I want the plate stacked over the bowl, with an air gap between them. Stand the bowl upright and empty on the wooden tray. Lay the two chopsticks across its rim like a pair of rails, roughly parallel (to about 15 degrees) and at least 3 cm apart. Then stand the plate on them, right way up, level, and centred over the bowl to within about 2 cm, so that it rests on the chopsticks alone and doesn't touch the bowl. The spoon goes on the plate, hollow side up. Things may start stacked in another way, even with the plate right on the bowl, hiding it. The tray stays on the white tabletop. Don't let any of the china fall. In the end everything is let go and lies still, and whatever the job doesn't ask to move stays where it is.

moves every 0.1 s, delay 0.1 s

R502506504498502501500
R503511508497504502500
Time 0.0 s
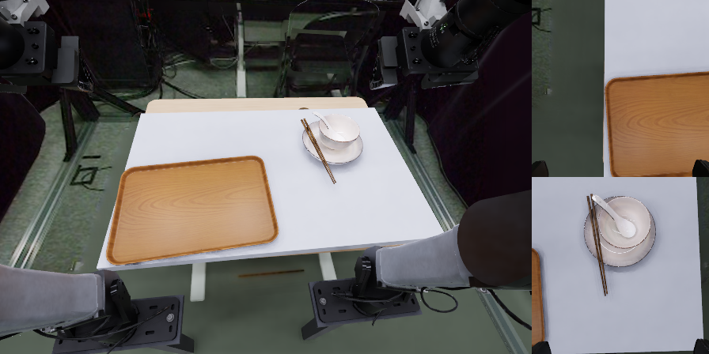C554 R562563347497588547600499509092 L425563335497588548600499509092

R506523516494507504487
R509530522492510506487
R510530522491511507494
R509531523492512507489
R508531524492513508489
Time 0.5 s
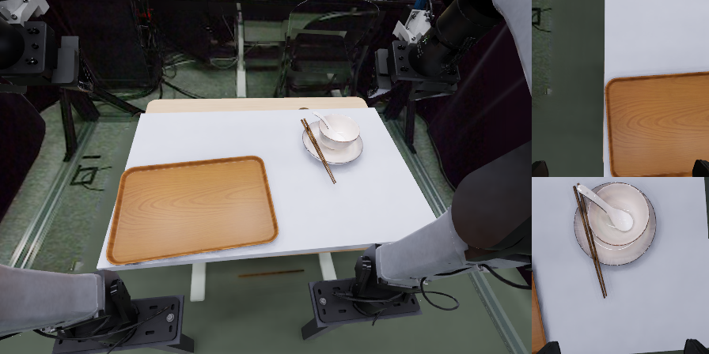C554 R565574354496593537600504499075 L425563335497588548600499509092

R508532524492513508495
R508534525491513509489
R508534525491513510489
R507533525492513510494
R507531527493514509489
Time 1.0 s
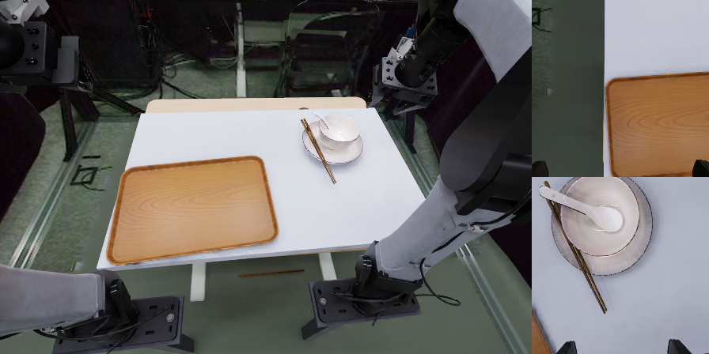C554 R570590363493597523598511481059 L425563335497588548600499509092

R507528529493514509489
R508525531494514509495
R505513524498510507500
R504510522499509506490
R504506522501508505490
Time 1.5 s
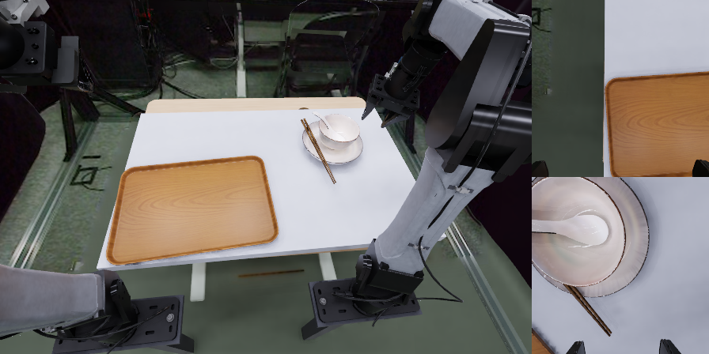C554 R572602370488599511593515465044 L425563335497588548600499509092

R505509523500508505495
R504511520499508505500
R503508519500507505500
R503504517501506504500
R503502515501505504500
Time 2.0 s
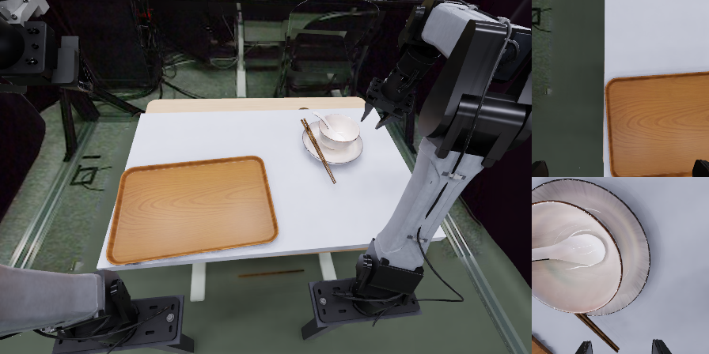C554 R574608374485599507589517457039 L425563335497588548600499509092

R502501514501504503500
R502502513501504503500
R502503513501504503500
R502502512501503504500
R501500510501503503500
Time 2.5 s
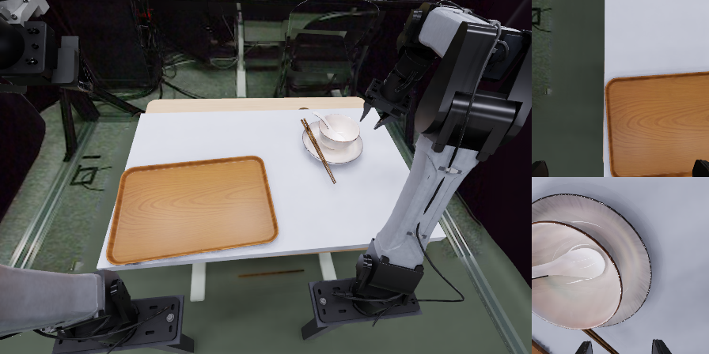C554 R575611377484598507587517454039 L425563335497588548600499509092

R501498509502502503500
R500496508502501502500
R500495508502501502500
R500496507
R500497507502501502500
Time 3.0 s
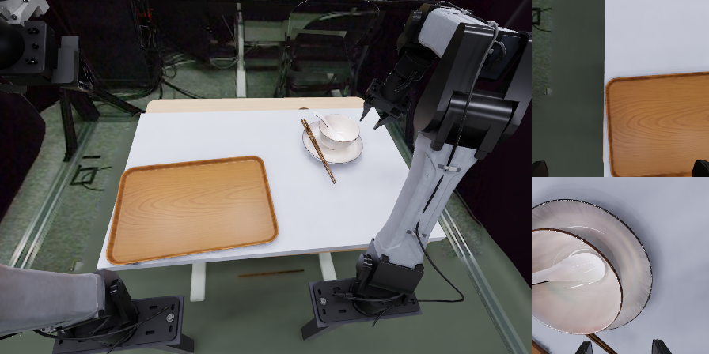C554 R575611378483598507586518453039 L425563335497588548600499509092

R500498505
R500499504
R500499502
hold
hold
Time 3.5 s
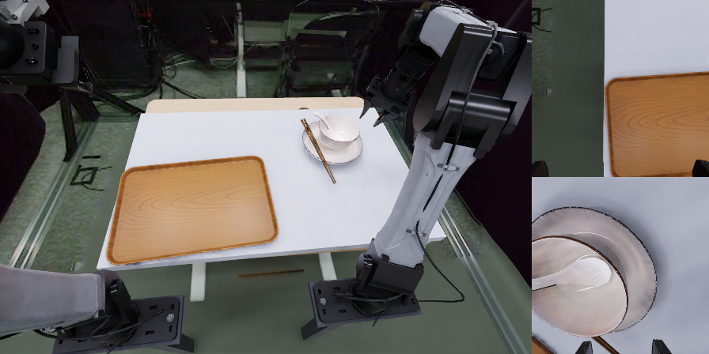C554 R575610379482598508586520452039 L425563335497588548600499509092

hold
R499509500
R498518500
R496528498
R494532494
R493529494
R494522494
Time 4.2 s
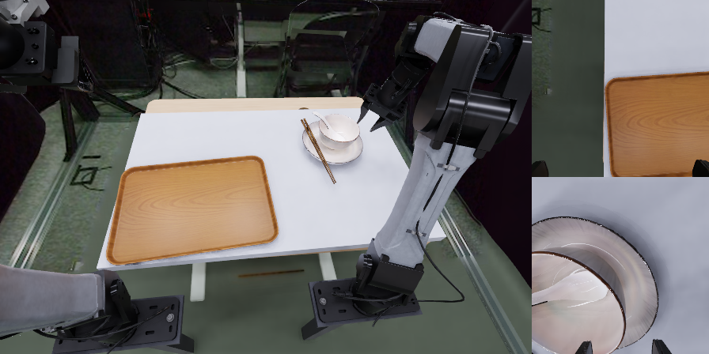C554 R576617381482598510585521452039 L425563335497588548600499509092

R494520494
R493519495
R492519495
R492519495
R491518495
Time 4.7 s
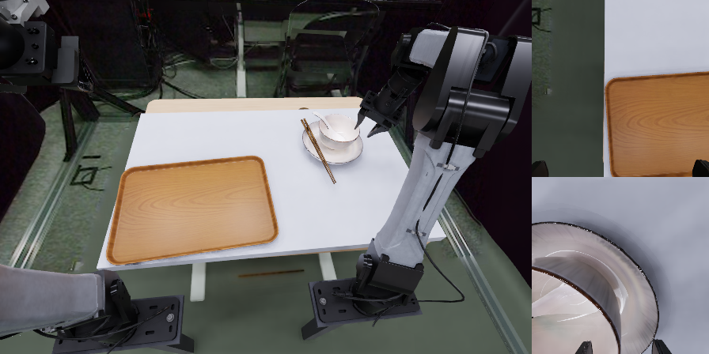C554 R576622381482598510585521451039 L425563335497588548600499509092

R491517495
R490517495
R490515495
R490512494
R491510494
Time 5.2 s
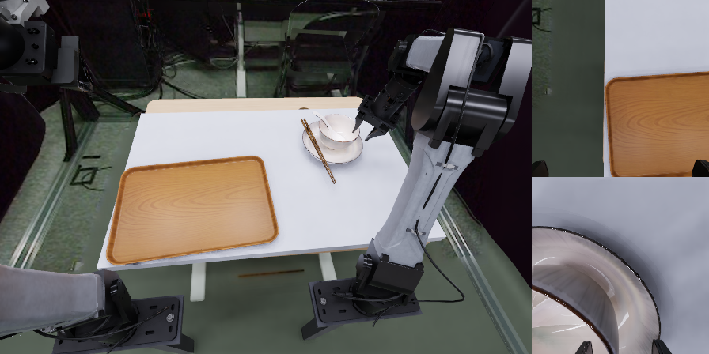C554 R575625381482598510584521451039 L425563335497588548600499509092

R492509495
R492509495
R492509495
R493507495
R496504497
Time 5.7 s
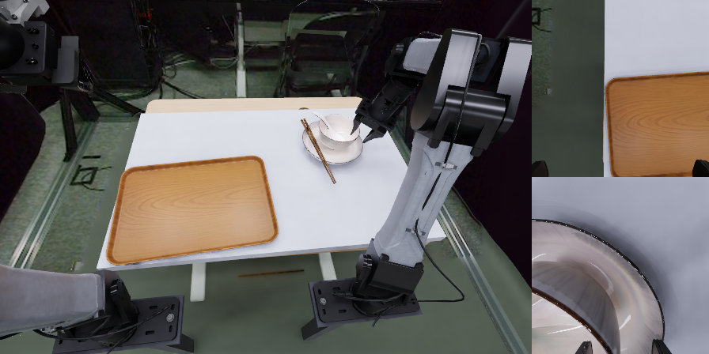C554 R574626380481598508585520451039 L425563335497588548600499509092

R499501499
hold
hold
R500500500501500500461
R500500500501500500461
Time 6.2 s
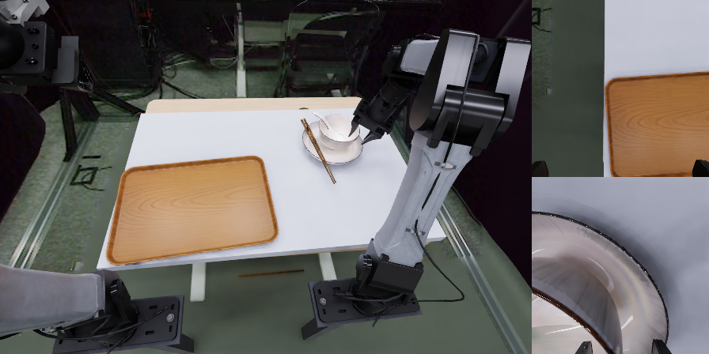C554 R573627380481598508585520452014 L425563335497588548600499509092

R500499499501500500486
R501499498
R501499498
R502499498
R502499499
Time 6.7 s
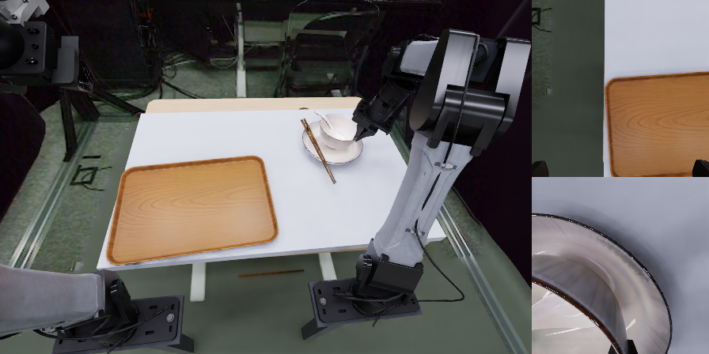C554 R573627380481598509585521452005 L425563335497588548600499509092

R501499499
R501495499
R501491499
R501479499
R501468501
R502457505
R503448515507500498496
R503452518509500499496
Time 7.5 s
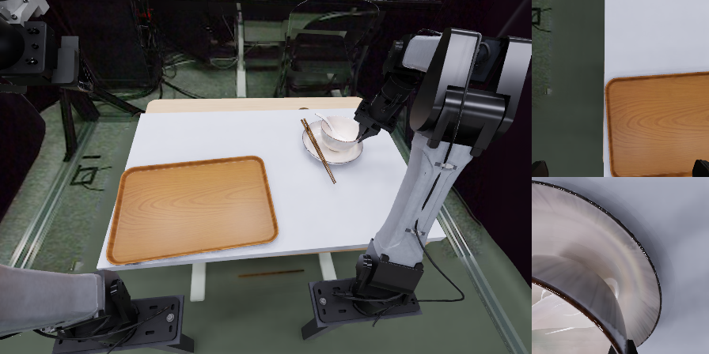C554 R573623376481598501585517450005 L425563335497588548600499509092

R502460516509500499496
R501470513508500500496
R501475512508500500496
R501477512508500500496
R500477511507500500496
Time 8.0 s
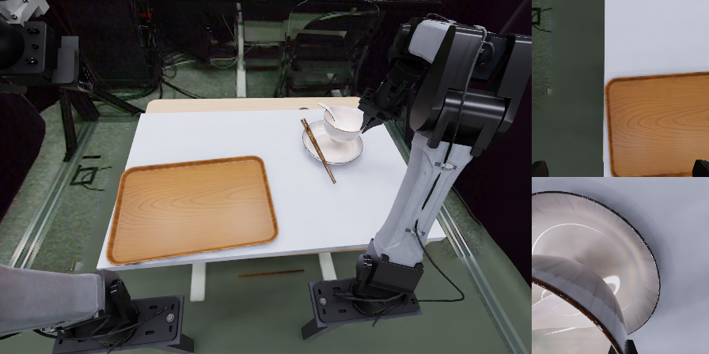C554 R573617377481598502585517451005 L425563335497588548600499509092

R500477511507500500496
R500478512508500500496
R500482510507500500496
R499486505504500500496
R499489504503500501496
R499492503
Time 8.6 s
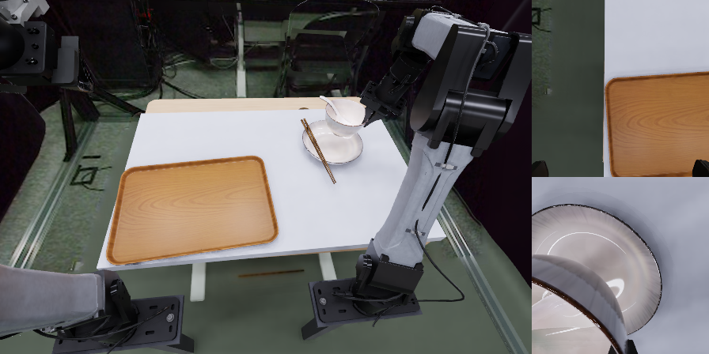C554 R574613380483598508585519452005 L425563335497588548600499509092

R498497500
hold
hold
hold
hold
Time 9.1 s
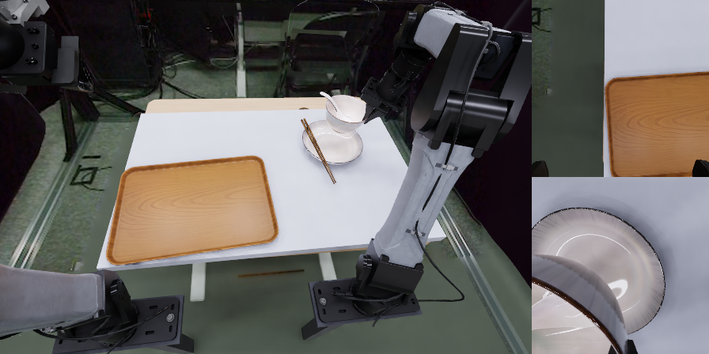C554 R573612380482598509585520452005 L425563335497588548600499509092

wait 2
R495501496
R490502493
R477504483
R466508478499501499496
R468509481
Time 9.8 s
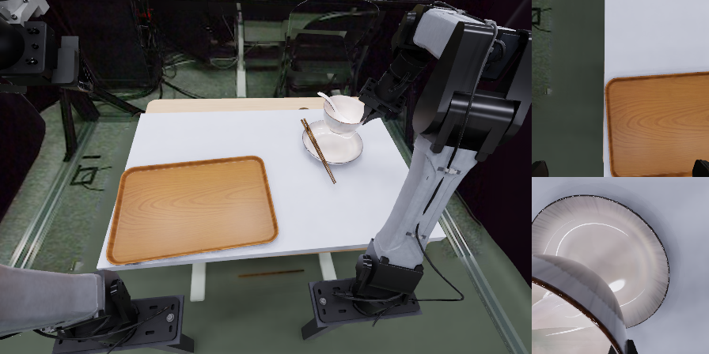C554 R570611377481598510585521452005 L425563335497588548600499509092

R469510479498502499496
R471512478498503499496
R471512477497503499496
R469511477497503498496
R468512477497503497496
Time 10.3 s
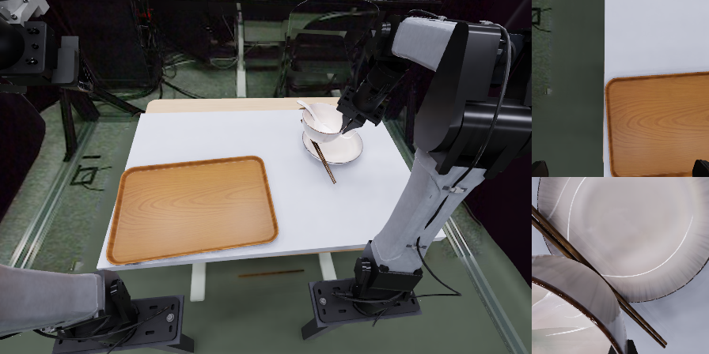C554 R554612369480598511585522453005 L425563335497588548600499509092

R472513478497504497496
R472513477497504497496
R472514477497505496496
R474513478497504496496
R473513478498504496496
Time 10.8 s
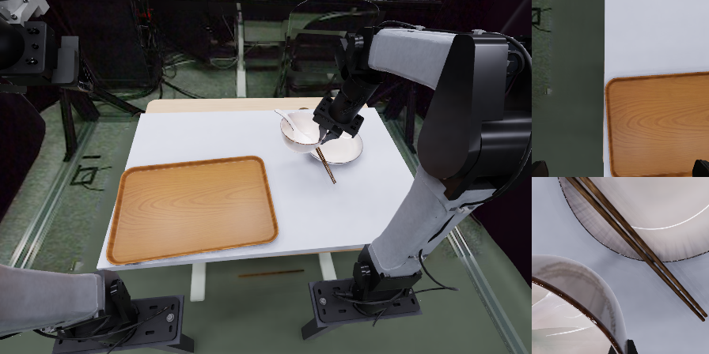C554 R539613359480598509585522453005 L425563335497588548600499509092

R473514477498505495496
R476514478498505495496
R475514478498505495496
R474514479498506495496
R476514480498505495496
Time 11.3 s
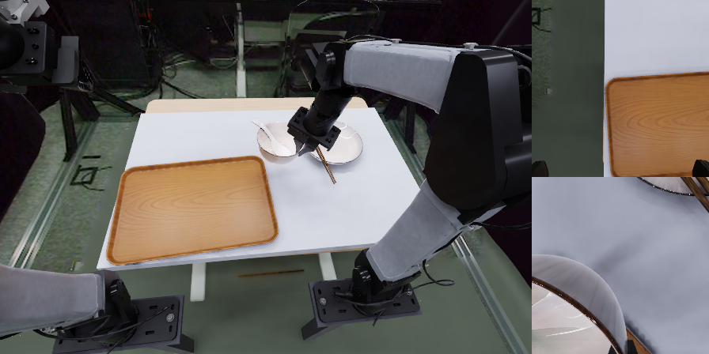C554 R526614352481598509585522452005 L425563335497588548600499509092

R476514480499506495496
R475515479499506495496
R477514480499506494496
R476514481500506494496
R476514482501506494496
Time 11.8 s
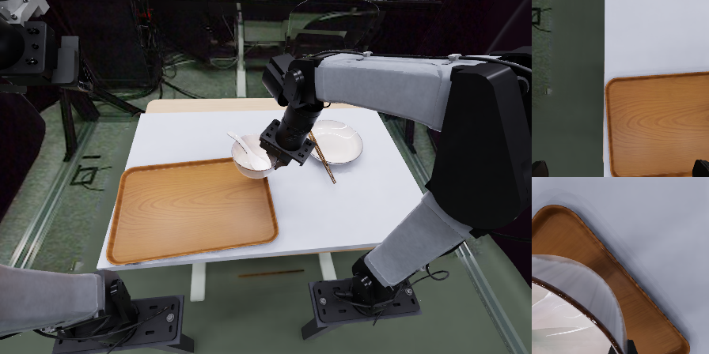C554 R511616341481598508585520451005 L425563335497588548600499509092

R478515483501506494496
R484518486500506494496
R489521490500506494496
R493523493500505493496
R498523495500504492496
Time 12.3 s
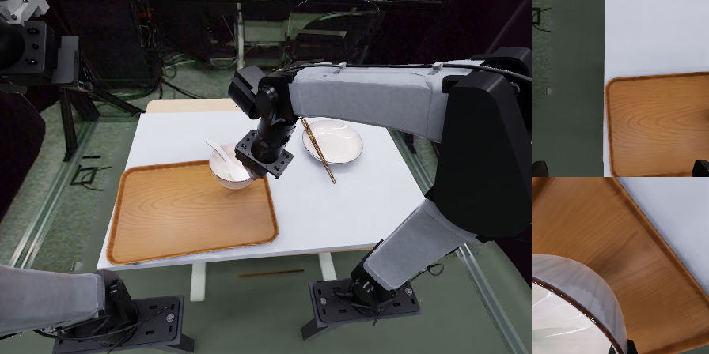C554 R500616335479597509583522449005 L425563335497588548600499509092

R503526498500504492496
R507529501500503492496
R508530501500503491496
R508529501500502491496
R508528501500501491496
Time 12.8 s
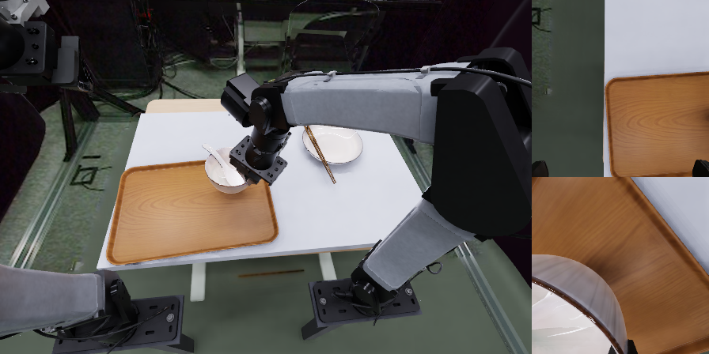C554 R498620334480598509582522447005 L425563335497588548600499509092

R508527501500501492496
R508528501500501492496
R509525500500501492496
R509522500500501492496
R509520500500501492496
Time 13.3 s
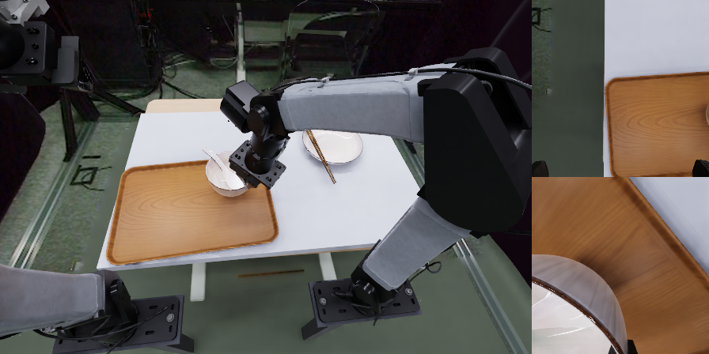C554 R498622334480598509582522447005 L425563335497588548600499509092

R508519501500501492496
R508519501501501492496
R508516500500501493496
R506509501501500495496
R503503502
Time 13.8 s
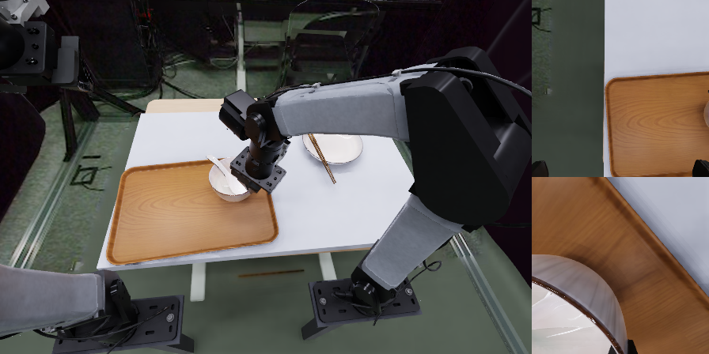C554 R500627334486599509583517446005 L425563335497588548600499509092

hold
hold
hold
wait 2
R499500500499500501535
R499500500499500501535
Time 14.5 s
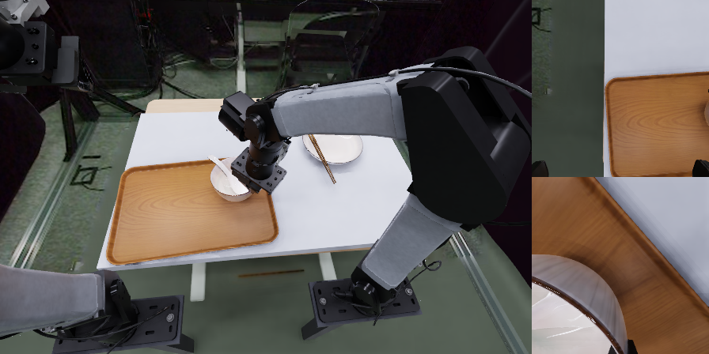C554 R501627334487599510583516446011 L425563335497588548600499509092

R500500499499500500521
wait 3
R500497499
R501494499
R501484499 L506505501500498500500
R500474499 L512510502500495500500
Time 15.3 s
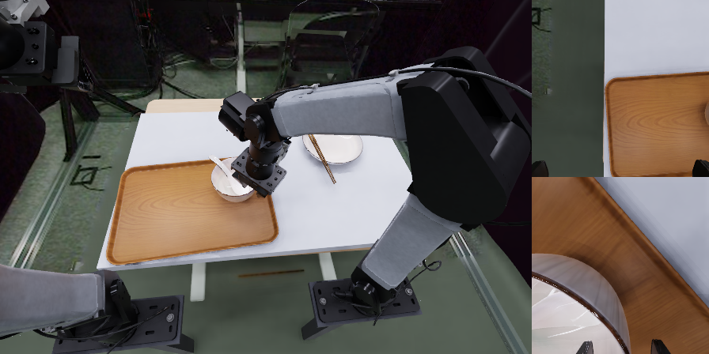C554 R502627333489599508583513446038 L426563335497588548600499508092

R498465502502500503500 L522517503500490500489
R496460504504500505500 L527519502501486501489
R496460504504500505500 L528520501502482501494
R499463509504498504500 L525521502502479501491
R502465514504497503500 L524522502502477501491
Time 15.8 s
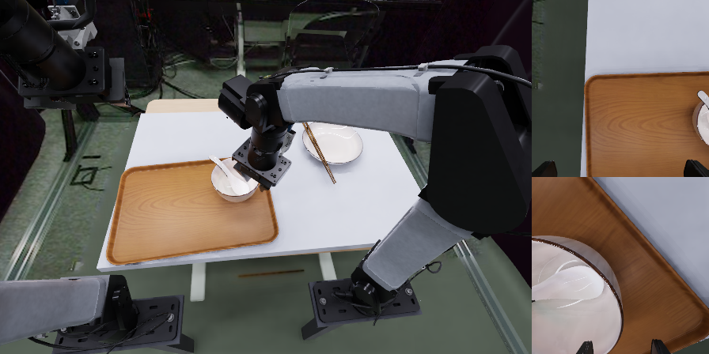C554 R502617332490599508583513446038 L438573338494589545599499514079

R504466517504495502500 L523522503502476502495
R504472516504496502500 L514515503503480502500
R508484525505493501500 L514516505503479502491
R514494533505490500500 L518520507502480502491
R519499540505487498500 L525526508502480502500
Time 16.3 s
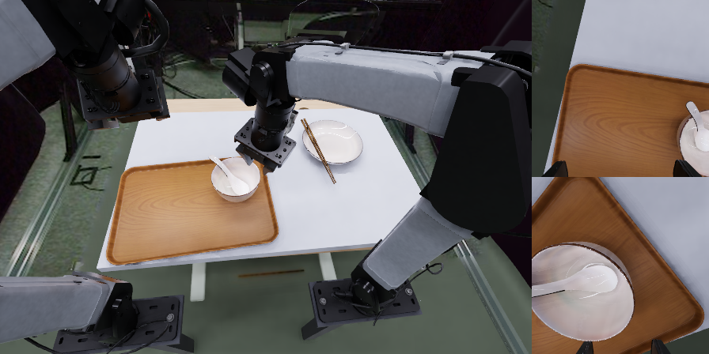C554 R504609338489599510586515451038 L450581339485589543595501532066

R515501532504487497500 L517520506502482502500
R513501534505486498493 L513516505503483501494
R514500539506485498493 L512513506504484501494
R518502545507484497500 L516516506503485502500
R514501534505487497500 L512514505502488502500
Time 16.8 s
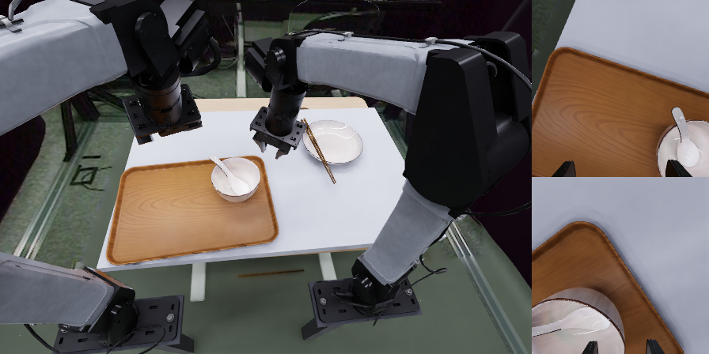C554 R511611351490599512592513463032 L460589340477589540588502547058

R514501534505486497500 L512513506503488502494
R516500539506485497500 L514512506504487502494
R520502545507485496500 L519515507503487502500
R516501535506487497500 L514510507504489501500
R516501535506487496493 L514506508505489501493
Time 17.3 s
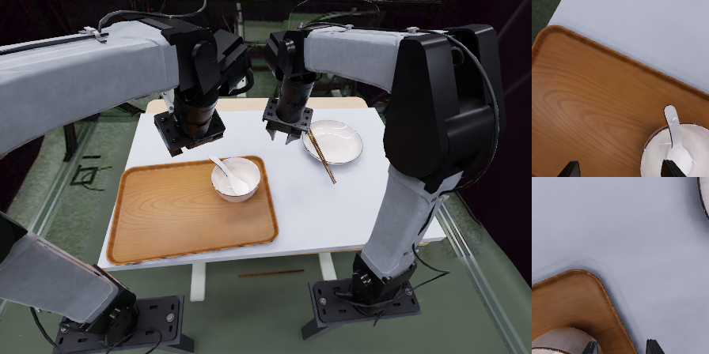C554 R517614364491599514597512479032 L467598341470589534582505557052

R518501539506486496493 L517504510506488500493
R522502546507485496500 L522508511505488501500
R519502535506488496500 L517505510505490501500
R518502535506487496500 L516504509505490500495
R518501539506486496500 L517503510506490500495
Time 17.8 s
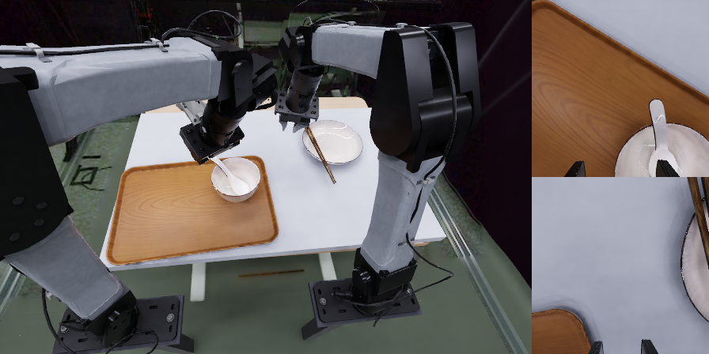C554 R524617377492598518600509495026 L474605342465589530574506567043

R522502546507485495500 L521506510506489501500
R519502535505488496500 L516504508505491501500
R517502531505488496494 L514502508505492501495
R515500530505489497494 L511499509505493500495
R515501531505490497500 L512499509505494500500
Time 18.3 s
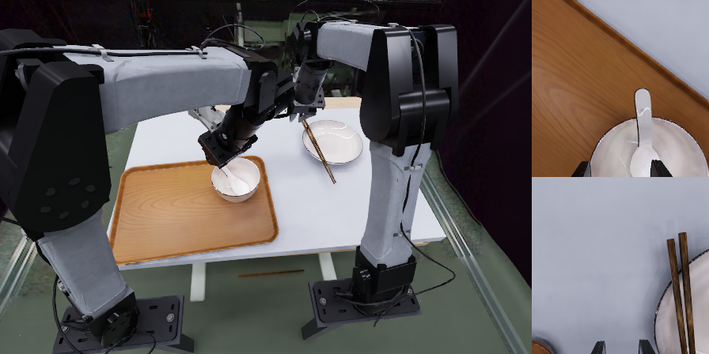C554 R529618390493597522599505511020 L480609343462588528567505574037

R515502527504492497500 L510500507504495501500
R513501523504493498500 L509499507504496501500
R511500519503494498500 L508498507504497501500
R510499517503495498500 L507497507504497501500
R509499516503496499500 L507497506504498501500
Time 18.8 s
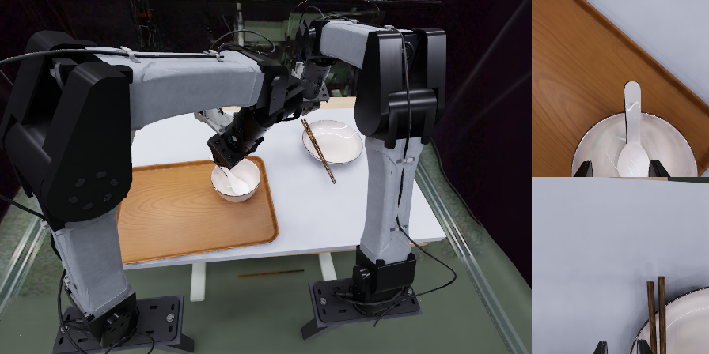C554 R533620398493597524598502519020 L483611344461588526563505578037

R509500514502496499500 L508498506503498501500
R510500514502497499500 L508498506503498501500
R510500513502497499500 L508499507503498501500
R509500510 L507498506503498501500
R507499508 L505496505503499501500
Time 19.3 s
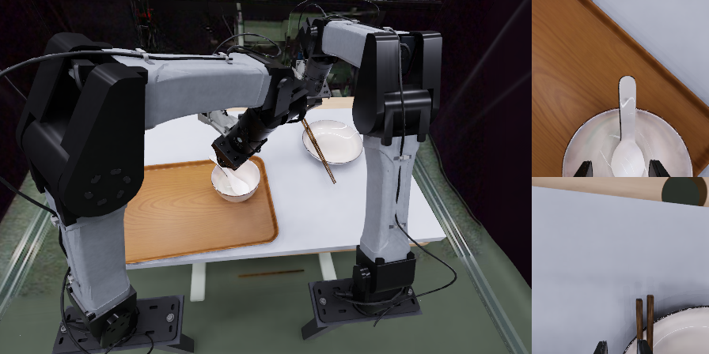C554 R534620401494596526597500523020 L485612344460588526561505579037

R506499506 L504495505503499501500
R506499505 L504495505503500501500
R506499505 L504495505503500501500
R506499505 L504495505503500501500
R505500503 L502496504
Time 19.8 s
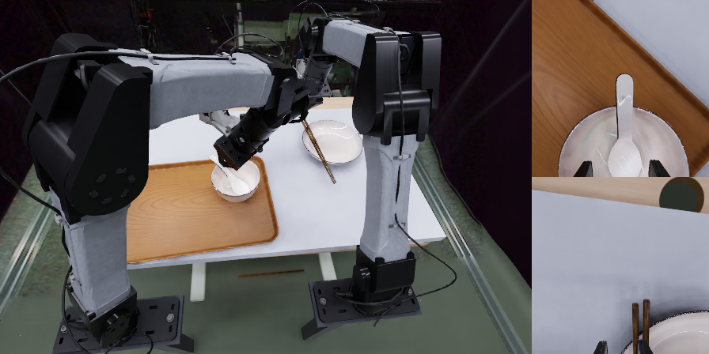C554 R535620402494596527597500524020 L486612345460588526560504580037

R503500501 L501497503
L500499502
hold
hold
hold
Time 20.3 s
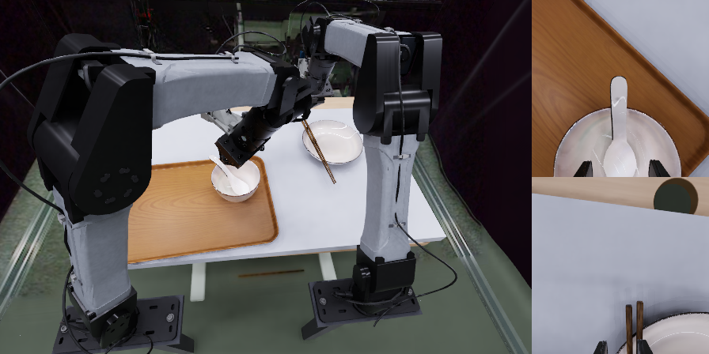C554 R536620403494596527597500524020 L486611346459587528560503580037

hold
R500503504 L499509500500500500495
R499505508 L498518500499501499495
R498512517 L496522499
R497518523 L491524495496500502500
R497524522 L491522495496500502500
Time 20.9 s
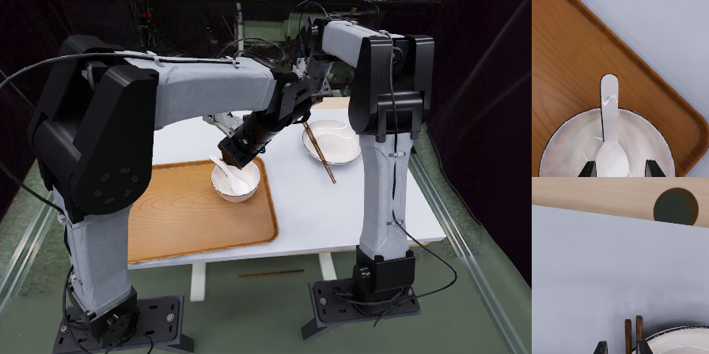C554 R535622407494596527597500524020 L487614347461587530560500580032

R498526517 L491522496496501501500
R499524511 L491523496496501501500
R499521509 L490522495495501501500
R501513501 L489522495495500501495
R502509493 L489523496495500501495
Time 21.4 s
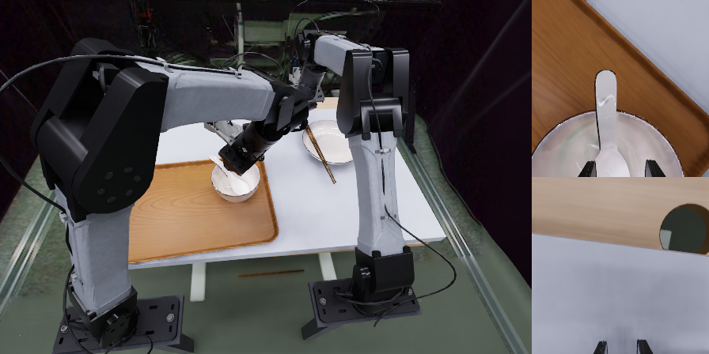C554 R534632413494596528597499524020 L487620347461587530561499579030

R504507484 L489521495495500501500
R504497483 L489518495495500501500
R504486485 L490515495495500501500
R503480487504500501500 L491514495495500501500
R503481490504500501500 L491513495495500501500
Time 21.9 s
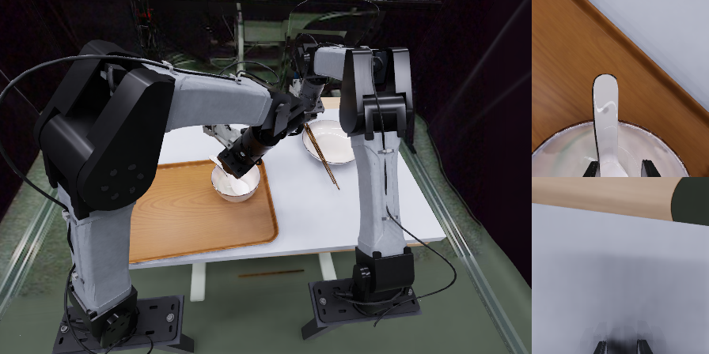C554 R536638407494597523597500524020 L486623348461587530561500579028

R502484491503500501500 L490513495495500501500
R502485491 L490513495496500500500
R502485490503500501500 L490514495496500500500
R501484491503500501500 L490514495495500501500
R501485491 L491513495495501501500
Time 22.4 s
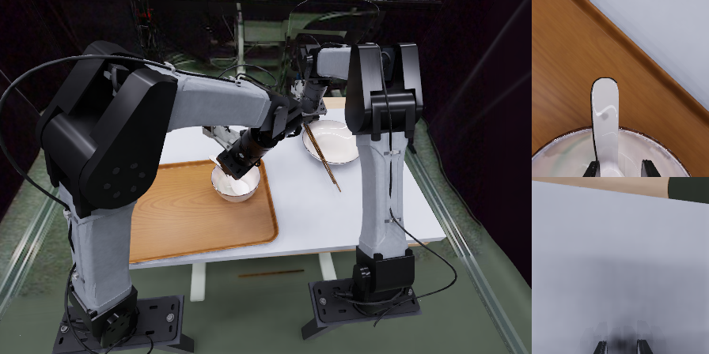C554 R537637404494597524597500524020 L485624348461587530561500579028

R501487494 L491512495496501500500
R501488495 L491512495496500500500
R501488496 L491511494495500501500
R501488496 L491510494495500501500
R501488496 L491510494496500500500
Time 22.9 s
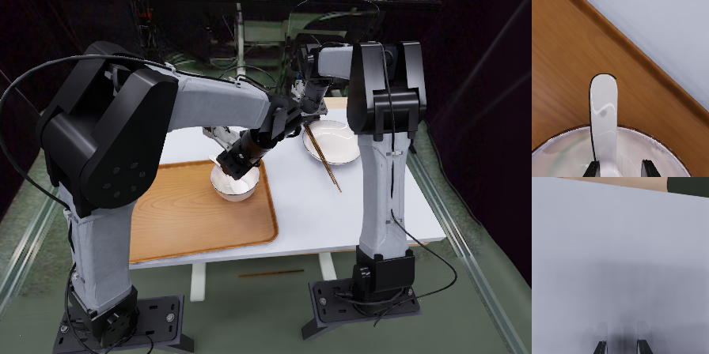C554 R537636403494597524597500524020 L485625348461587530561500579028

R501490497 L492510494496499500500
R500493499 L496506495497500500500
R499496500
R498499500
R498500500
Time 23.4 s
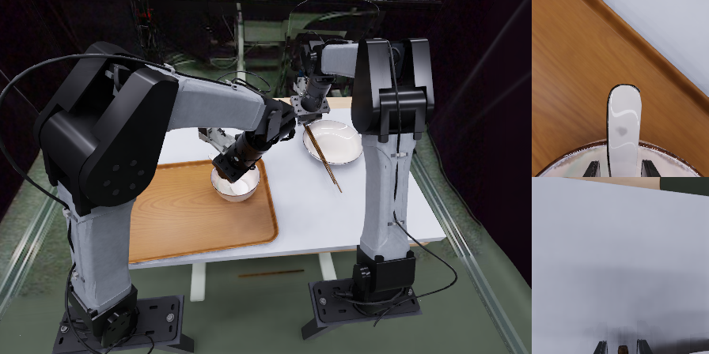C554 R538634403494596526597500523020 L482628347460588526561504579027

hold
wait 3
R499499500500500500480 L501499501500500500472
R499499500500500500480 L500499501500500500472
R499499500500500500496 L500499501500499500487
L501499501501500500487
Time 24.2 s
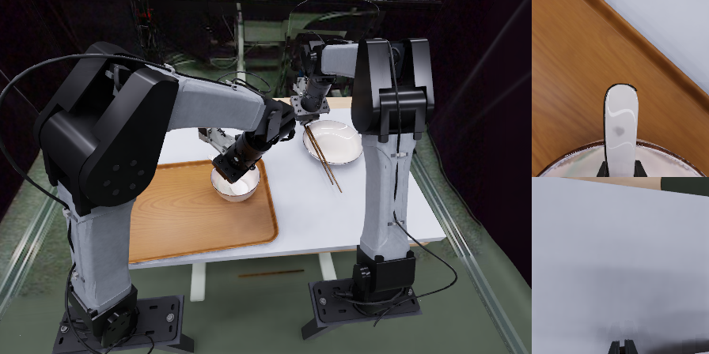C554 R537634403494596526597500523005 L482628347460588526561504579014

L501499501501500499487
R499494501 L501495501
R499490501 L501492502
R497475503 L502481504
R495460507 L503470505
R492449513505500500496 L507459510503500498490
R490447513505500501496 L509453513504500497490
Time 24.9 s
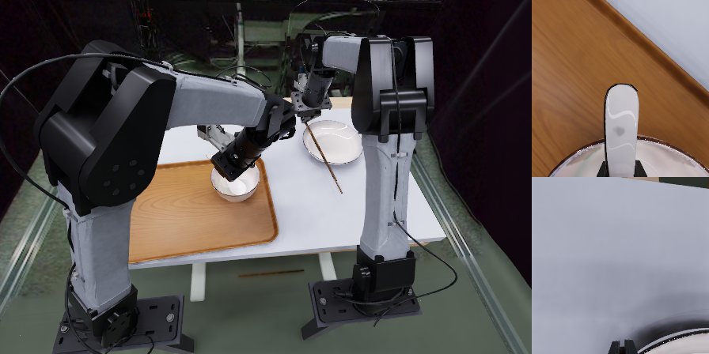C554 R538628401494597522597500523005 L482624346458588523561508579014

R490460510504500500496 L508458512504500496490
R491475508504500500496 L507466510505500496490
R492489504 L505474507504500497490
R494493502 L503476506503500497490
R494492504 L504477507504500497490
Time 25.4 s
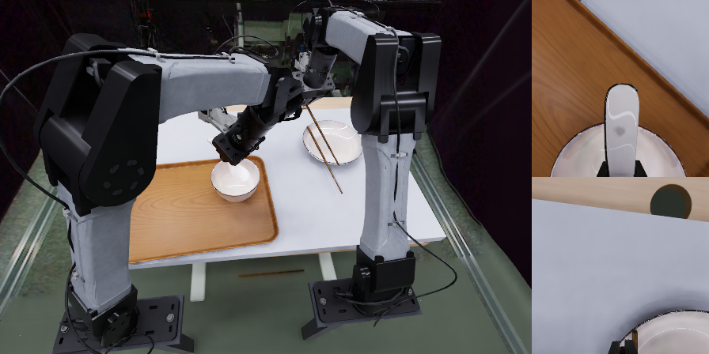C554 R536616404494597525597500524005 L483614348459588524561507579014

R494493504 L503480506503500497490
R494496503 L503480506503500498490
R495498502 L503480506503500498490
R495498503 L503482506503500497490
R495498503 L502486505503500498490
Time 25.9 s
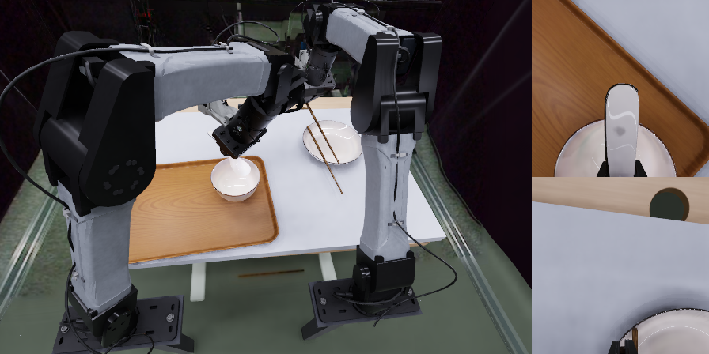C554 R536615404494596526597500524005 L484610349459588525561506579014

R495498503 L501488504502500498490
R496501502 L501489504503500498490
R498504501 L502489505503500498490
R500505501 L502489504503500498490
R501506501 L502489504503500498490
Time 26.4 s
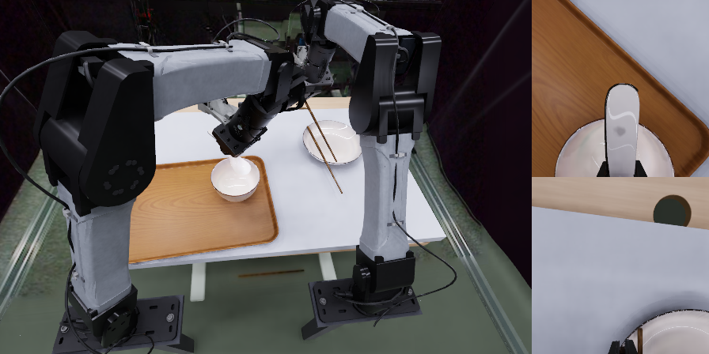C554 R534612405493596528597500524005 L484609349460588525561506579014

R501507500 L501491504
R501508500 L500492502
R501507500 L499494501
R501504500 L499495501
L499496501
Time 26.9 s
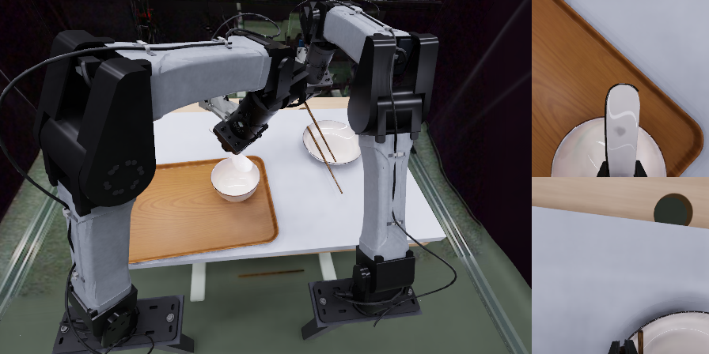C554 R534614405493596527597500524005 L485608350460588526561504579014

L499496501
L499496500
L500497500
hold
hold
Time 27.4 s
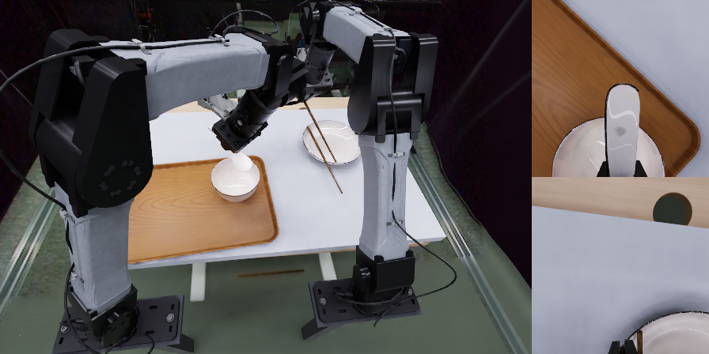C554 R534614405494596527597500524005 L485607350461588527561503579014

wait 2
L494500499498500499490
L488500497497500498490
R495500496 L474500494494500495490
R490500492500501500496 L464503489491501493490
R489500491 L469508487490502493490
R480498484500503500496 L470511485488503493490
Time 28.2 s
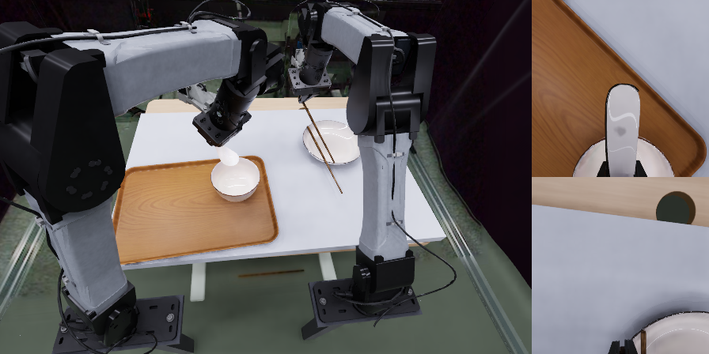C554 R532616403494597525597500524005 L473603350465591523559502581014

R474493480501505501496 L470513484486504492490
R473489478502505501496 L470514485486504492490
R470484477503506501496 L475512487488504492490
R470483476504507501496 L482512487490505492490
R470485476504508501496 L485512487490505493490
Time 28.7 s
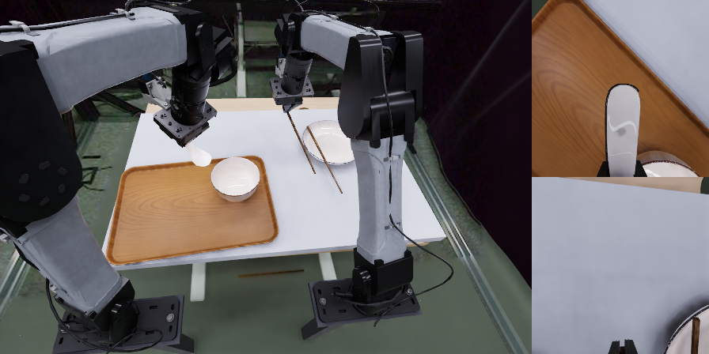C554 R521617396495597523598500521005 L461603347473595514559505580014

R468487474503508501496 L485512487490504493490
R469487474503509501496 L485512488491504493490
R470487475503509501496 L484512487490503493490
R470487475503509501496 L484511487490503493490
R470487474503509501496 L484511487490504493490
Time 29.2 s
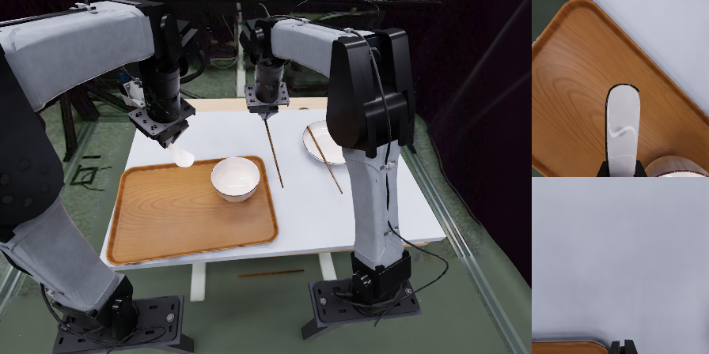C554 R505616386497597524599499516005 L452603346480598508561506579014

R471488473502509501496 L485511487491504493490
R472490472502509501496 L484510487491504493490
R472490473502509501496 L484510486490503492490
R477491477502509501496 L486511487491503493490
R480495481502508500496 L487510489492503492490
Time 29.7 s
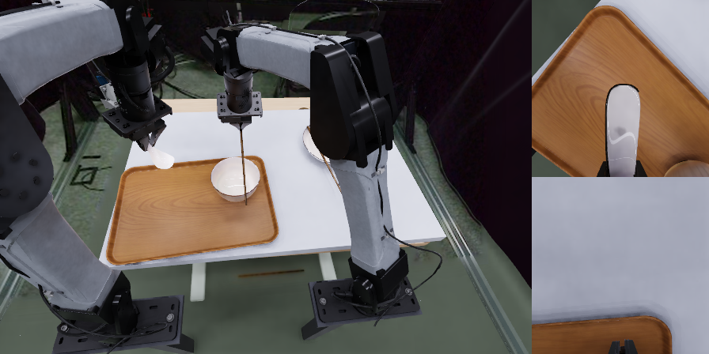C554 R489616374499597524600498509005 L442603343486599500561509578014

R483498486503508501496 L488510490492503492490
R486500490503507501496 L489509491492503492490
R493500495502505500496 L496509495494503494490
R498506499502504500496 L500509498495503495490
R500510501502503500496 L501508499496502495490
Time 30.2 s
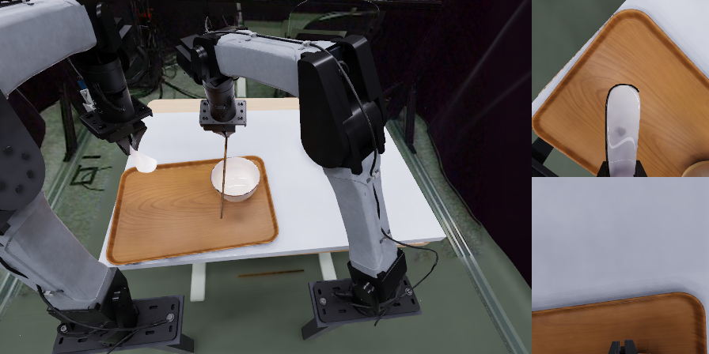C554 R483616370500597526600499503005 L436604340491599495563510577014

R501514500 L499508499496501495490
R503516496 L499508500496501495490
R503515496 L500508501496501495490
R503515496 L500509501496501495490
R504516497 L499510501495501495490
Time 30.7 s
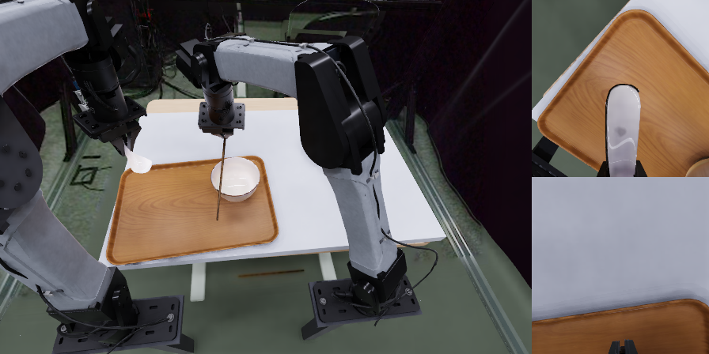C554 R482619370499596527600501502005 L434603339493600494564510576014

R505516497 L499510500495501495490
R505513497 L501511501495501496490
R505511497499501497496 L503511501496500496490
R504509497 L504511502496500496490
R504509497 L504511502496500496490
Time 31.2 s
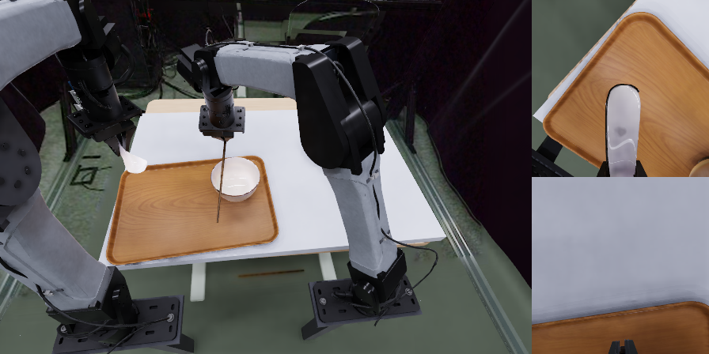C554 R482621370499596527600500502005 L432603339493600493565510576014

R504508497 L504511502496500496490
R504508497 L504511502496500497490
R503507498 L504510501497500497490
R502505499 L503505501
R501503500 L502502500
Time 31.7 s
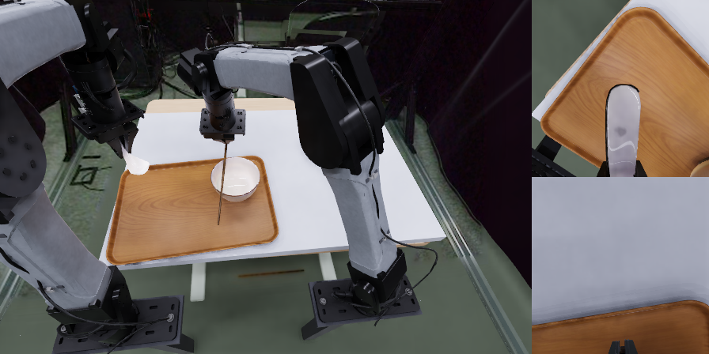C554 R483622370501596527600499501005 L433605339496599489565511575014

L501502500
hold
hold
hold
R500500500500500500529
R500500500500500500529
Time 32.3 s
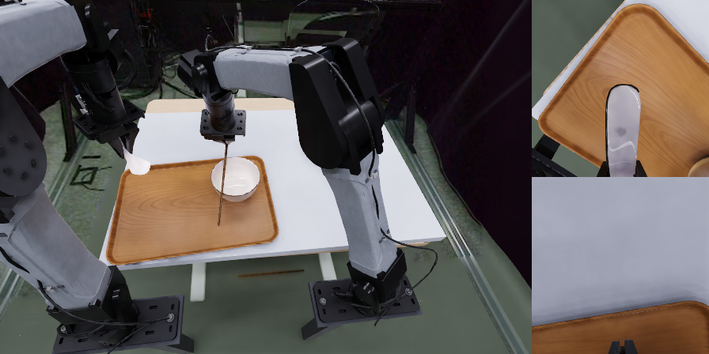C554 R483623370501596527600498501009 L433605339497599489565510575014

R500500500500500500519
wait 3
R500496500
R500492500
R500480500
R499468501
R501460503502499502500
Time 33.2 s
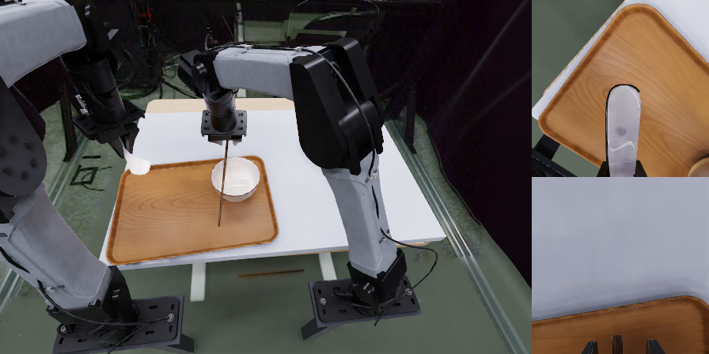C554 R485622368503597525600496501033 L433605339497599489565510575014

R505459504503499503500
R520470499502497503500
R531472498503496504500
R538474496503495504500
R541479495502495504500
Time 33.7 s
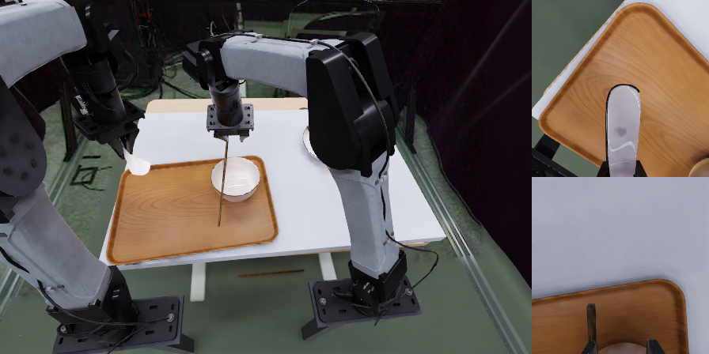C554 R492616366505597524600494503033 L433605339497599489565511575014

R541486492501494503500
R541490489499493503500
R530489492500494503500
R530488493501493504500
R532489492501493504500
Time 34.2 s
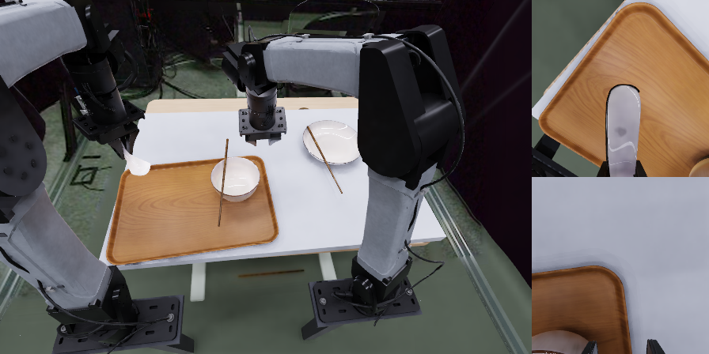C554 R508617362505597523599493508033 L433605339497599489565511575014

R540491490500493504500
R529489494501494504500
R529490493501493504500
R531492492501492504500
R538493489500492504500
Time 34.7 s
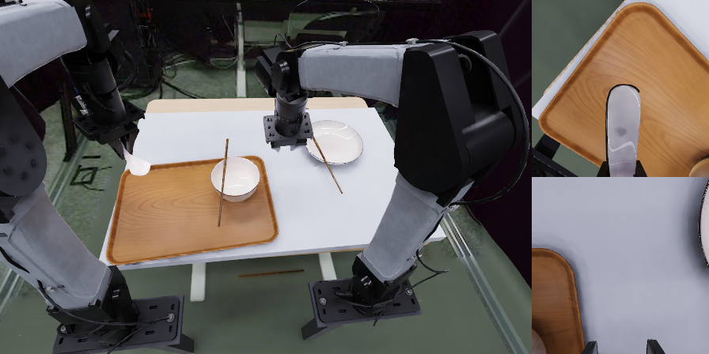C554 R523618358504598521599493512033 L433605339497599489565511575014

R528491493501493504500
R527492493501493504500
R530494492501492504500
R537495490501492503500
R527493494502492503500
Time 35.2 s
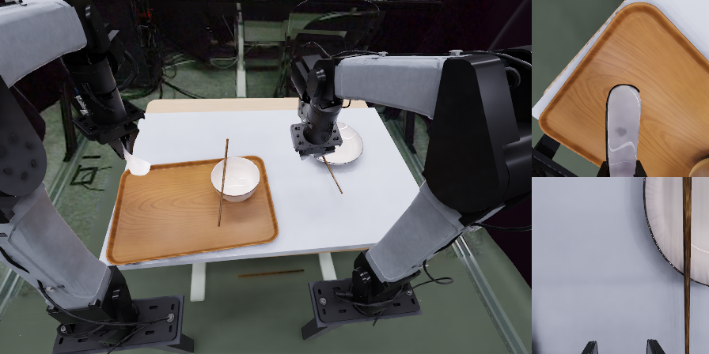C554 R537619355504598519599493515033 L433605339497599489565511575014

R525495494502492504500
R528499493502492504500
R533501491501492504500
R520497494502492504500
R507502498503493504500
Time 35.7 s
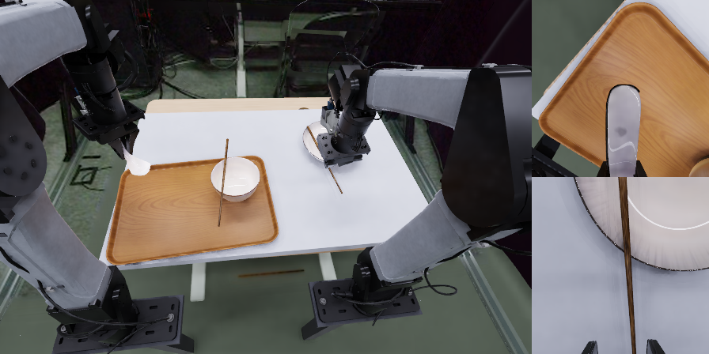C554 R551622351504599517598493519033 L433605339497599489565511575014

R499508500504494504500
R499512499502496504500
R500510498501497504500
R500508500501498504500
R499507499501498504500
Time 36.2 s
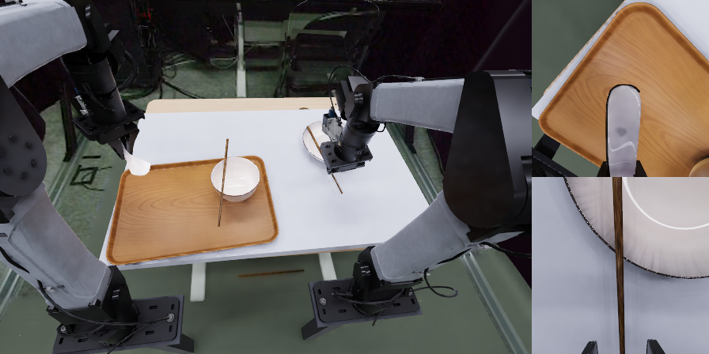C554 R553627351502598520597493524033 L433605339497599489565511575014

R499506499500499504500
R499505499500499504500
R499506500500499504500
R498506500500499504500
R498506500500499504500
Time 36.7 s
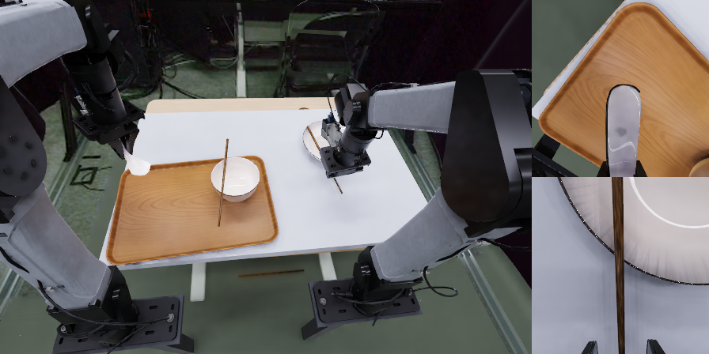C554 R553632350502598519597493524033 L433605339497599489565511575014

R498503500501499504500
R498500500501499504500
R498498500501499504500
R498497501501499504500
R498497501501499504500
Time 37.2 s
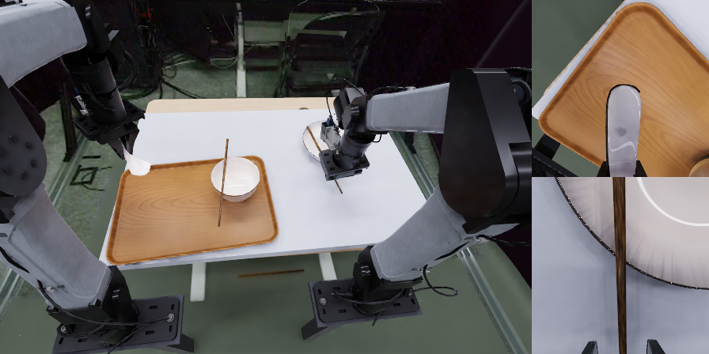C554 R553633350502598519597493524033 L433605339497599489565511575014

R498497501501499504500
R498497501501499503500
R498497501
R499497501
R500497501
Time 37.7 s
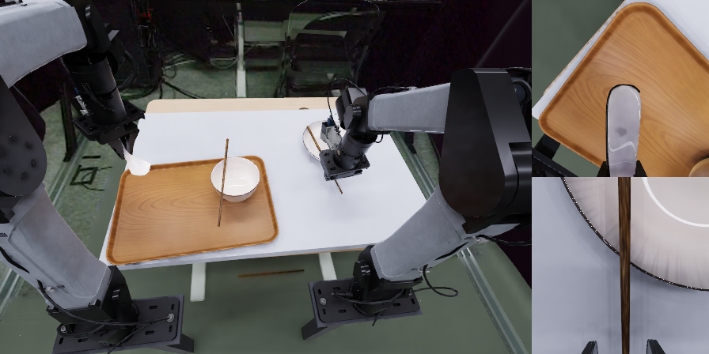C554 R552633350499598519597496525033 L433605339497599489565511575014

R500497501
R500497501
R501498501
hold
hold
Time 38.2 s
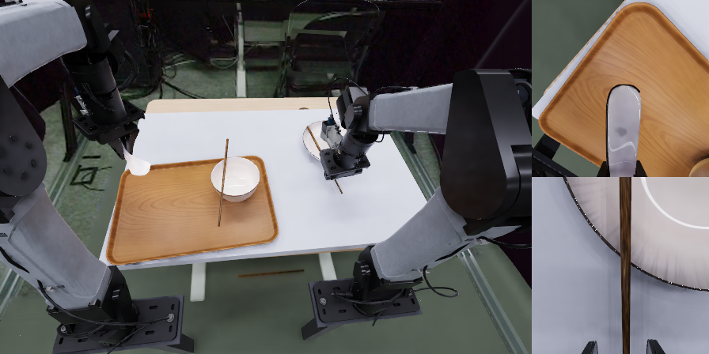C554 R552633350499598520597496525033 L433605339497599489565511575014

hold
R500499500500500500467
R500499501500500500467
R500499501500500500490
R500500501
R500500500
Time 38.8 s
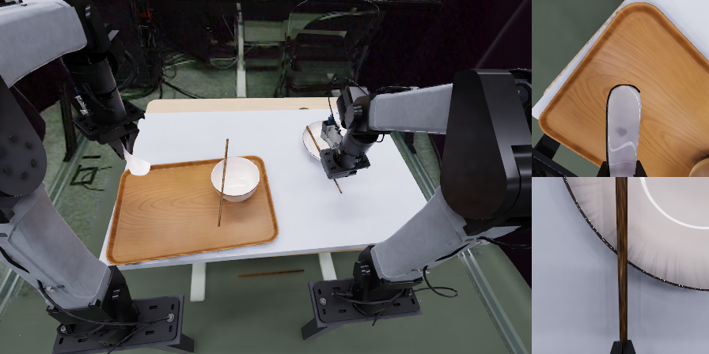C554 R552632350499598520597496525003 L433605339497599489565511575014

R500499500
R500493502
R500486503
R497469506501501500498
R494455509
R485448508504505500498
R476449502505508500498
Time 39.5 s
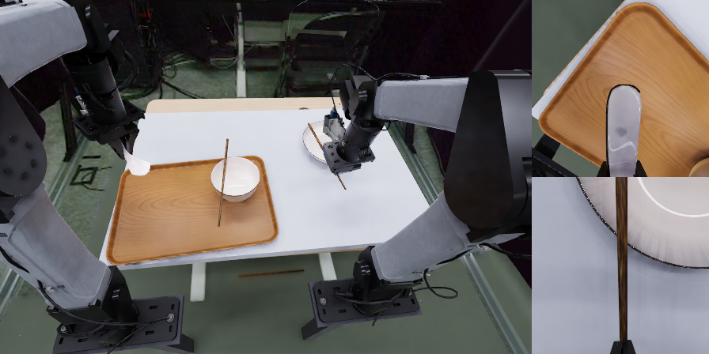C554 R552624349499599516597497525003 L433605339497599489565511575014

R475461499504508499498
R482471499504509499498
R492483502503508498498
R497490503502506498498
R499493505502504498498
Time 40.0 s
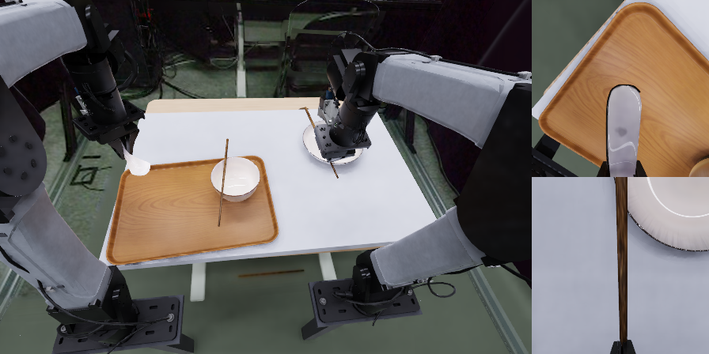C554 R545612347499598518598498518003 L433605339497599489565511575014

R499493505502502498498
R498493504
R498494504
R499496503
R500498502
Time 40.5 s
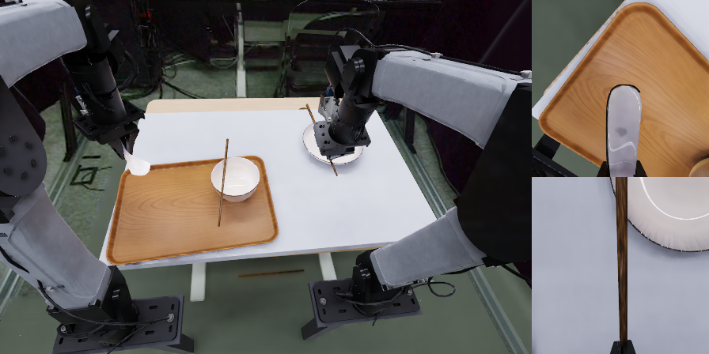C554 R544611348500598520599497516003 L433605339497599489565511575014

hold
hold
hold
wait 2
R493501496
R487502493499501501498
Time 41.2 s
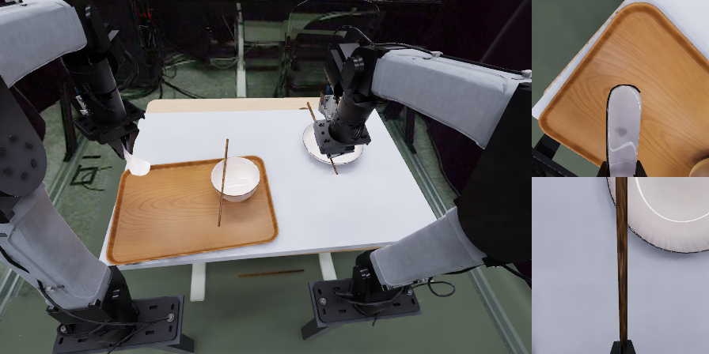C554 R544610348501598520599496516003 L433605339497599489565511575014

R476503486500503501498
R470503481500505501498
R473504480499506501498
R475505477499508501498
R474507475499508500498
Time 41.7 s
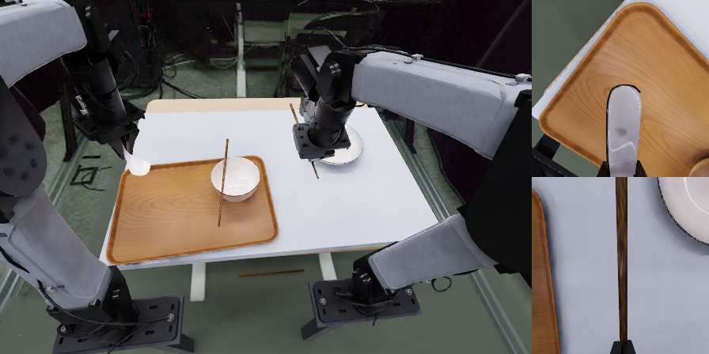C554 R532610344499598521598497517003 L433605339497599489565511575014

R472508473498508500498
R472509473498509500498
R472509474498510500498
R472510475499510500498
R471511477498510499498
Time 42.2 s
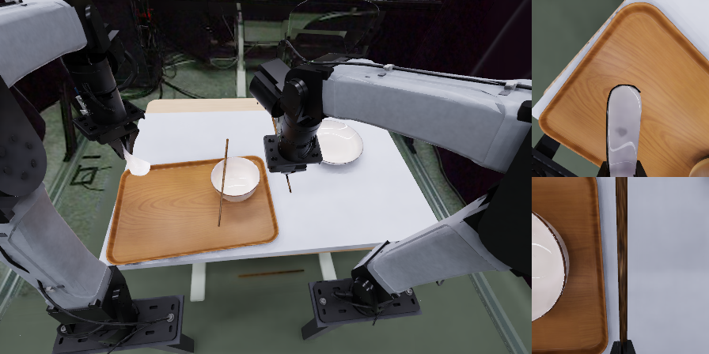C554 R517610335498598521599499514003 L433605339497599489565511575014

R470510479499510499498
R471508482499510500498
R473507486501510501498
R477508488501509500498
R481509490501508500498
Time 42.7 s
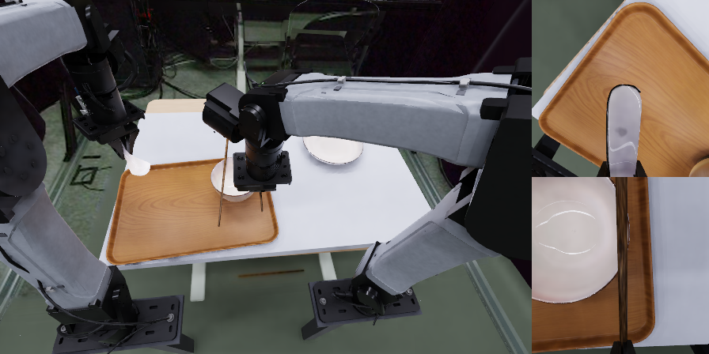C554 R503613325500598519600499508003 L433605339497599489565511575014

R486507495501506500498
R491509500501505501498
R493511502502504501498
R496514501501503500498
R499515499
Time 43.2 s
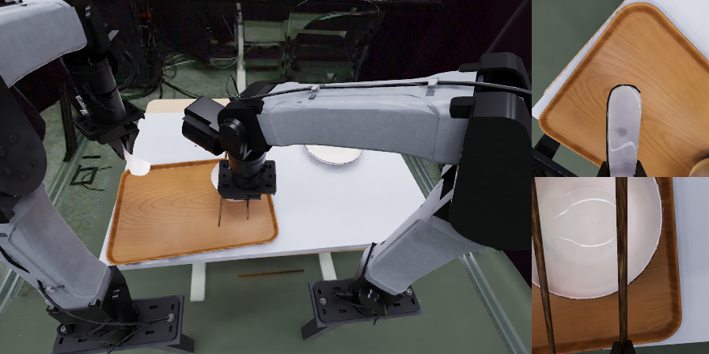C554 R497616323499598520600501502003 L433605339497599489565511575014

R503516498500501497498
R505518498500501497498
R507519498499501497498
R508520498499501496498
R508518497499501496498
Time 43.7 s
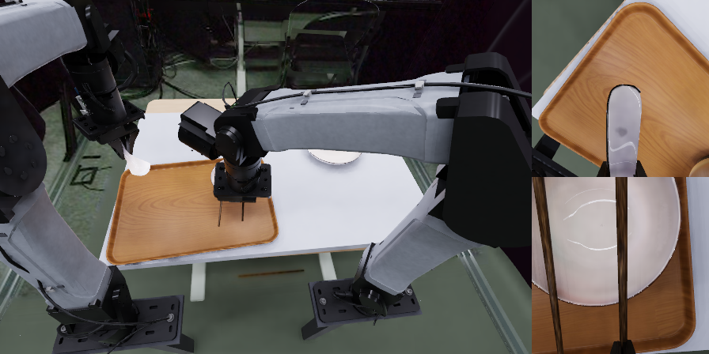C554 R496618323498598521600502501003 L433605339497599489565511575014

R508515497499500496498
R508512498499500496498
R508512498499500497498
R508511498499500497498
R508511498499500497498
R506508499500500497498
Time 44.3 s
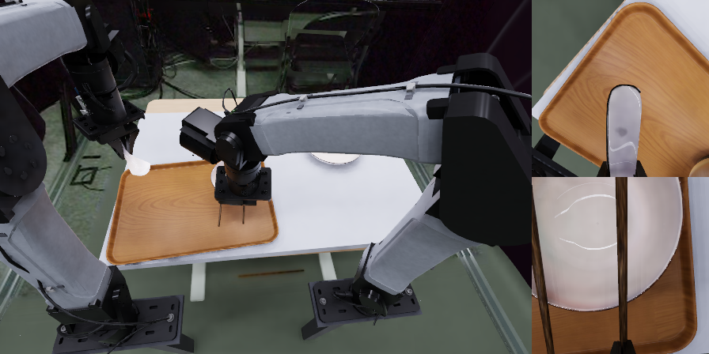C554 R497621323500598520600500501003 L433605339497599489565511575014

R504505500
R502503501
hold
hold
hold
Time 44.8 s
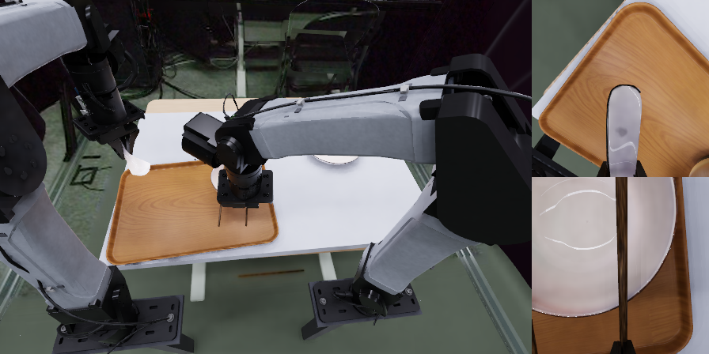C554 R498622323501598520600498501003 L433605339497599489565511575014

hold
R500500500500500500529
R500500500499500500529
R500500500500500500518
hold
hold
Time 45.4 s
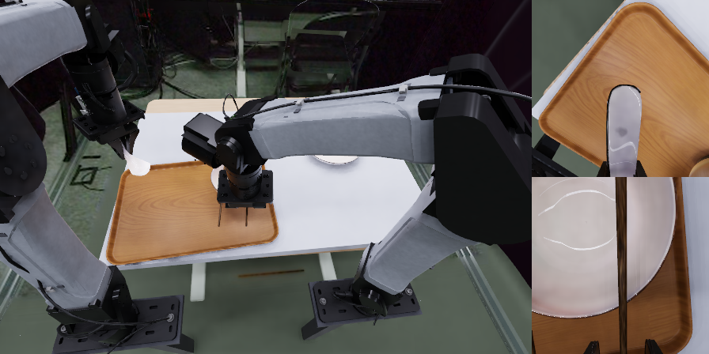C554 R498622323502598520600498501030 L433606339497599489565511575014

hold
R500496500
R500492499
R500481500
R498469501
R497461506501501504500
R499458510501503507500
R513468514499506510500
R524478519497509512500
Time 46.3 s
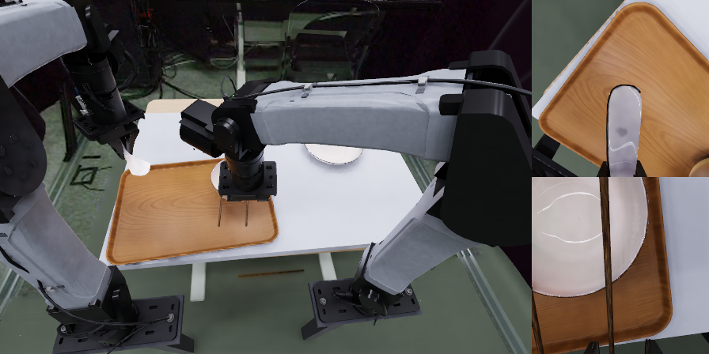C554 R500615323505598518600496499030 L433606339497599489565511575014

R525486516495507512500
R530496510492506510500
R530501509491506511500
R532502512492507513500
R520498508495503511500
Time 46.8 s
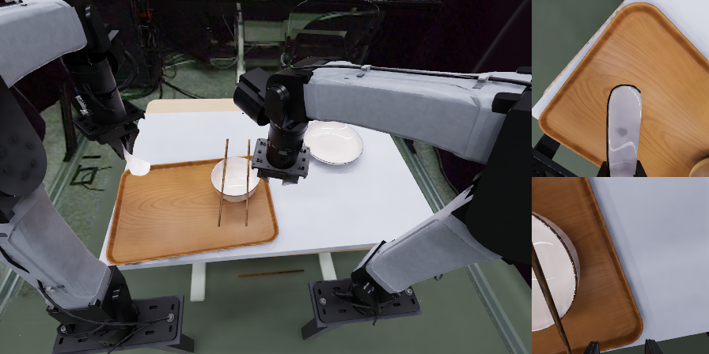C554 R516613332496599511598506480030 L433606339497599489565511575014

R519498507496502512500
R522499510496503513500
R530500514496506515500
R519498509498503512500
R517498509500502513500
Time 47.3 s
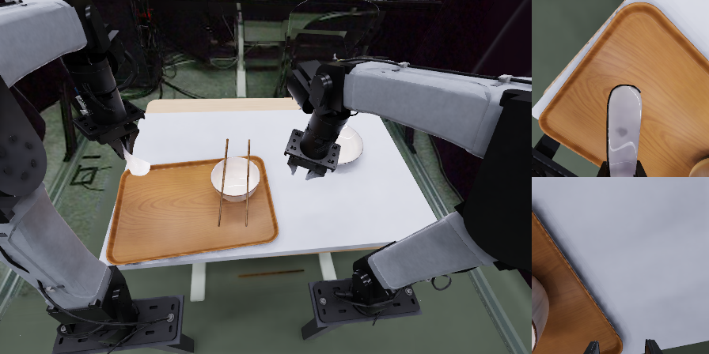C554 R529615337489599507594513468030 L433606339497599489565511575014

R520498511501503515500
R529499515501506516500
R517497510501503513500
R516498511502502514500
R519501514503504515500
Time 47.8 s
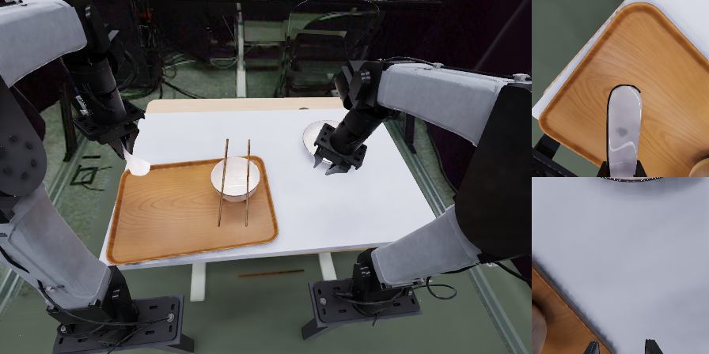C554 R541616343476597510587526458030 L433606339497599489565511575014

R528503517503506516500
R516501510502503513500
R515500512505502513500
R519499517508504513500
R527501519508507514500
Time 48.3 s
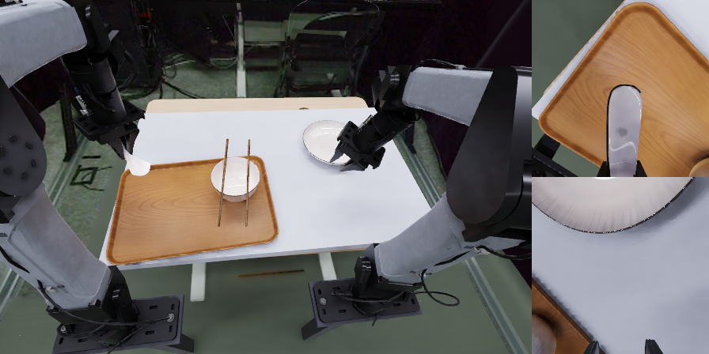C554 R552618348467593516579536450030 L433606339497599489565511575014

R528502519508507514500
R528501520510507514500
R527499521512507514500
R524496521512506513500
R519494518511505511500
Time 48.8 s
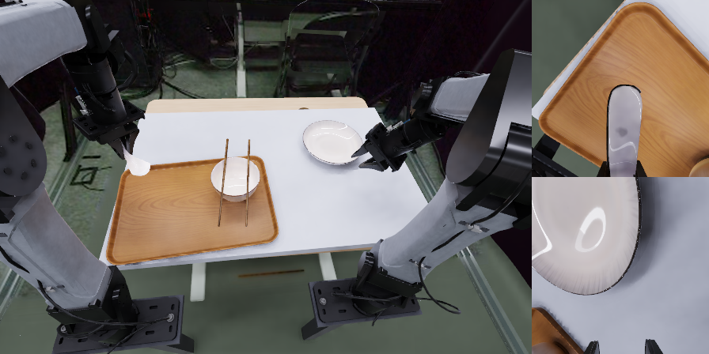C554 R567622355460587530565549442030 L433606339497599489565511575014

R515492517510503510500
R512490517510503508500
R511489517510502507500
R510487517510502506500
R509487515509501506500
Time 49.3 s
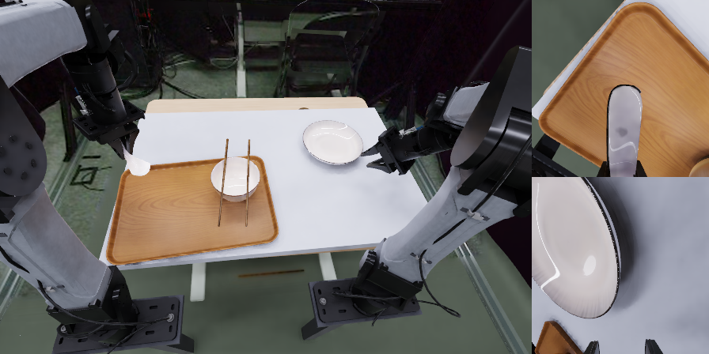C554 R574625358456582537557557441030 L433606339497599489565511575014

R508487515509501505500
R509487515509501505500
R509487515509501504500
R508488514508501504500
R505487513507500503500
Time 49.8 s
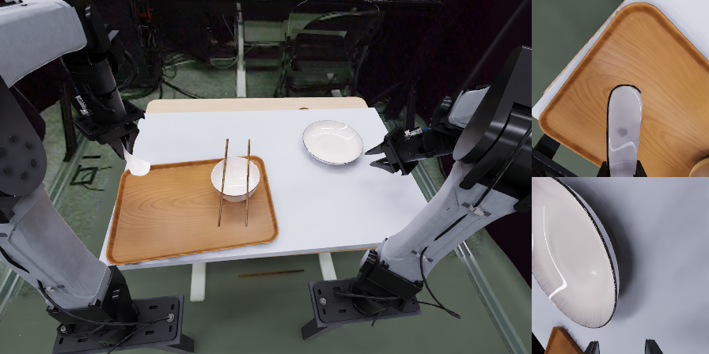C554 R577625360455579542553561441030 L433606339497599489565511575014

R503486512507500503500
R503486511507499503500
R503486510506500503500
R503487510506500503500
R501489508505499502500
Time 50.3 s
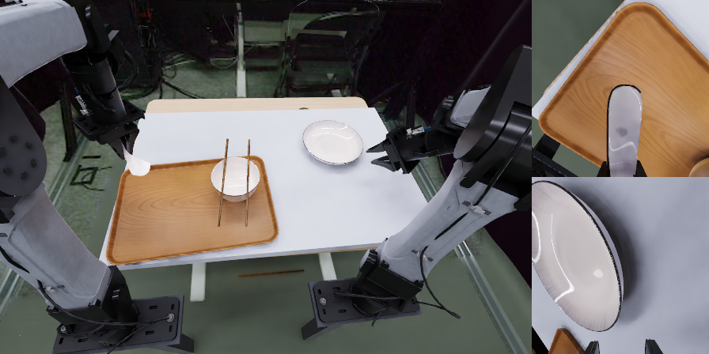C554 R578623362455577545552564443030 L433606339497599489565511575014

R500493504503499502500
R500497502
hold
hold
hold
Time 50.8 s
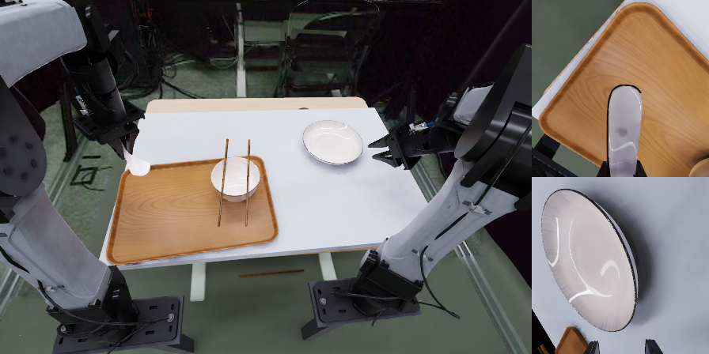C554 R578622364453575547551566445030 L433606339497599489565511575014

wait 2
R497509502
R494517505
R490524508
R485529504497501501500
R481529500495501502500
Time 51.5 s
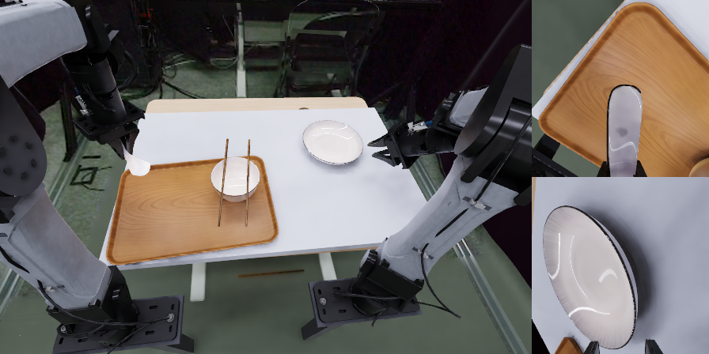C554 R578626368454574550553568449030 L433606339497599489565511575014

R484524497494501502500
R486520497494501501500
R488519497495501500500
R488519497495501500500
R489519496495501500500
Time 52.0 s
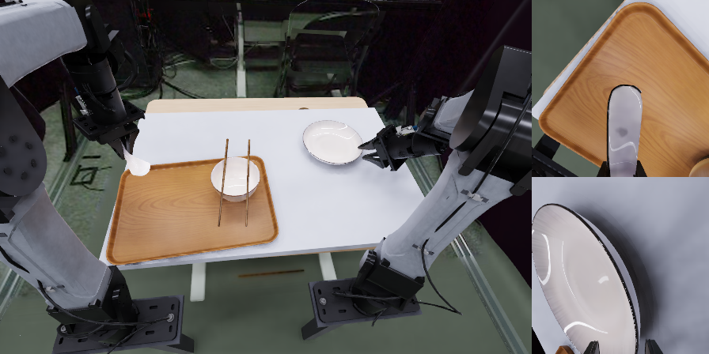C554 R575630370453573550552568448030 L433606339497599489565511575014

R489518496495501500500
R489517496495501500500
R489518496495501500500
R490516494495501500500
R492514492495501500500
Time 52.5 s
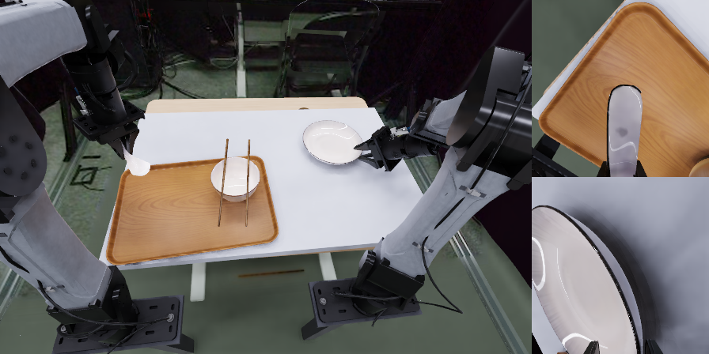C554 R574633372453573549551568448031 L433606339497599489565511575014

R493512492495501499500
R493511492495501499500
R494511492496501499500
R494510493496501499500
R495508494497501499500
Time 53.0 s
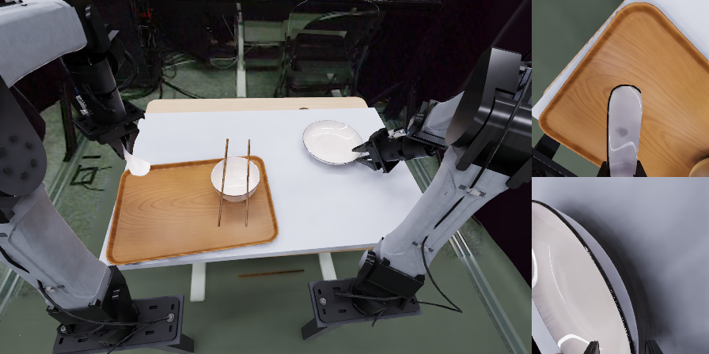C554 R573634371453574548551567446031 L433606339497599489565511575014

R498504497
R499502498
hold
hold
R500498501
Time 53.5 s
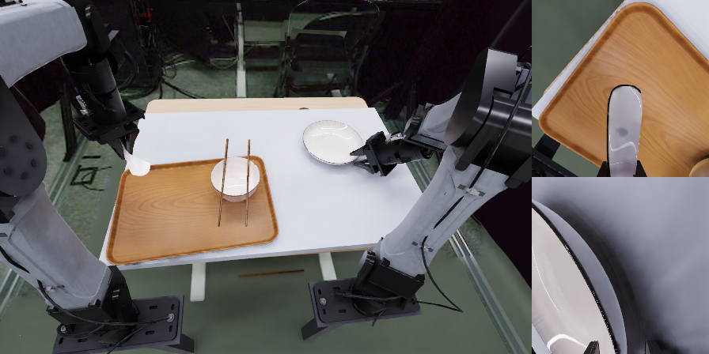C554 R572636370454576547551565444031 L433606339497599489565511575014

R500498501
R500498501
R500498501
R500498501
R500498501
R500498501
R500498501500499500469
R500498501500499500469
R500498501500499500491
R501499500500500500494
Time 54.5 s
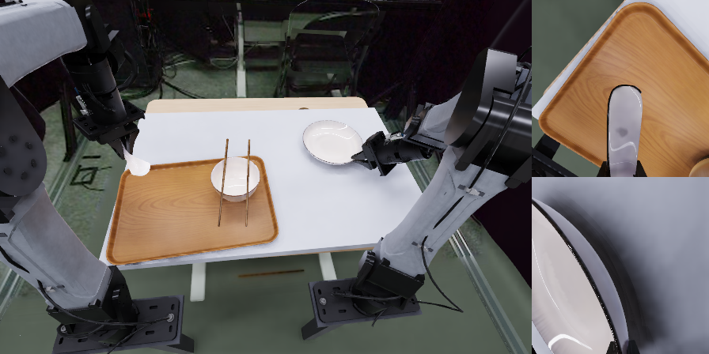C554 R572636370454575547551566444007 L433606339497599489565511575014

R501499500500500500494
R501499500500500500494
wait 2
R501495502
R501491503
R501480505
R500470507
R496459508504498499494
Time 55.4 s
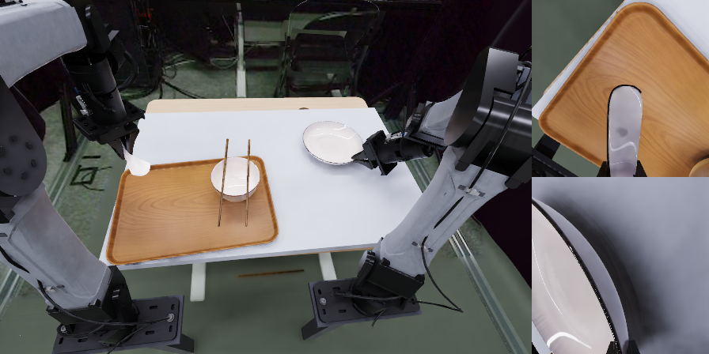C554 R571635368454577544551563442007 L433606339497599489565511575014

R491449510506496499494
R481440508509493500494
R473436505512490501494
R469439501512489502494
R468442500511489503494
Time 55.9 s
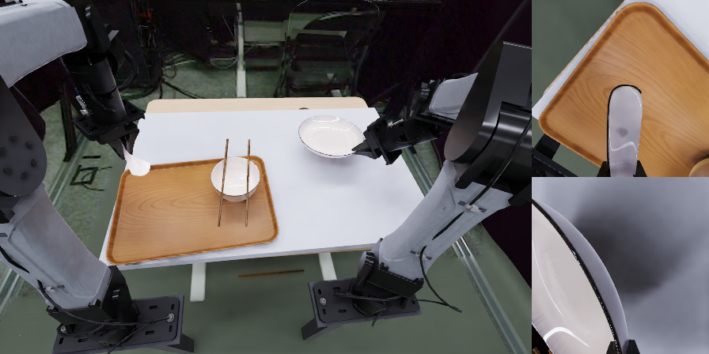C554 R566622365453580537556559442007 L433606339497599489565511575014

R474452503510491503494
R480460506510493504494
R487469508510495504494
R491475509509497504494
R492477510509497504494
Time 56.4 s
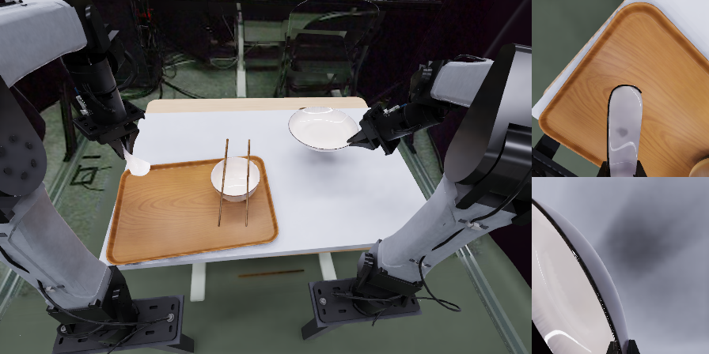C554 R560613362451580534561559447007 L433606339497599489565511575014

R492477510509498505494
R492477510509498505494
R492477510509498505494
R492480509508498505494
R493485506506498504494
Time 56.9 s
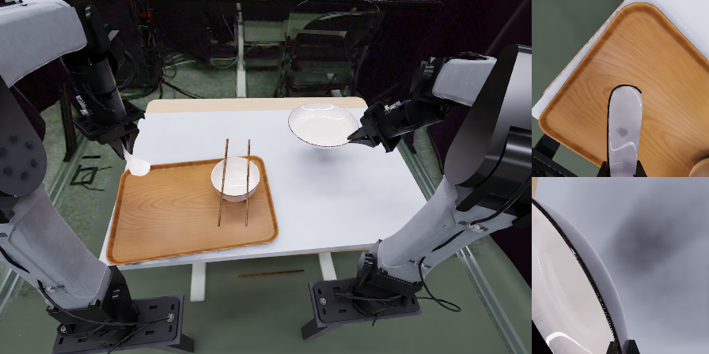C554 R559610363450579536561561450007 L433606339497599489565511575014

R495493504503499503494
R497497502
hold
hold
hold
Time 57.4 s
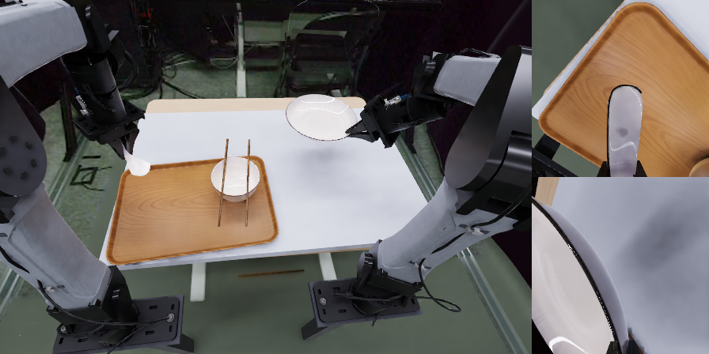C554 R557607364447576538559565453007 L433606339497599489565511575014

hold
R495501497500499500494
R490501494500497500494
R477502486499494500494
R468505479498492500494
R470509477497493501494
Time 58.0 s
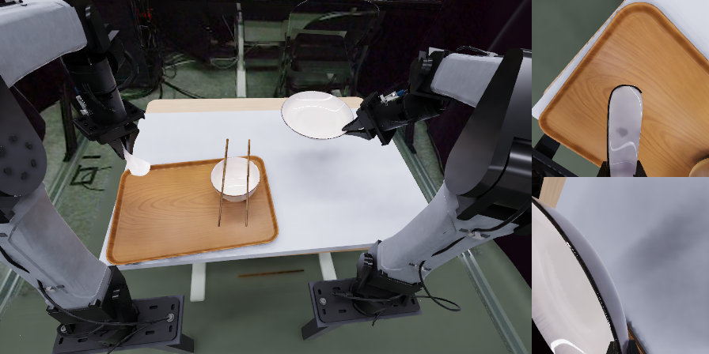C554 R553605364446575538562566458007 L433606339497599489565511575014

R470513475495493501494
R469514474495493500494
R468514473494493500494
R468514472495493500494
R468515473494493499494
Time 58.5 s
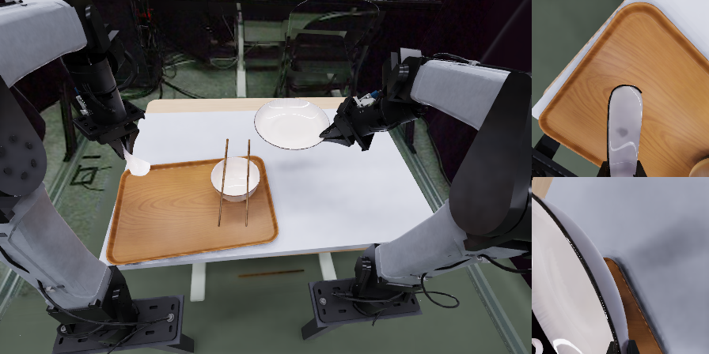C554 R538604357440574531567567468007 L433606339497599489565511575014

R471516473494494499494
R471516473494494498494
R471517473494494497494
R473517475494495497494
R474519475494495497494
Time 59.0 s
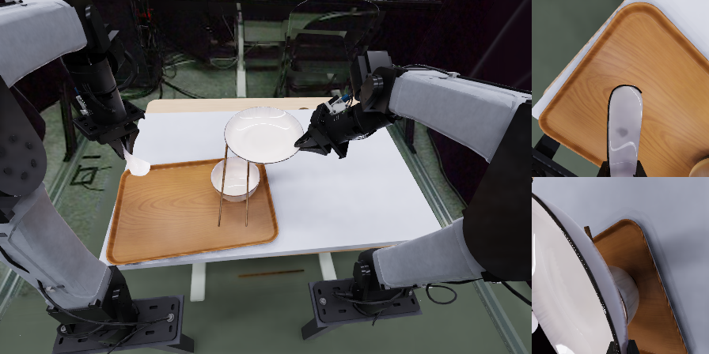C554 R522604348435573522570568478007 L433606339497599489565511575014

R476520476494495496494
R478520477494496495494
R484523480494497495494
R490526485495499495494
R495528487495501495494
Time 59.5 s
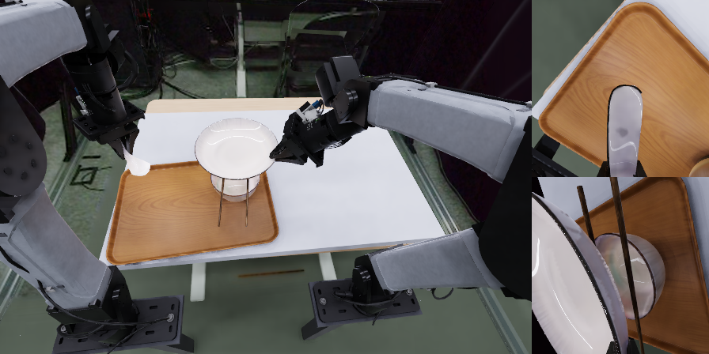C554 R509605341433573514571569486007 L433606339497599489565511575014

R501529490495502494494
R505530492495503494494
R508529495496503494494
R508529495495503494494
R508529495495502494494
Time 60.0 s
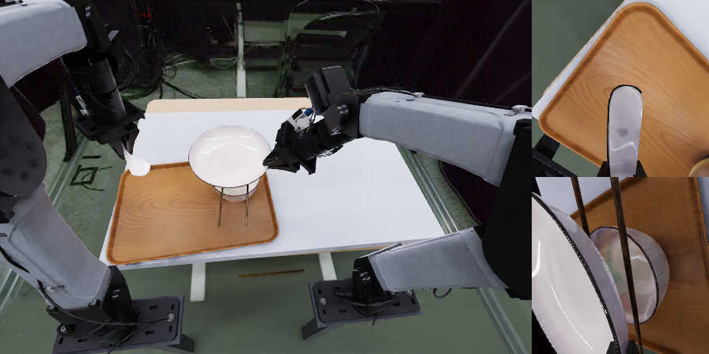C554 R507609339432572513571569487007 L433606339497599489565511575014

R508529495495502494494
R508531494495502494494
R508529494494502494494
R508527494494502494494
R508525494494502494494
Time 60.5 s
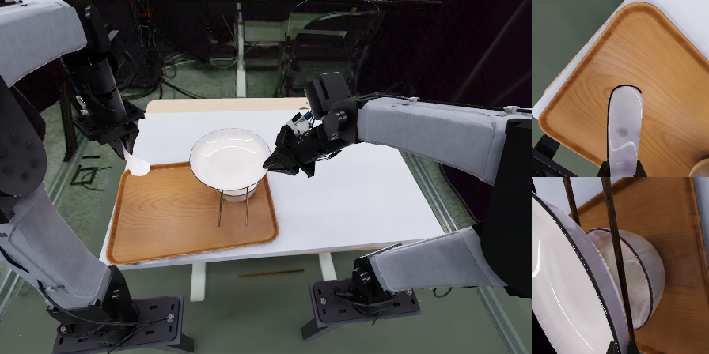C554 R507611339432572514571569487007 L433606339497599489565511575014

R508523494495502494494
R508523494495502494494
R508523494495502494494
R507520495495502495494
R505512498497501496494
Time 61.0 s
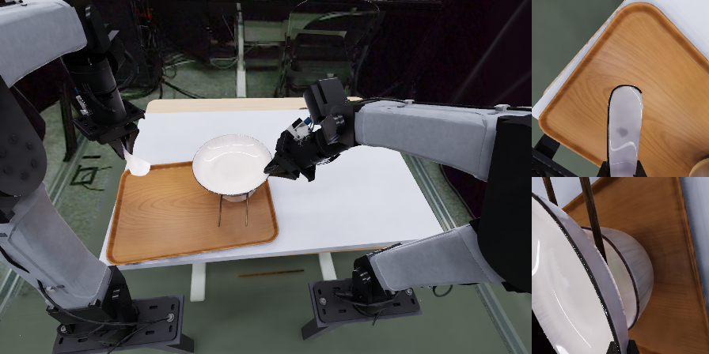C554 R508615338435575512573567484007 L433606339497599489565511575014

R502504500
R502504500
R502504500
R502504500
R502503500
R502503500
R502503500
R502503499
R502503499
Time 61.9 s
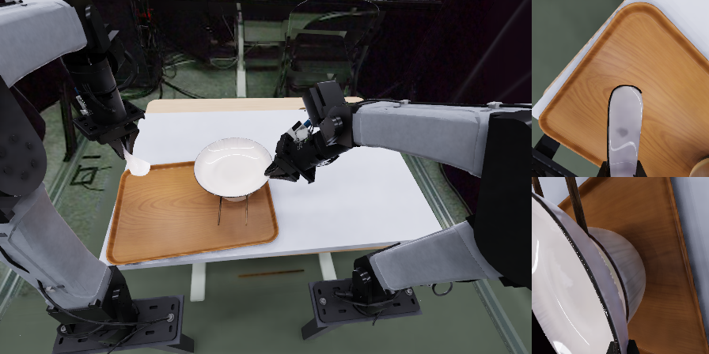C554 R508616338435575511573566484007 L433606339497599489565511575014

R502502500
R502502500
hold
R501501500501501500533
R501501500500501500533
R501501499500500500521
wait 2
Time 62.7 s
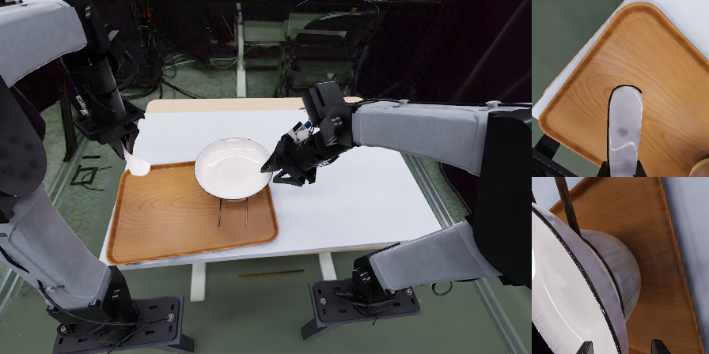C554 R509617338437577511575564483038 L433606339497599489565511575014

hold
R501496499 L507500500
R503493499 L514500501499499499490
R507486499 L527501501
R510478501503500502500 L538501502498498498490
R509473506505500503500 L538501501497497498490
R507463510508499504500 L539502502497495498490
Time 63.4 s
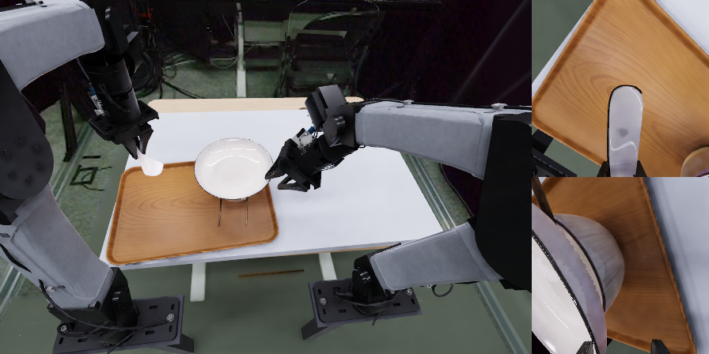C554 R512617334439579507577561479038 L443606338498599487566511574014

R507458510507499504500 L541500505498494498490
R507456509508499505500 L542498506499495498490
R513454510508499505500 L543497505500494497490
R520453508508499505500 L543498505499494497490
R522452509509498505500 L543498504499494497490
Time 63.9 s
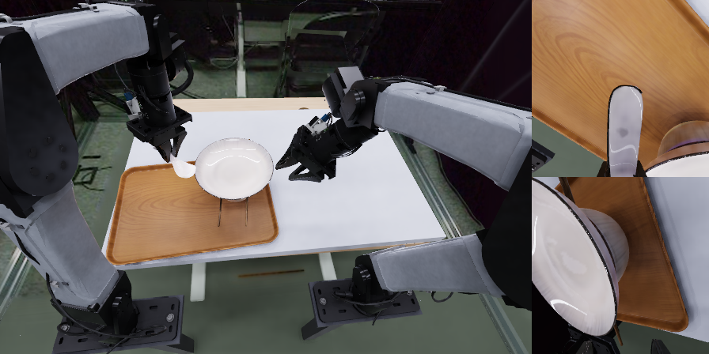C554 R519606333439579506576560476038 L459607339500599484565512575014

R521459509510497505500 L545498505498494497490
R519467509510496504500 L546498504498494497490
R517474507509496504500 L545498504498494497490
R509479508509497504500 L545500503498495497490
R503484508508497504500 L544501503498495498490
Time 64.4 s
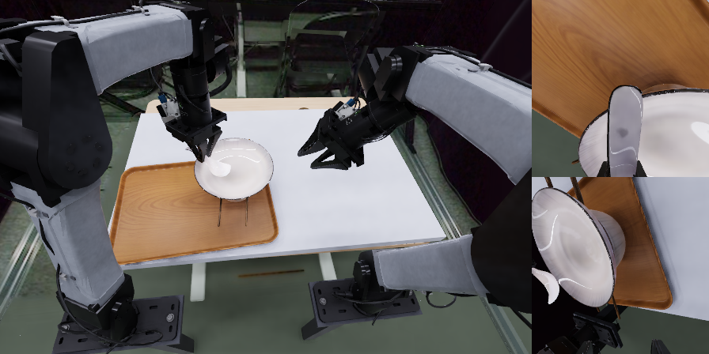C554 R527598334438578508575562478038 L475607340503598482563513577014

R499486507506498503500 L538501502498495498490
R499486507505499503500 L531506502498495498490
R499487507505500503500 L524509502499495498490
R499487507505500503500 L519509503499496499490
R499490505503500503500 L514510502
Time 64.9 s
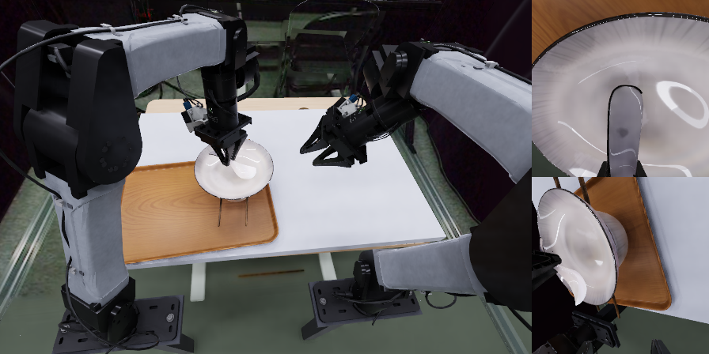C554 R527596334437577509575563482038 L487610340504598479560514579014

R500493503502500502500 L510511502
R500496501 L507511502
L504513499
L502515496
L502516495
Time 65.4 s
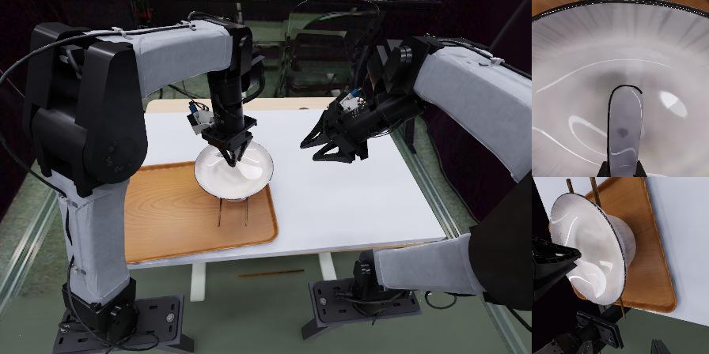C554 R527594335435576511574565483038 L489613341506598481559512580014

L502515495
L502513495
L502510496
L503508496
L503507496
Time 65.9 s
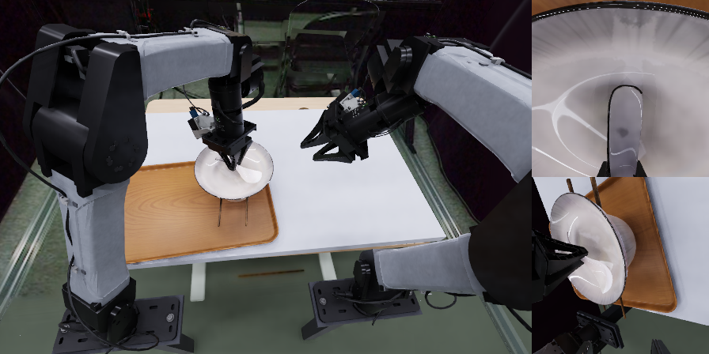C554 R527594335435576511574565483038 L489616341506598481559512580014

L503507496
L503507496
L502505497
L501503498
hold
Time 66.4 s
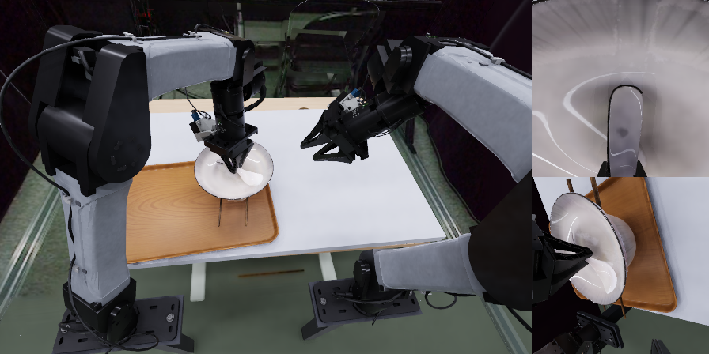C554 R527594335435576511574565483038 L490617340505598479559514580014

hold
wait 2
L500500500500500500528
L500500500500500499528
L500500500501500500520
hold
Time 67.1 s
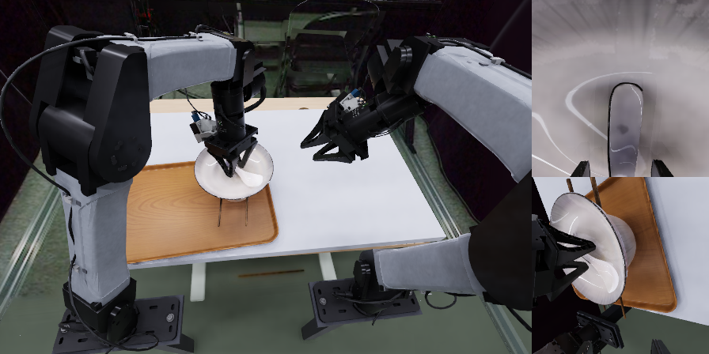C554 R527594335435576511574565483038 L490618340506598479559514580040

hold
L499498501
L500494502
L500490502
L502479505503500499500
L503467508504500498500
L502456505507500496500
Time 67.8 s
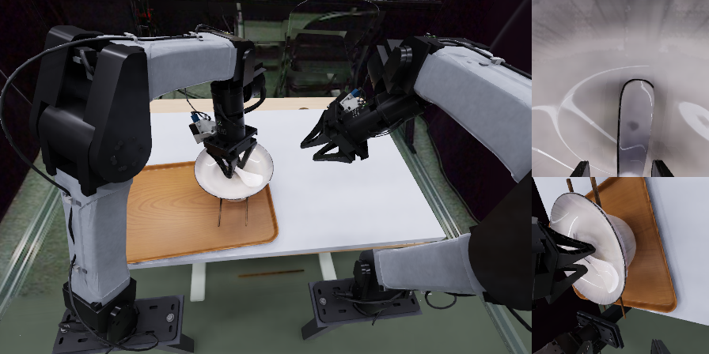C554 R527594335435576511574565483038 L490615339505597477559515580040

L499451499510500494500
L492444485512500492500
L488435477516500490500
L486445474513501492500
L488462479509501494500
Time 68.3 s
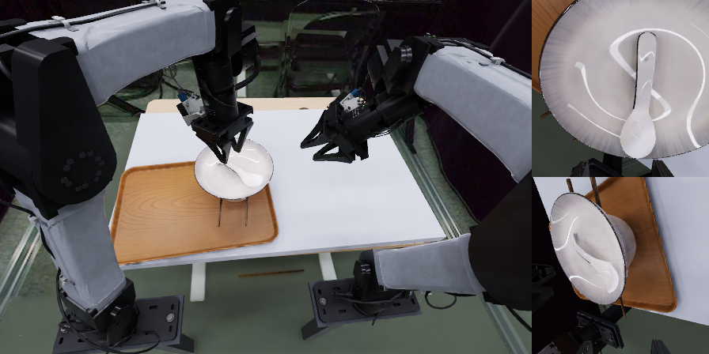C554 R527594335435576511574565483038 L488598335512599490559501581040

L493483488503500497500
L496494493
L497496496
L497496496
L497496496
L497495497
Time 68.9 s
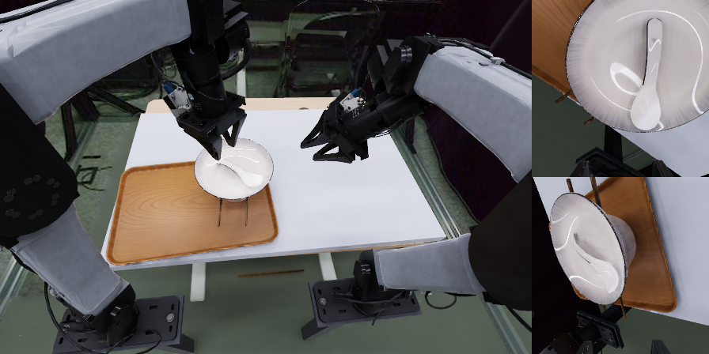C554 R527594335435576511574565483038 L486592332515599494559496581040

L497494498
L499495499
L499495500
L499497500
hold
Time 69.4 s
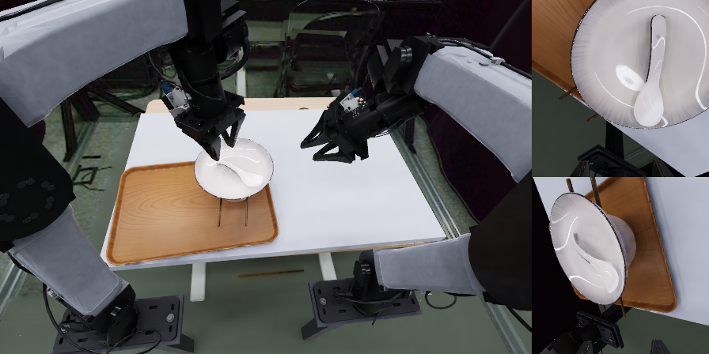C554 R527594335435576511574565483038 L486591331516599494559495581040

hold
hold
hold
hold
hold
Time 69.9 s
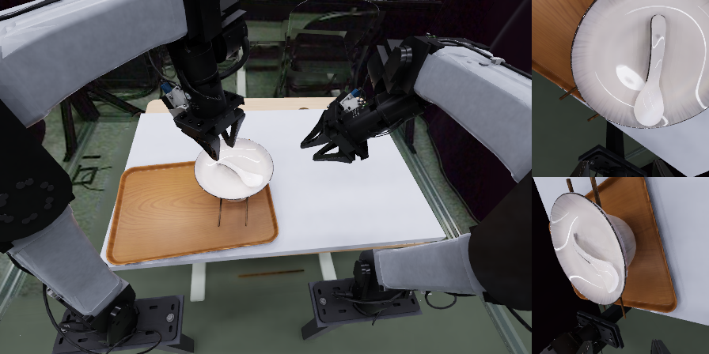C554 R527594335435576511574565483038 L486591331516599494559495580040

hold
hold
hold
hold
hold
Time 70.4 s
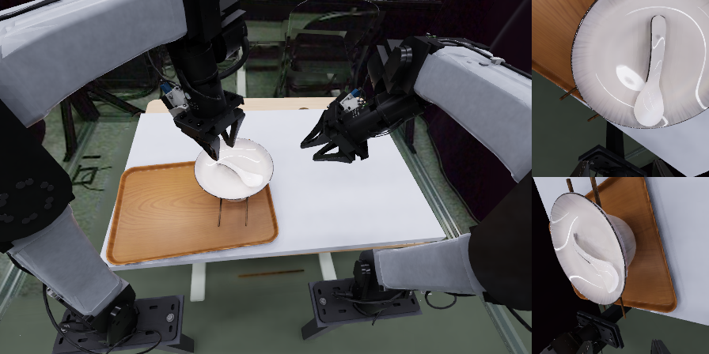C554 R527594335435576511574565483038 L486591331516599494559495580040

hold
hold
hold
hold
hold
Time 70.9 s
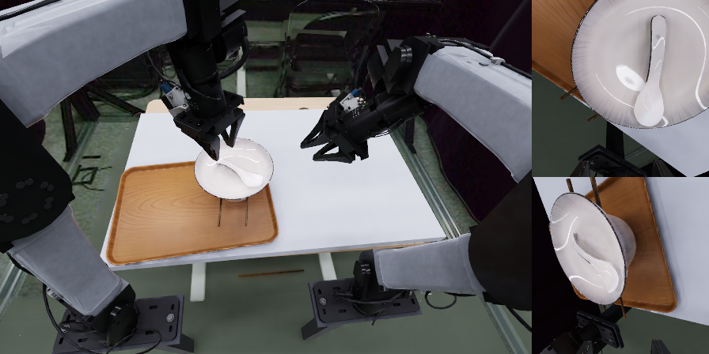C554 R527594335435576511574565483038 L486591331516599494559495580040

done
